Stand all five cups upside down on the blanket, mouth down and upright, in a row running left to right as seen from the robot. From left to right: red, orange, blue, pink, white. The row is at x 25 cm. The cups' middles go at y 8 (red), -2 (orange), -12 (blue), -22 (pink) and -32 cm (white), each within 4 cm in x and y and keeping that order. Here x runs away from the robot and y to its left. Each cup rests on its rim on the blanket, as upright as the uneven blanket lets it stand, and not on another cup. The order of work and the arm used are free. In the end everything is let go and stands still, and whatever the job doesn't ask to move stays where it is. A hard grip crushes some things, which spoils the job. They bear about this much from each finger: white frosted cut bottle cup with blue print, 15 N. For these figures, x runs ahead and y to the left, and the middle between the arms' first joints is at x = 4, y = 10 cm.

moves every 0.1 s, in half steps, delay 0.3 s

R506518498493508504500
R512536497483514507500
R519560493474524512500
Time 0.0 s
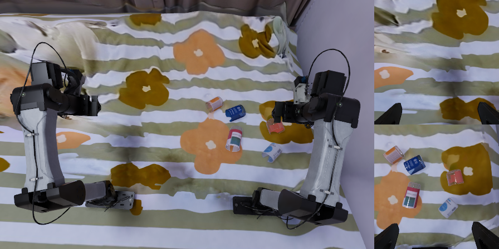C562 R592655338500588547600502496092 L416656348502589545600500497092

R526574488469532515500
R533580484469538515500
R535580486468538513500
R528558490477530509500
R529558492479530508500
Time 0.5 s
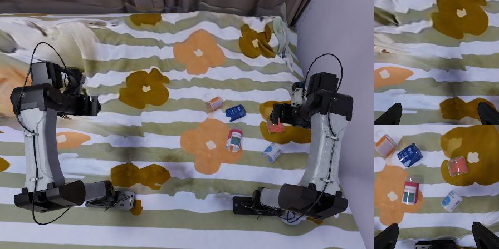C562 R594666337497594533599508486092 L416656348502589545600500497092

R531564491479532506500
R529558494481530505500
R531566493479530506500
R534568495479532506500
R531562493481530505500
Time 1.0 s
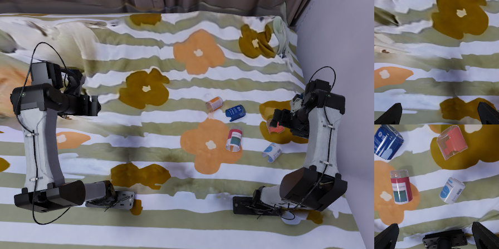C562 R598680335493599516593512466092 L416656348502589545600500497092

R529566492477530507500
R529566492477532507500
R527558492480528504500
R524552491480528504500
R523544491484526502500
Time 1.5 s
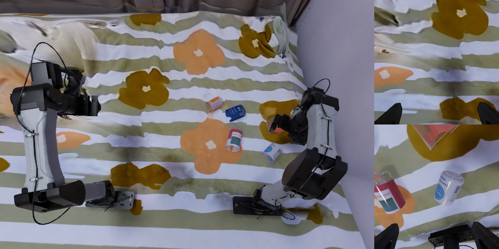C562 R602694333488599501585511449092 L416656348502589545600500497092

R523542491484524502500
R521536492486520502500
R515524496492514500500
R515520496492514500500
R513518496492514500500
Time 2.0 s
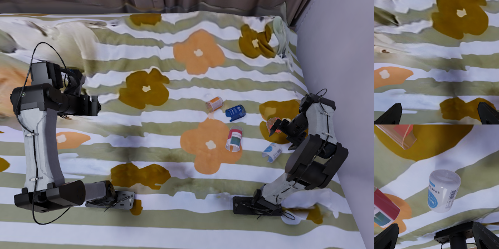C562 R605704332482598490576507436092 L416656348502589545600500497092

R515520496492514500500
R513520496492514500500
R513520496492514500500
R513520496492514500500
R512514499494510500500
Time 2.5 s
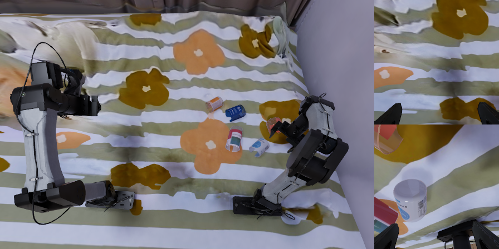C562 R606708331480597485572504430092 L416656348502589545600500497092

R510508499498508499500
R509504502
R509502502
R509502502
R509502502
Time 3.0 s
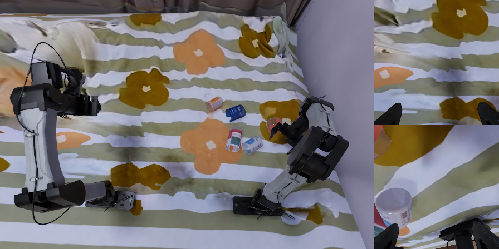C562 R607710330478596482568502427092 L416656348502589545600500497092

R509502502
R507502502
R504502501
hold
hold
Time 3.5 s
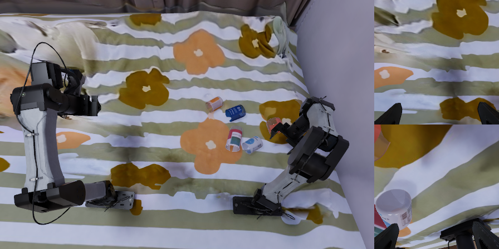C562 R607710330478596482567502426092 L416656348502589545600500497092

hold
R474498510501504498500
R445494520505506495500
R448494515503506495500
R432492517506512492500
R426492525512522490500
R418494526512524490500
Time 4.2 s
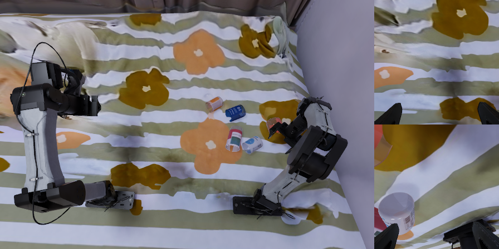C562 R605712332479596482565500424092 L416656348502589545600500497092

R417506522510526491500
R422520518510528493500
R432520511507526494500
R452524501504520499489
R470526498504512501489
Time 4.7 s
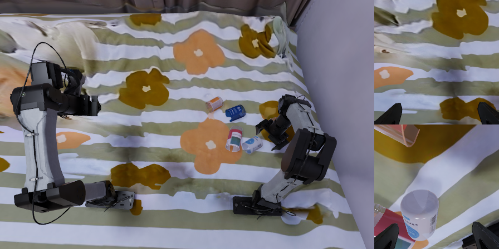C562 R592715337486598489558499418092 L416656348502589545600500497092

R479528493502506501495
R479520493
R479518493
R482518495
R481520493
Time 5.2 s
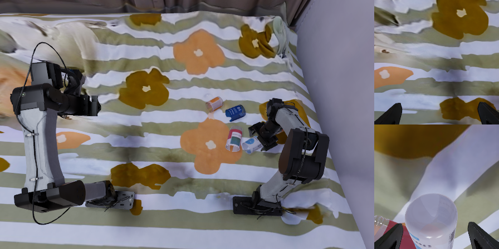C562 R587722339488599493549499413082 L416656348502589545600500497092

R481520493
R481520493497496505500
R481520493499496504500
R481518493499496504500
R481512491497496505500
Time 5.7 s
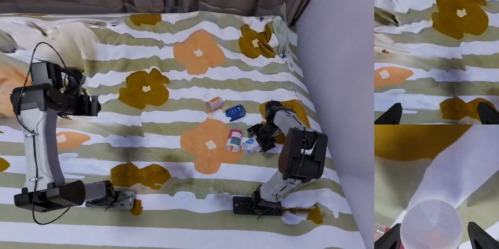C562 R587726339489599494548500412082 L416656348502589545600500497092

R481506493497496505500
R482504495499496504500
R482504495
R482502495
R486500496
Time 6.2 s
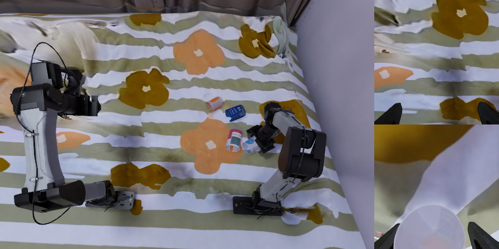C562 R587728338489599494548500412082 L416656348502589545600500497092

R491500498
R496500499
hold
hold
hold
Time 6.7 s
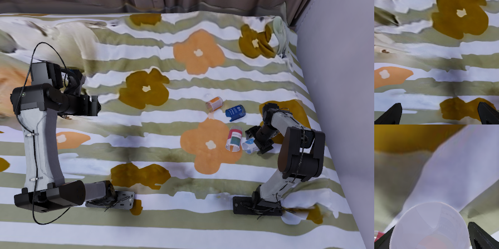C562 R585729337487599493549500413082 L416656348502589545600500497092

R501498502500500500495
R501498502500500500495
R501498502500500500495
R501498502500500500495
R501498502500500500495
R501498502500500500495
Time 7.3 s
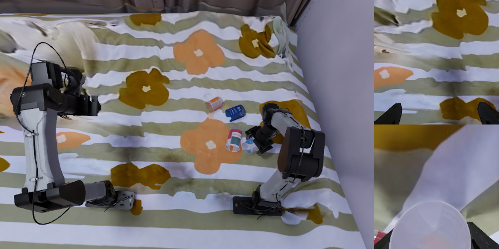C562 R585729337487599493549500413077 L416656348502589545600500497092

R501498502500500500495
R501498502500500500495
R501498502500500500495
R501498502500500500495
R501498502500500500495
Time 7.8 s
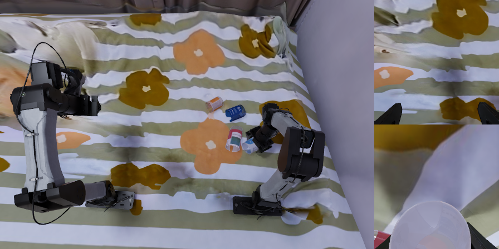C562 R585729337487599493549500413067 L416656348502589545600500497092

R501498504502500499495
R501498504
hold
hold
R505466505508498491495
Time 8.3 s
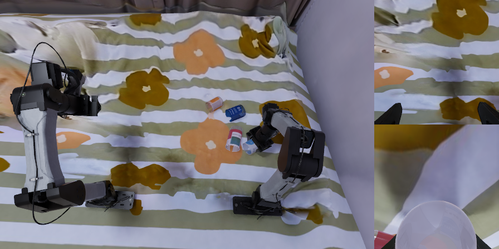C562 R585729337487599493549500413060 L416656348502589545600500497092

R513436509518498482495
R524402510527500471495
R540384509532502460508
R552390500531504454500
R559402494529504450500
R563422486527504449500
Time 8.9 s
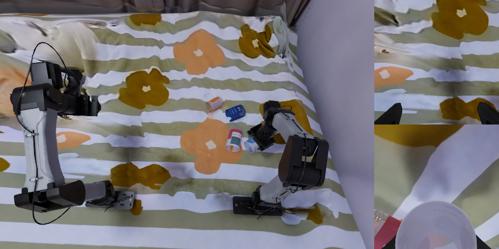C562 R585720338493600500551504414059 L416656348502589545600500497092

R563436482524506447500
R566458475521508444500
R567476473519508443500
R566490471517510443500
R566494471517510443500
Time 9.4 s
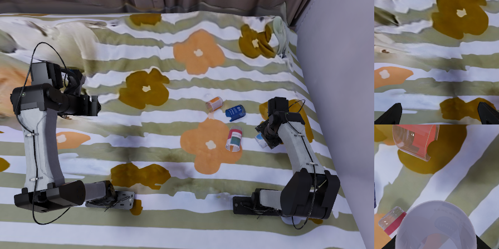C562 R593702337520596521552508415059 L416656348502589545600500497092

R564502469517510443500
R564508469517510441500
R559518467514510440500
R554524464512512438500
R546534458510514439500
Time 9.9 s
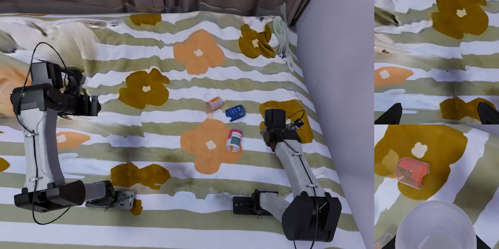C562 R602700335549579536551508414059 L416656348502589545600500497092

R543538454510518439500
R537544446508522441500
R532550437504524443500
R527536442496520457500
R525528441492520465500
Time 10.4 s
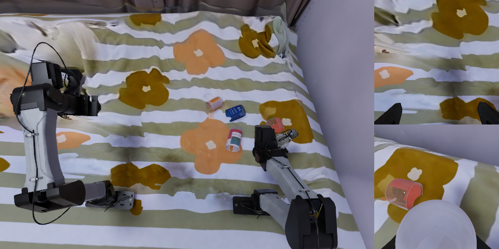C562 R608707334572552546549509413059 L416656348502589545600500497092

R518522453498516471500
R514530454497514474500
R515526456496512478500
R514518463498510484500
R512516470496508487500
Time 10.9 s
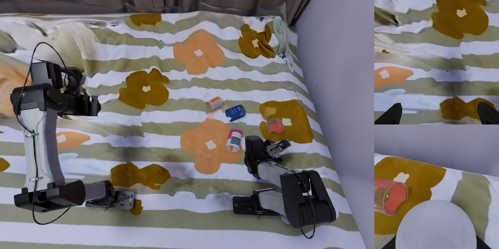C562 R610716329584535542544502410059 L416656348502589545600500497092

R511516472495508489500
R509518474495506491500
R510514476498506492500
R509516474496506493500
R509512474496506493500
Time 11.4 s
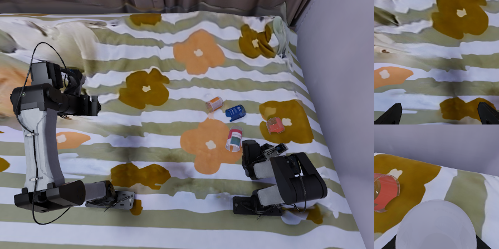C562 R611720327586531540542500409059 L416656348502589545600500497092

R509512474494504493500
R507512475493504496500
R507512473491502496500
R506512476491502496500
R506512476491502496500
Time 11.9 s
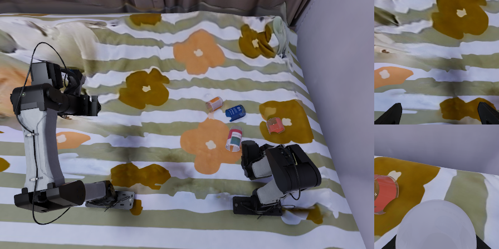C562 R612721327588528539540502408059 L416656348502589545600500497092

R506512477491502498500
R506510477491500498500
R503510482494500500500
R504510484492500500500
R502510487494500500500
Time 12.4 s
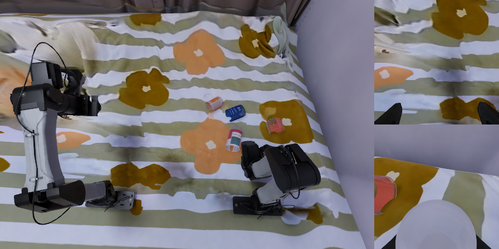C562 R612721326588527538539501408059 L416656348502589545600500497092

R503510489
R500504494496500501525
R500500500498500501525
R498470513513500502512
R496442522525502501500
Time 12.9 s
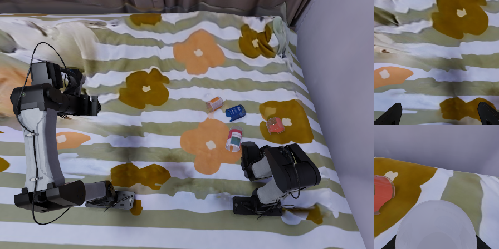C562 R612722325589527538539499408065 L416656348502589545600500497092

R496400522527502501500
R497370520523504500500
R489366526520498503500
R483380528512492507500
R475410528499486513509
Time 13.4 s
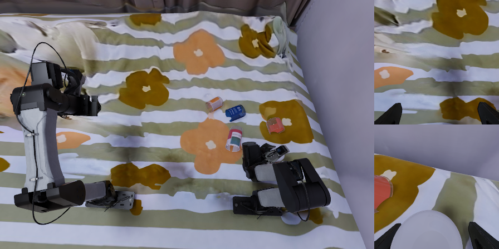C562 R612717323588529537540495409083 L416656348502589545600500497092

R466430533495482518509
R455446540490478524500
R450458543487476527500
R445470547485476529500
R441480548482476530500
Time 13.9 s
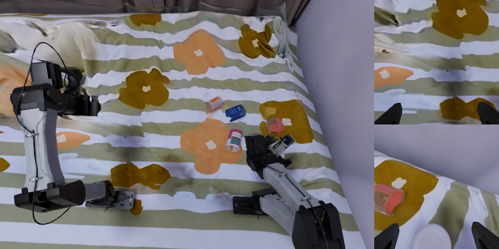C562 R608701324583538540547487413092 L416656348502589545600500497092

R437490547476478532500
R433492550476478532500
R429496551476478534500
R427500550474476534500
R425502551473476535500
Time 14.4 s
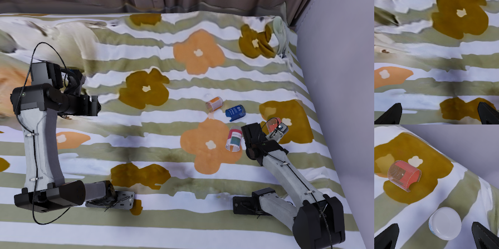C562 R598700329569561539562478425092 L416656348502589545600500497092

R423504551473474535500
R423506549473474535500
R423506549473474535500
R424506549473472537500
R426506548476472538500
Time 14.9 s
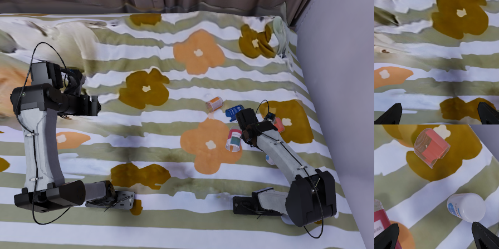C562 R586704335550582528575475439092 L416656348502589545600500497092

R448500536485480527500
R454498534487480527500
R458496535487482527500
R465496537489484526500
R470496534491484526500
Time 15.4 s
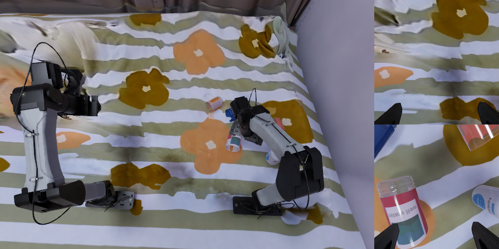C562 R573708340528595513587480455092 L416656348502589545600500497092

R473494530492486523500
R475492530494486523500
R479492529495486520500
R487490527500490515500
R487490527499490517500
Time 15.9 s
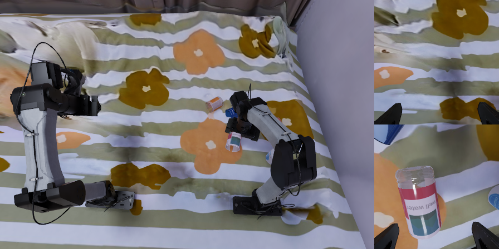C562 R566711343513599503593488464092 L416656348502589545600500497092

R487490527497490518500
R485492529495488520500
R489492526501490516500
R493488525505494511500
R496486524508496506500
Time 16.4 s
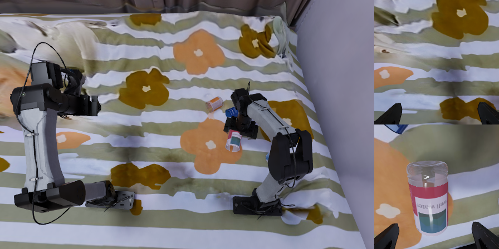C562 R563712343504600495595495470092 L416656348502589545600500497092

R499486525507498504500
R501484525509498504500
R501484525509498504500
R503488518507498502500
R503492512
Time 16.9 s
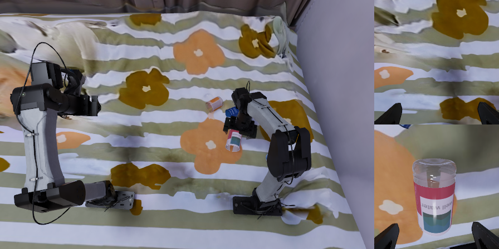C562 R562712344499600493596499473092 L416656348502589545600500497092

R502496508
R501498504
hold
hold
hold
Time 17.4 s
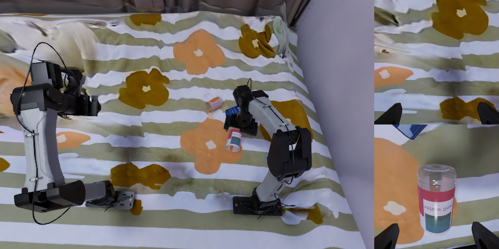C562 R562711346498600495597500474092 L416656348502589545600500497092

R501526502498504501500
R502552499496504501500
R502552493492504500500
R504562476487504499500
R502562477489504499500
R503562474489504499500
R505554474489502499500
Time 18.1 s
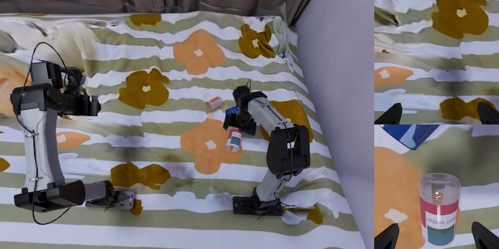C562 R562715349497600497596502473092 L416656348502589545600500497092

R503546474491502498500
R504542476491502498500
R504540476491502498500
R503540474491502498500
R503538474491502498500
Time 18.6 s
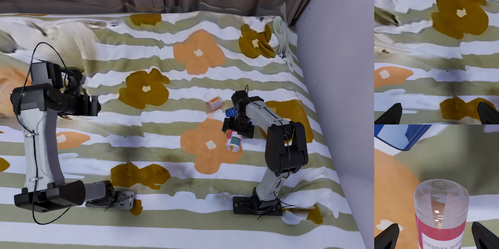C562 R562722348497600497596502473092 L416656348502589545600500497092

R503538474491502498500
R503536474491502498500
R503530474491502498500
R503524474491502498500
R504522476491502498500
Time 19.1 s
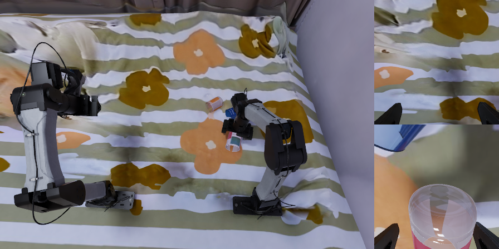C562 R562726348497600497596502473092 L416656348502589545600500497092

R504522476491502498500
R501516481493502498500
R501510489
R499504496
hold
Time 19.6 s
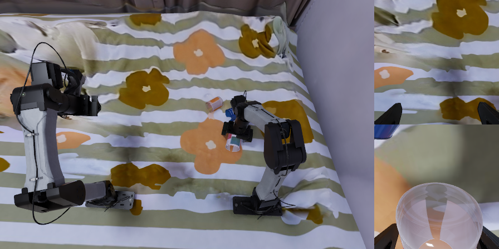C562 R563729346497600494596501473092 L416656348502589545600500497092

hold
hold
R499500498500500500465
R500500500500500500465
R500498500500500500484
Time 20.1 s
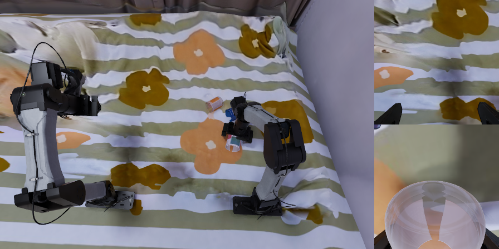C562 R563729345497600493596501472092 L416656348502589545600500497092

hold
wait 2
R484466511515496502507
R466434520532494501500
R448398529547492503500
R435370535555492503500
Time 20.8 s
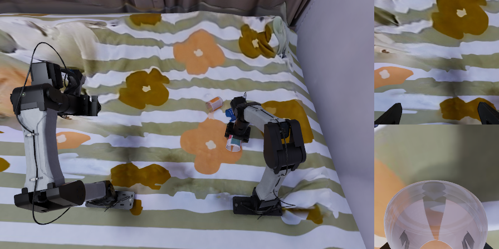C562 R563730345497600493596501472062 L416656348502589545600500497092

R432374532554496501500
R432386530554498499500
R432404530555500497500
R434414529555502497500
R440434523555502497500
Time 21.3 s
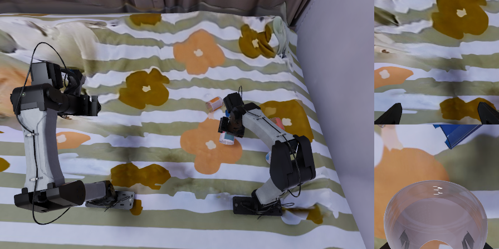C562 R550713349493598520597511480062 L416656348502589545600500497092

R448454515553504495500
R457472508550504494500
R460478505552504493500
R465484500553504495500
R467486495555504495500
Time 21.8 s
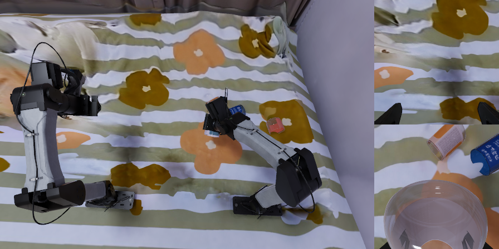C562 R533702355489584553598519491062 L416656348502589545600500497092

R471490485554504493500
R473492479554504491500
R476496467553504489500
R478502460553506483500
R483518449549512474500
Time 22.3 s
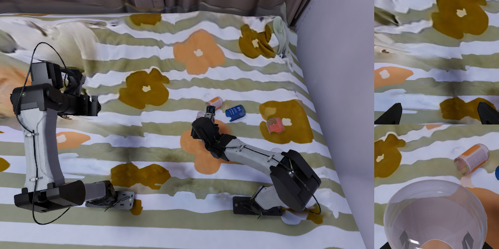C562 R519703354484560579597524502062 L416656348502589545600500497092

R487524441549518469500
R496528437546524466500
R506532434543530461500
R520522453531528464500
R526522459526528466500
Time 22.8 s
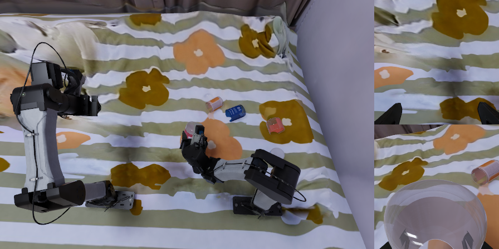C562 R507705344482527594597522513062 L416656348502589545600500497092

R523520464521528471500
R516528462516524470500
R512520468514520477500
R507504479512518484500
R503504489509514487500
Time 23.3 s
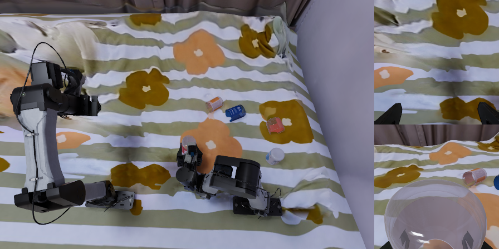C562 R506712333494510599600506505062 L416656348502589545600500497092

R501504496506510492500
R499510496504508493500
R497510497503506495500
R495508495
R495508495
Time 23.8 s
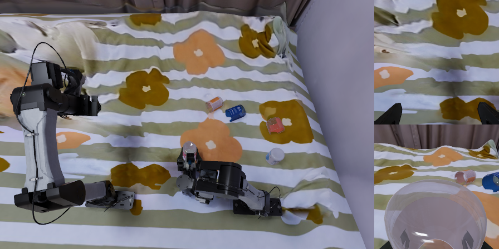C562 R508717330501505600600498499062 L416656348502589545600500497092

R493512496
R491512496
R491512496
R490512495498498494500
R490512495498498494500
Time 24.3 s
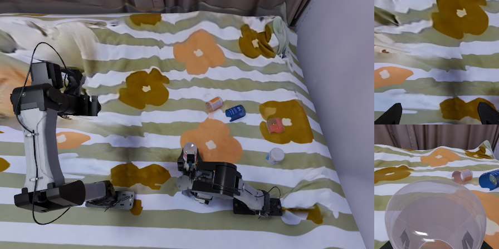C562 R509718330504503600600500496062 L416656348502589545600500497092

R488512495498498494500
R490510495
R490510495
R490510495
R490510495499496496500
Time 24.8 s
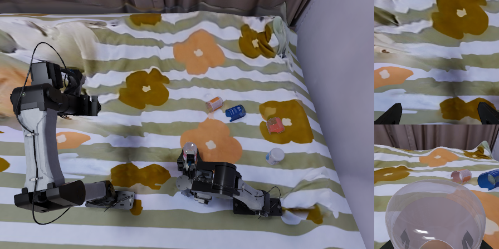C562 R509718331506503600600499495062 L416656348502589545600500497092

R495504497499498498525
R500500500499500498525
R496482493501500504513
R493464483502498506500
R492434463503498510500
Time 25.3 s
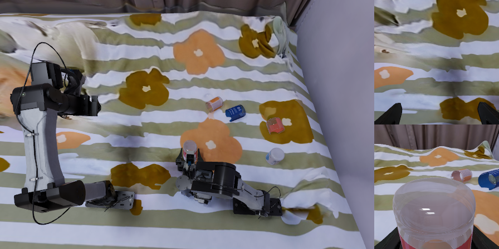C562 R508718331505503600600499495080 L416656348502589545600500497092

R491406446502502516500
R504378462501502518500
R518360484499504527500
R533366528491504526506
R535382559483502521506
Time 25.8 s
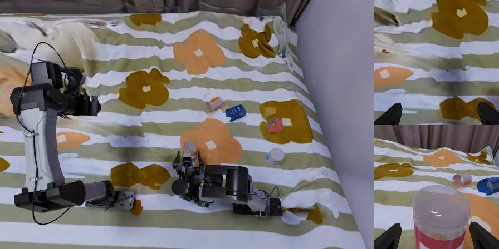C562 R507712325501505600599489499086 L416656348502589545600500497092

R532410574476500517500
R529432573474496510500
R526446570473492508500
R512456549481492507500
R515458546483492505500
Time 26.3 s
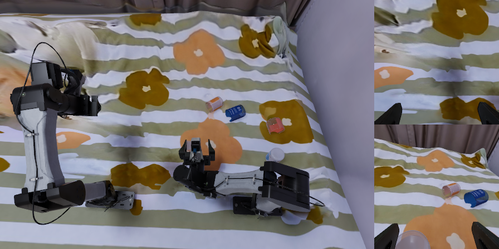C562 R517693332505517598599487497092 L416656348502589545600500497092

R527462551479492500500
R545456562475496499500
R526452549482494503500
R527454544483492505500
R540462545480492502500
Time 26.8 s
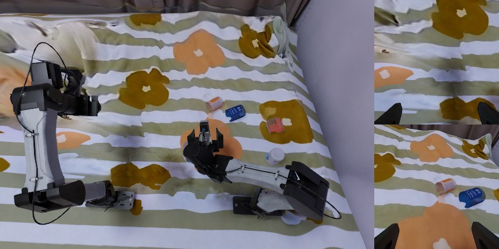C562 R526691342506535593599484500092 L416656348502589545600500497092

R555460553477496500500
R533456543487494504500
R534460538485492504500
R546466537480492502500
R563466545478494502500
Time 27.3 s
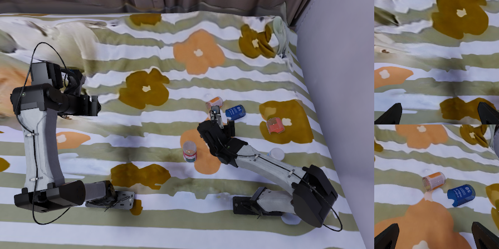C562 R537690352509552585598481501092 L416656348502589545600500497092

R538464537487492504500
R538474533484492502500
R549486532477492500500
R565488538475494501500
R542480532484492502500
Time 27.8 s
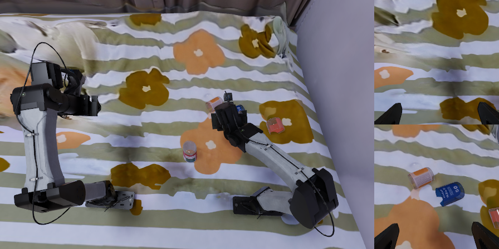C562 R549689358510566575598482503092 L416656348502589545600500497092

R541482528485490504500
R551486527480492504500
R569490532478494502500
R548486528486492502500
R547488526486492502500
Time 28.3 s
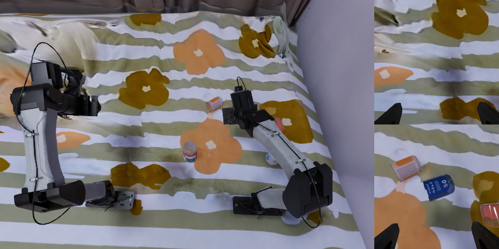C562 R562691362511579560598483505092 L416656348502589545600500497092

R555492524482492503500
R572496527478494504500
R555494524486492502500
R552496521487490504500
R556500515480490504500
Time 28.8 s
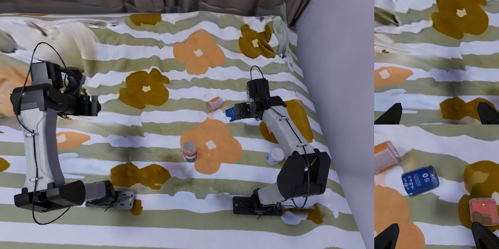C562 R576695365510589544599486506092 L416656348502589545600500497092

R573506515476492505500
R577512514474490505500
R576514510474488505500
R571512509479488506500
R569514507479488506500
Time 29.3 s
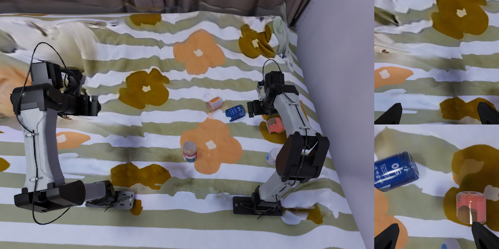C562 R590700366508597525599490508092 L416656348502589545600500497092

R564512505481488505500
R557512504483490505500
R547508505487490504500
R531498508494492502500
R527496507496492501500
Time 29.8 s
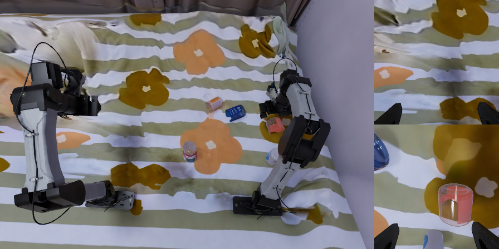C562 R605706364503600503599497511092 L416656348502589545600500497092

R526494505496494501500
R530498504496496501500
R528500502496496501500
R525498501496496501500
R524496504496496501500
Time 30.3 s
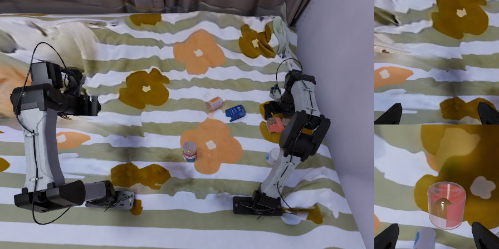C562 R610709364500600495599500513092 L416656348502589545600500497092

R526496503496496499500
R524496504
R520494503
R516490504
R514488504
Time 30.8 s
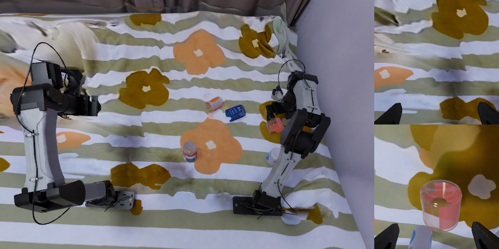C562 R613711363498600490599503513092 L416656348502589545600500497092

R514488504
R514488504
R511490503
R507496502
R504500499
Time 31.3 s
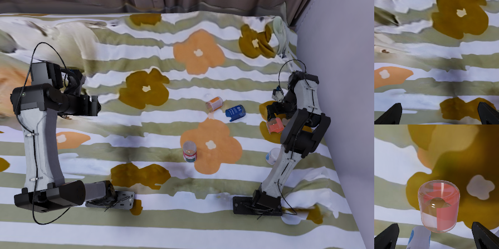C562 R614711363498600490599503514092 L416656348502589545600500497092

hold
hold
hold
hold
R501524496487498499500
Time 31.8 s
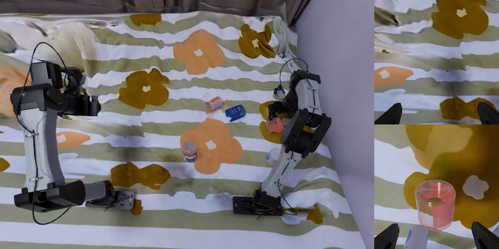C562 R615710364499600491599502515092 L416656348502589545600500497092

R501546489476496496500
R502562491476496496500
R500558494480496495500
R499542498488498495500
R498528501493498496500
R494522502495498497500
R492522502495498497500
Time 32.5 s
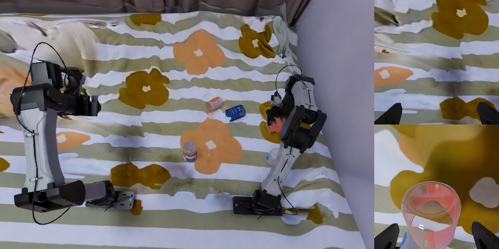C562 R616720361500597477599504515092 L416656348502589545600500497092

R492522502
R492524502495500497500
R490524503
R490526501495500497500
R490522503
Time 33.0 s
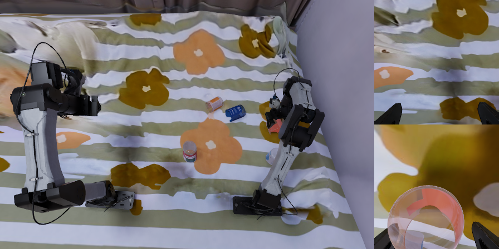C562 R617724360501596472599504516092 L416656348502589545600500497092

R488516501
R487512504
R486510502
R486510502
R486510502
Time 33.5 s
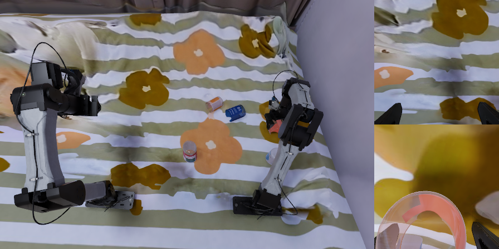C562 R618726360501596471599504516092 L416656348502589545600500497092

R487510499
R491508496
R497506497
R499504498
hold
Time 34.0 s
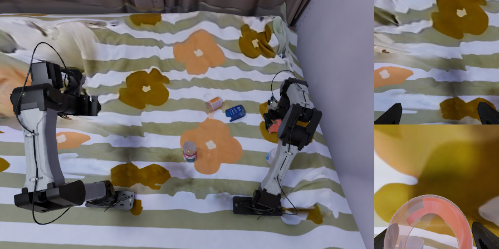C562 R616727360502596471599503516092 L416656348502589545600500497092

hold
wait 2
R499500498498500501472
R500500500498500501472
R500498500500500500487
R501498502500498500494
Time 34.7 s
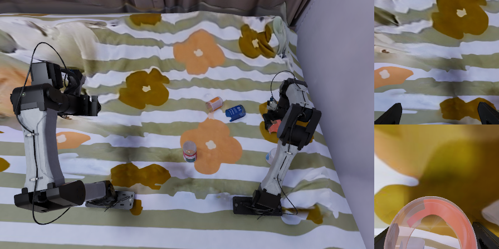C562 R616728360502595470599503516084 L416656348502589545600500497092

R500498500500500500494
R501498502500500500494
R495468497509504495507
R488438493519508493500
R476404482530514487500
R471376485541520482500
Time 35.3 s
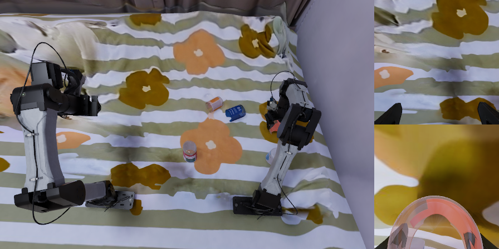C562 R616728360502595470599503516069 L416656348502589545600500497092

R465366485548524480500
R460376478550524479500
R457404465547526482500
R455422459547526482500
R454436455547526482500
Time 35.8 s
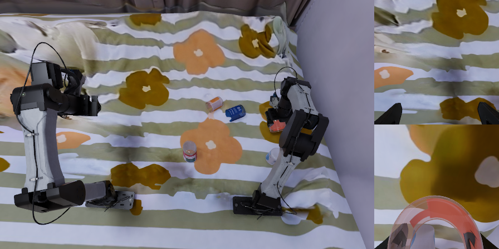C562 R611713357509599488599492507069 L416656348502589545600500497092

R453444453547526482500
R455454451547528482500
R457464452547528482500
R459474451548528484500
R463480450549530484500
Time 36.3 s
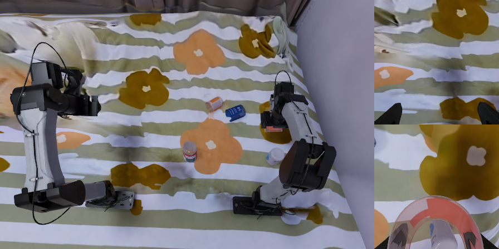C562 R600702349521596516598480491069 L416656348502589545600500497092

R469488451549532484500
R476492453551532483500
R485498454551534483500
R491502455553536483500
R499508459556538484500
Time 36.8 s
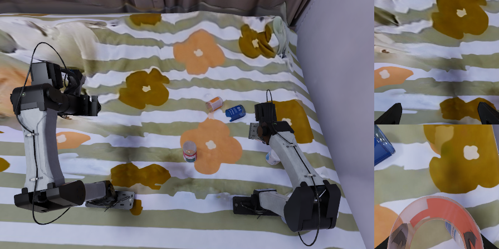C562 R588701341533585541594476474069 L416656348502589545600500497092

R504512463560538485500
R511518466562536484500
R515522466565536486500
R522528469565534488500
R525532470566532490500
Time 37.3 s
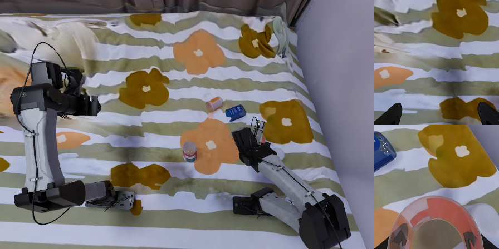C562 R581708333547566558587476456069 L416656348502589545600500497092

R525512478550524494500
R524508483545520496500
R520506488541514499500
R520518482534510495500
R518510482527508494500
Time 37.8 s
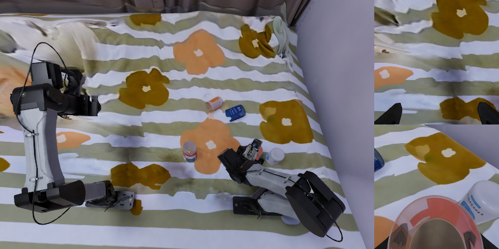C562 R582717328560543568578486439069 L416656348502589545600500497092

R513506488520506496500
R511502495516506499500
R510504497513504501500
R507504496510504499500
R509506495507502496500
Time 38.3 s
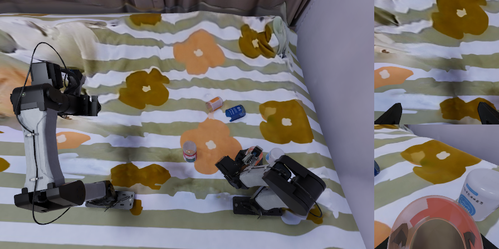C562 R584723326563532570576494435069 L416656348502589545600500497092

R508506498510502497500
R507502496508502498500
R509498493
R507498494
R507498496
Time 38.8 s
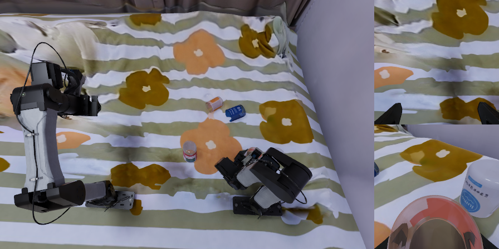C562 R584725326564529571575498434069 L416656348502589545600500497092

R507498496
R507498494
R505498496
R503498497
R503498497
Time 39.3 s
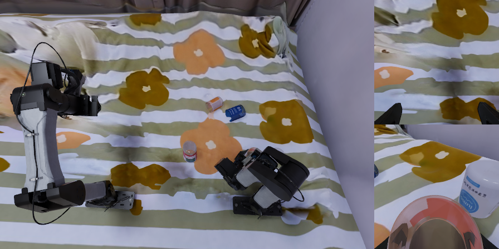C562 R584725326564528571575498433070 L416656348502589545600500497092

hold
hold
hold
hold
hold
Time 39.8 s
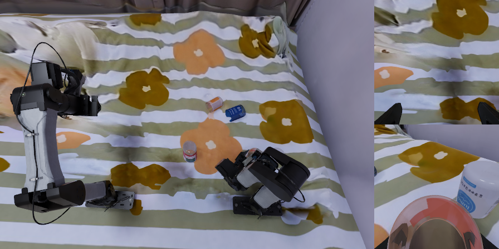C562 R585725325564528571575498433070 L416656348502589545600500497092

R501504502
R500510500
R501510498498500499523
R503508497497500497523
R495482504503500503512
R490458509509498508500
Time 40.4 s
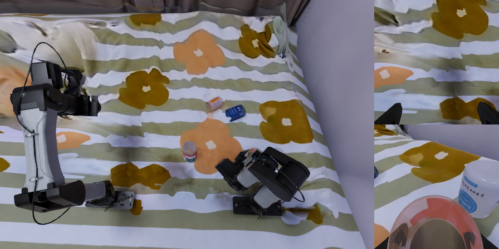C562 R585725325564528571575499433075 L416656348502589545600500497092

R485414515513500511500
R485386513513500509500
R481384520505504519500
R477392529501508531500
R475418536489510541500
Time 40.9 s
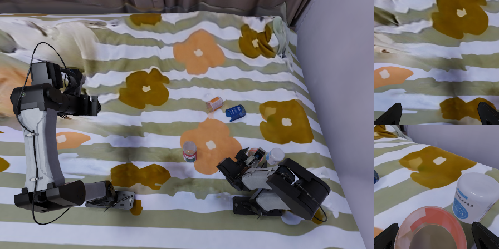C562 R586718324565528571575496433092 L416656348502589545600500497092

R478440540480510545500
R476462546474506547500
R472474554469504546500
R470486563465500545500
R468496571465498545500
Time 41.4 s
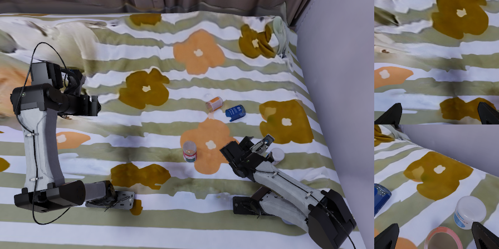C562 R584699329563544564570504428092 L416656348502589545600500497092

R469502580466496547500
R470506583468494549500
R469512588471494552500
R468514590471492552500
R468518592472492554500
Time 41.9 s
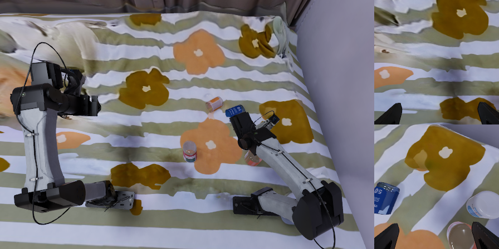C562 R582695341551572548563507422092 L416656348502589545600500497092

R469520594474494555500
R470522592476494555500
R469522590478496554500
R471524587479496556500
R472524585480498555500
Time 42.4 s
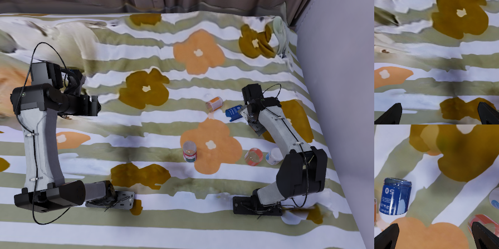C562 R580699357526592529558509419092 L416656348502589545600500497092

R475526580482500555500
R477524571486500552500
R479518558491500542500
R481516549494502537500
R483516544493502535500
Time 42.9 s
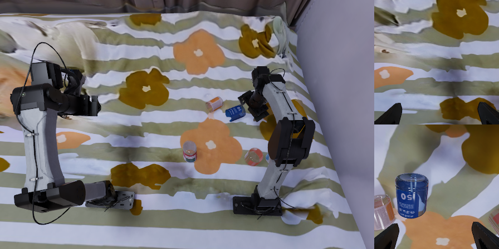C562 R577704371497599510552510415092 L416656348502589545600500497092

R487518541495502533500
R490520536496502530500
R491512527498500521500
R493510525500500521500
R493512525500502523500
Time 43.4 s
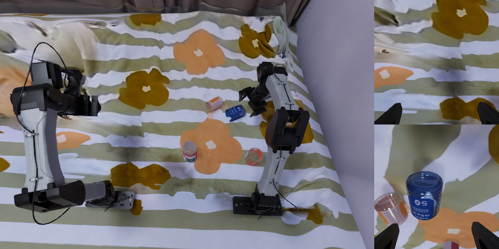C562 R576708378478597502547513413092 L416656348502589545600500497092

R494518524497504526500
R496520524495504526500
R496516522498502521500
R495510520501500516500
R495504518503500512500
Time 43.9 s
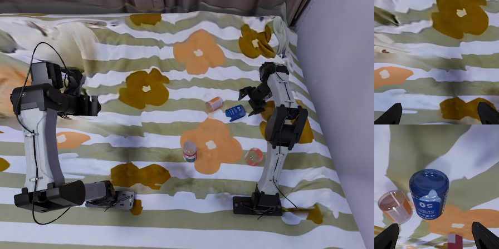C562 R575710380467594499544515411092 L416656348502589545600500497092

R497504518505500509500
R498508515504500507500
R500508515502500506500
R501508512
R502506508
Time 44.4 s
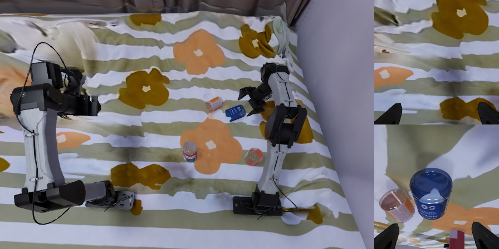C562 R574710381462592498542515411092 L416656348502589545600500497092

hold
hold
hold
hold
hold
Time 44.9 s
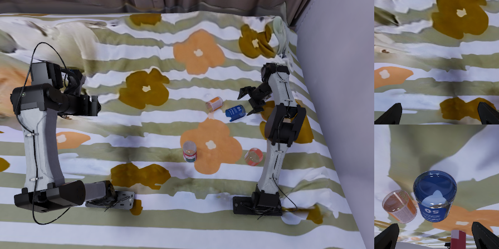C562 R575711383459591499542517411092 L416656348502589545600500497092

hold
R486526502495502495500
R476546505487504491500
R478546502487504491500
R478550502487504491500
R478542502489502491500
R482542503488502489500
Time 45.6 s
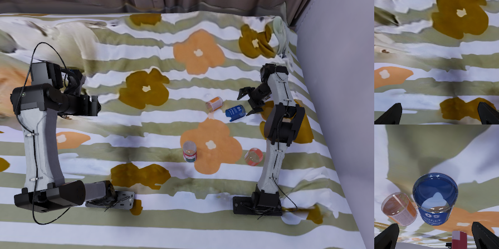C562 R574715383459591496541515410092 L416656348502589545600500497092

R484538502491502490500
R487530499493502490500
R489524499493502491500
R489524499495500491500
R489526499495500491500
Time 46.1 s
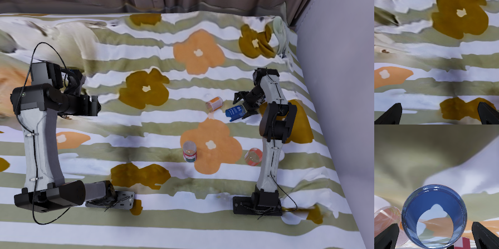C562 R571723383461592490540507409092 L416656348502589545600500497092

R487524499495500491500
R487524498493500491500
R489524499493500491500
R491516498496500493500
R492508500498500492500
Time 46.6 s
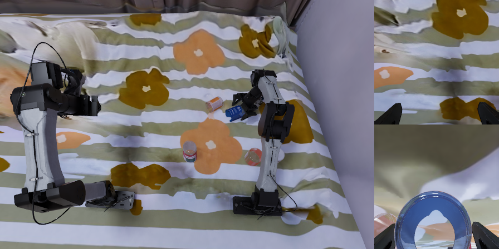C562 R570727383463592487540504408092 L416656348502589545600500497092

R491504498498500494500
R491504498498500494500
R491504498498500494500
R491504498498500494500
R493504498
R498504499
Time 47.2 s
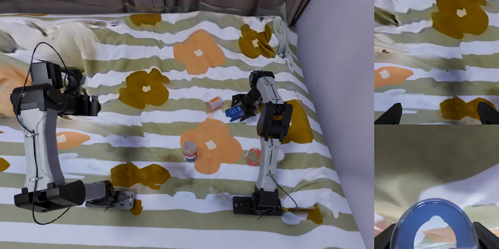C562 R570729383464592486540502408092 L416656348502589545600500497092

hold
hold
hold
hold
hold
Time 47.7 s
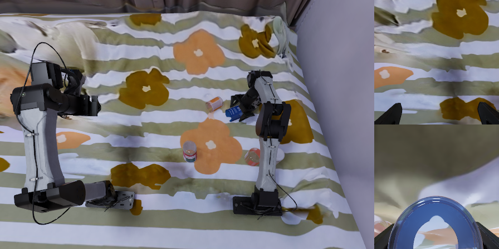C562 R569729383466593485540500408092 L416656348502589545600500497092

hold
R499500498500500500469
R499500498500500500469
R499500496498500501486
R499500496498500501494
R499500496498500501494
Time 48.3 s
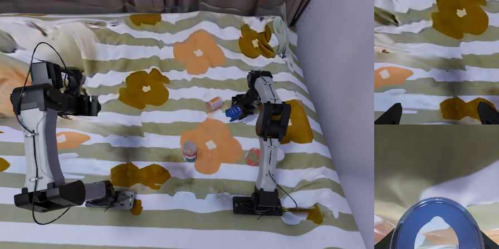C562 R569729383466593486540501408071 L416656348502589545600500497092

R499500496498500501494
R499500496498500501504
R493468490505496495507
R489436482511492487500
R485400469518486476500
R485368471530482466500
R489356468539482462500
R495364462542484459500
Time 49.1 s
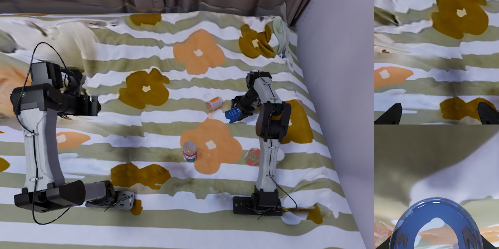C562 R568728380469594483542497409067 L416656348502589545600500497092

R500394448538488458500
R500416442535488455500
R500434435533490455500
R502442435537490454500
R505452436539492456500
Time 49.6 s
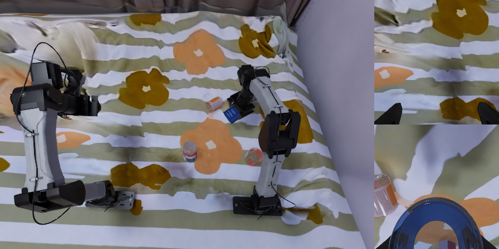C562 R562706370492600501555505417067 L416656348502589545600500497092

R507456436539492456500
R509468435539492456500
R509474437541494455500
R512482440543494454500
R514484446546496456500
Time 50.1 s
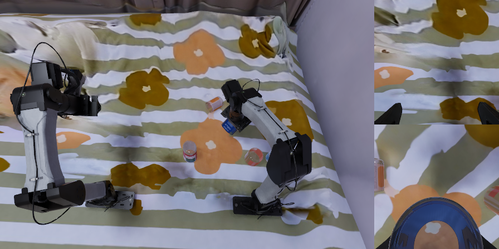C562 R558700353517596521566505425067 L416656348502589545600500497092

R517492451548496457500
R517496456551496459500
R518506462551496460500
R517510466554494464500
R517518472555492466500
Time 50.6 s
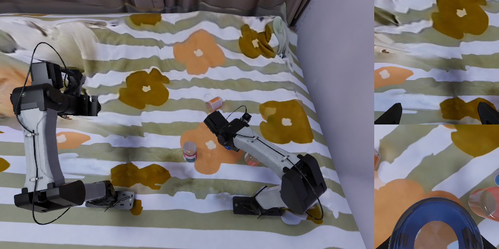C562 R556704338538582544576500435067 L416656348502589545600500497092

R514520477553490468500
R512506490543496477500
R512508497536496481500
R504508501532494489500
R505514496528492488500
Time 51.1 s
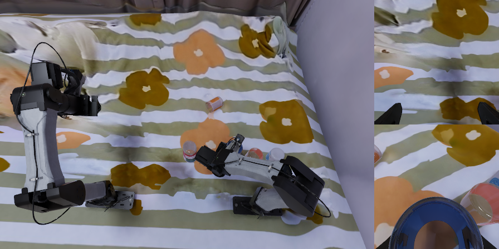C562 R558713328549557566582496443067 L416656348502589545600500497092

R504508499522494490500
R501504504517496493500
R500504506514498498500
R500504506512498499500
R499504504510500497500
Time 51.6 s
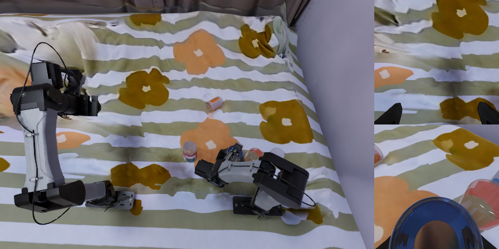C562 R560719326550544575584495447067 L416656348502589545600500497092

R499504504508500498500
R497508505506500500500
R497510505
R499510502
R499510498
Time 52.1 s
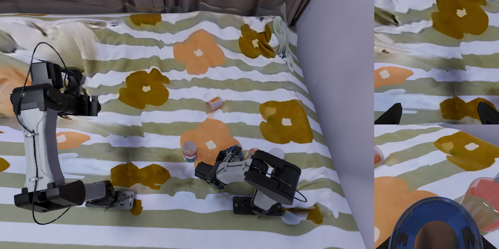C562 R560721326550540577585496447067 L416656348502589545600500497092

R499510498
R499510498
R499510498
R499510498
R499510498
R499510498
R499504498499500502525
R500500500500500500525
R497478503502500501513
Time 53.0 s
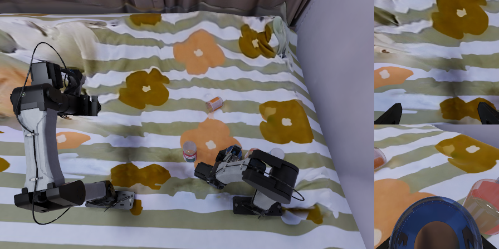C562 R559721327550537578585497448068 L416656348502589545600500497092

R490460507506500507500
R486416508509500508500
R479378512512500511500
R470374527507508525500
R469386536501514533500
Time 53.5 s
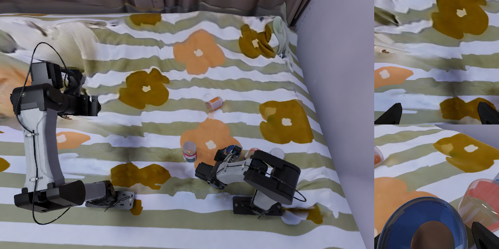C562 R561719326551539577585494447092 L416656348502589545600500497092

R473412549487518535500
R479432558479518535500
R480452568470514534500
R480464574468510532500
R482480555473504522500
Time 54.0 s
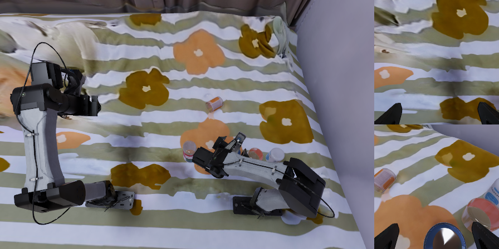C562 R556699331551548572580505440092 L416656348502589545600500497092

R483492557474500520500
R484494567476500524500
R485488571480502524500
R482492576481500528500
R480496583482500530500
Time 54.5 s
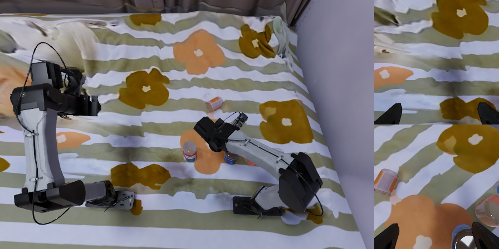C562 R554696344546569556572508431092 L416656348502589545600500497092

R484496582484500530500
R482500584482498532500
R480502585481498535500
R485502577484496532500
R484508575483496534500
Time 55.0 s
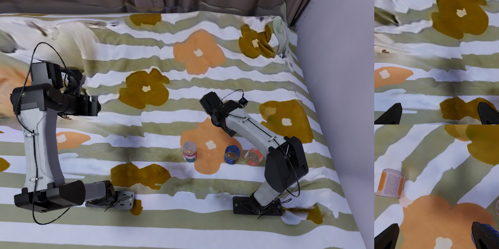C562 R551698359535583543566511426092 L416656348502589545600500497092

R485508577481496537500
R486504568487498533500
R488510568486498537500
R488508568484498538500
R491504563489498534500
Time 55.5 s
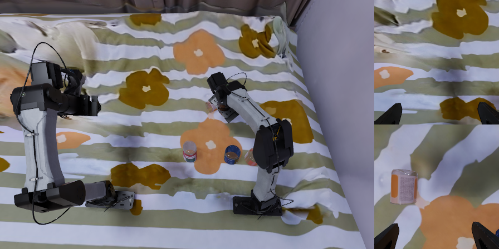C562 R549703374517594530562514422092 L416656348502589545600500497092

R493506554493500533500
R492502544494500531500
R494498543494500529500
R498498538495500526500
R498494530499498519500
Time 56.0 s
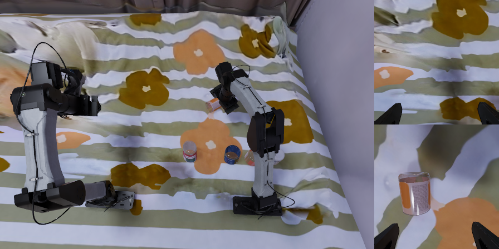C562 R547708385498598519556517419092 L416656348502589545600500497092

R499490525501498516500
R501488525501498516500
R503492526501500516500
R507496525499502517500
R507498523499502517500
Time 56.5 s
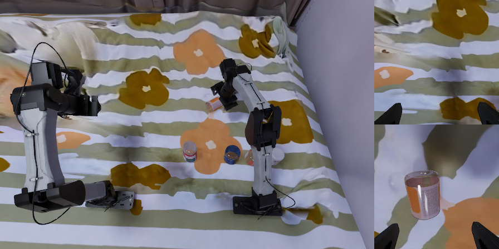C562 R546711390486598514552520417092 L416656348502589545600500497092

R504494522501500516500
R505490517501500512500
R506486515502498508500
R506484513504498505500
R508484512505498503500
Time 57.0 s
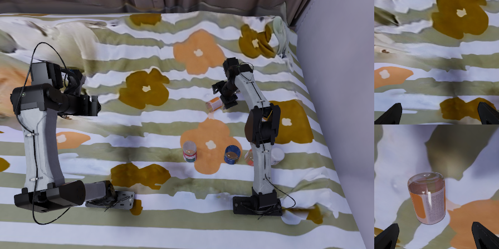C562 R546713393478597511548521415092 L416656348502589545600500497092

R510484512
R510486512
R509488510
R505494505
hold
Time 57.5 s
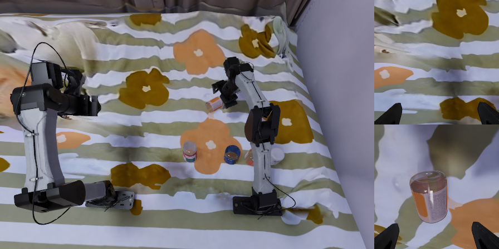C562 R546712393476596512548522415092 L416656348502589545600500497092

hold
hold
R490528509500492500500
R482550516501484498500
R481552514499484498500
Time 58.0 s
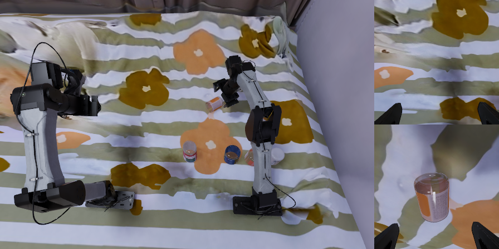C562 R547711394475596513549524416092 L416656348502589545600500497092

R480552512502488499500
R481538514504494501500
R481534507
R484540494
R484546488496496499500
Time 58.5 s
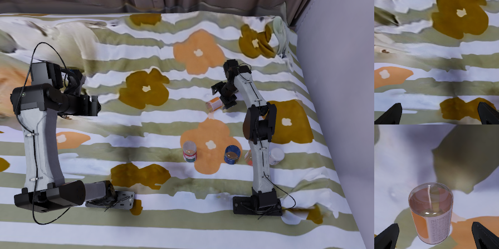C562 R546720397475596511553523419092 L416656348502589545600500497092

R482544487494496500500
R482540487493496498500
R480536489
R479534491
R479530493
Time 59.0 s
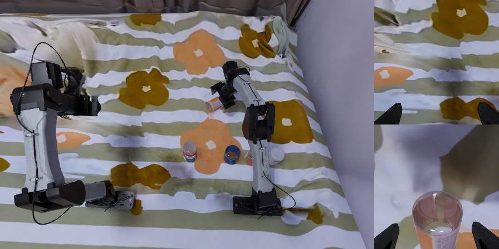C562 R546724399475596513553525419092 L416656348502589545600500497092

R481528493
R485524490
R486522487
R486520487
R486520487
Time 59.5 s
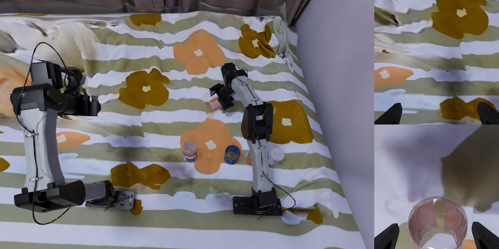C562 R545727400475596513554525419092 L416656348502589545600500497092

R486518487
R488516487
R491508492
R497504497
R500498500
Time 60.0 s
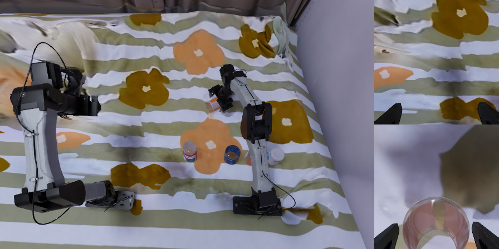C562 R543729399475596511555524420092 L416656348502589545600500497092

hold
hold
R502498501500502500463
R501498502501502502463
R501498502502502501483
hold
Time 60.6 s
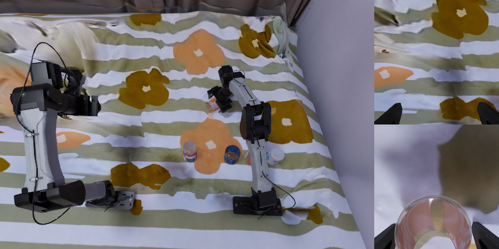C562 R543730398475596510555523420082 L416656348502589545600500497092

hold
hold
R502498499500500500506
hold
hold
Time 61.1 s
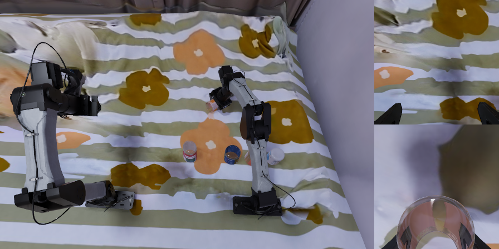C562 R542730398475596511555524420059 L416656348502589545600500497092

hold
R497466490507496496500
R494436479514490490500
R492402465526484482500
R491368467539480476500
R496348464551478475500
R502350458554478472500
R508380441549480469500
R510406435547482468500
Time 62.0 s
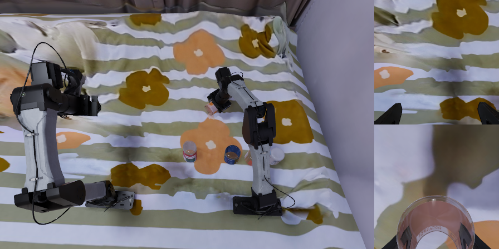C562 R540722391480596518562526426059 L416656348502589545600500497092

R511430428547484468500
R512440426547486468500
R514450448535490476500
R514456448535492476500
R513460444541492476500
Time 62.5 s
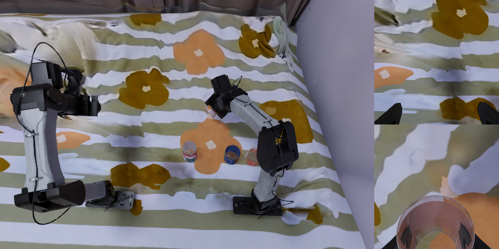C562 R537705377489588546575537445059 L416656348502589545600500497092

R512466447533492478500
R510462447535492477500
R511466443541492478500
R510474447533494478500
R513476444535494477500
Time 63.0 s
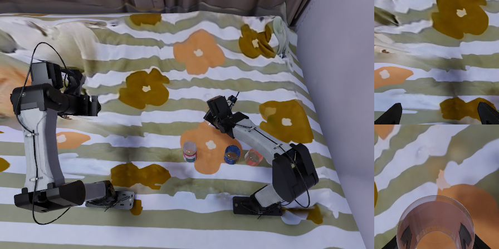C562 R536702363494578562583538460059 L416656348502589545600500497092

R511478443541496476500
R514482446535496477500
R514482448539498476500
R515484444545498475500
R516486454535500476500
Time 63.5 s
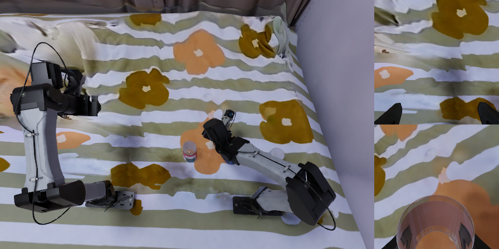C562 R534702349494563577590537477059 L416656348502589545600500497092

R521488457536504473500
R514488454544504473500
R513502442546502466500
R519512443546506458500
R523530456540510451500
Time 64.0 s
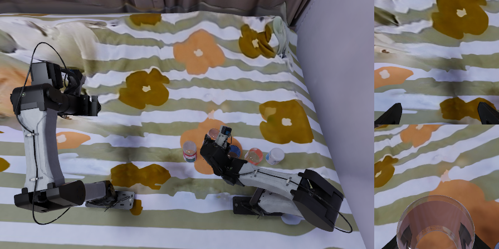C562 R532703337493545589595531491059 L416656348502589545600500497092

R524538466533512449500
R525542485524514452500
R522536498516512460500
R518530505510512470500
R514524504507508475500
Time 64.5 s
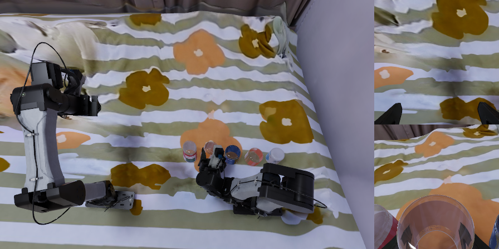C562 R530711327495522597599514502059 L416656348502589545600500497092

R511518503506506484500
R509514502504506486500
R511514501503506489500
R507510502503506495500
R505508503503504497500
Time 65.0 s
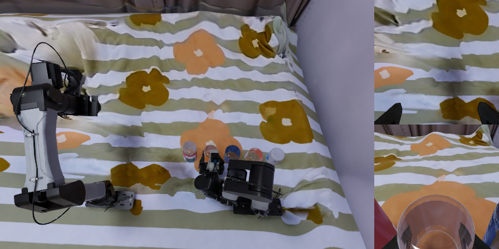C562 R531719327500518598600501499059 L416656348502589545600500497092

R503508503504504499500
R505508503503504497500
R505502503503504495500
R505500503502504493500
R503500503502504493500
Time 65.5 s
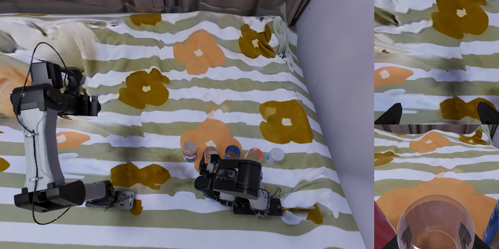C562 R532722327501517599600500499059 L416656348502589545600500497092

R503500503502504493500
R502500501502504493500
R501500502500502494500
hold
hold
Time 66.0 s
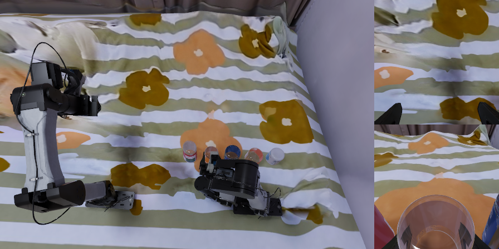C562 R532722327502516599600500498059 L416656348502589545600500497092

hold
hold
hold
R498500499499498504517
R499500498500498506517
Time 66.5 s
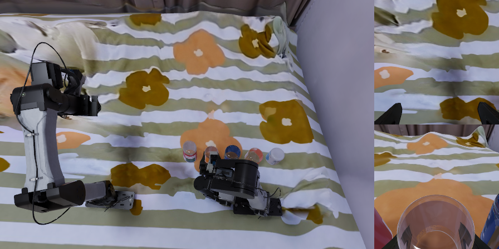C562 R532722327504516599600498497059 L416656348502589545600500497092

R496470499501498512510
R496440499503498518500
R496412499505500519500
R497402497505500519500
R503408495502500508500
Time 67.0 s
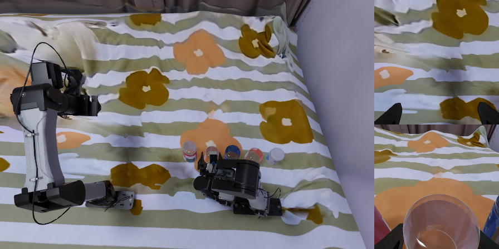C562 R532721327503517599600496498076 L416656348502589545600500497092

R505408495501502504500
R493430498503502510500
R485452500505502519500
R487474499505502517500
R491480498504502515500
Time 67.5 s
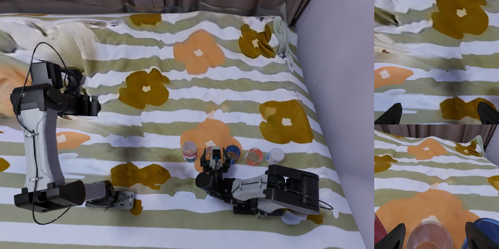C562 R534706326504518598600491498076 L416656348502589545600500497092

R489480499504500515500
R490478501504500515500
R492482500506502513500
R494488500505502509500
R498494501
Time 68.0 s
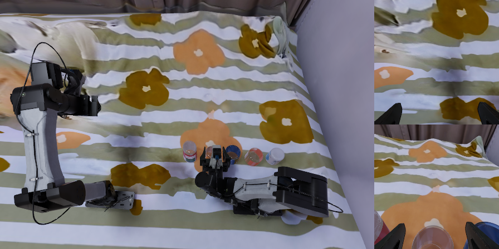C562 R534703326503518598600494498076 L416656348502589545600500497092

hold
hold
hold
hold
hold
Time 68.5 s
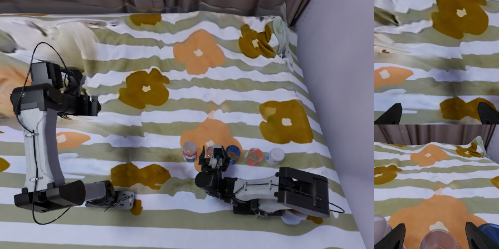C562 R532701326502516599600500498076 L416656348502589545600500497092

hold
hold
hold
hold
hold
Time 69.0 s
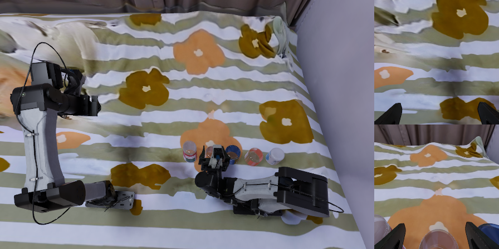C562 R532701326503516599600500497076 L416656348502589545600500497092

hold
hold
hold
hold
hold
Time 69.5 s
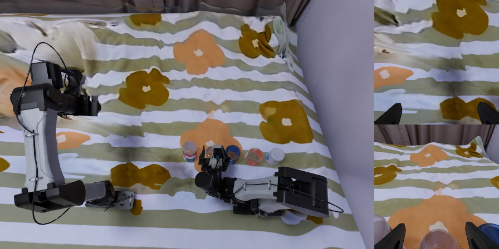C562 R532701326503516599600500497076 L416656348502589545600500497092

hold
hold
hold
hold
hold
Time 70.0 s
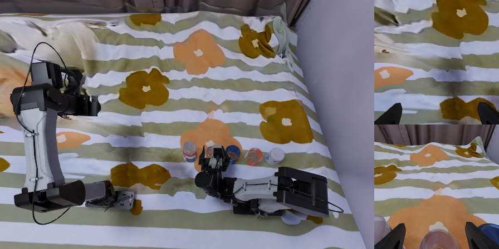C562 R532701326503516599600499497076 L416656348502589545600500497092

done
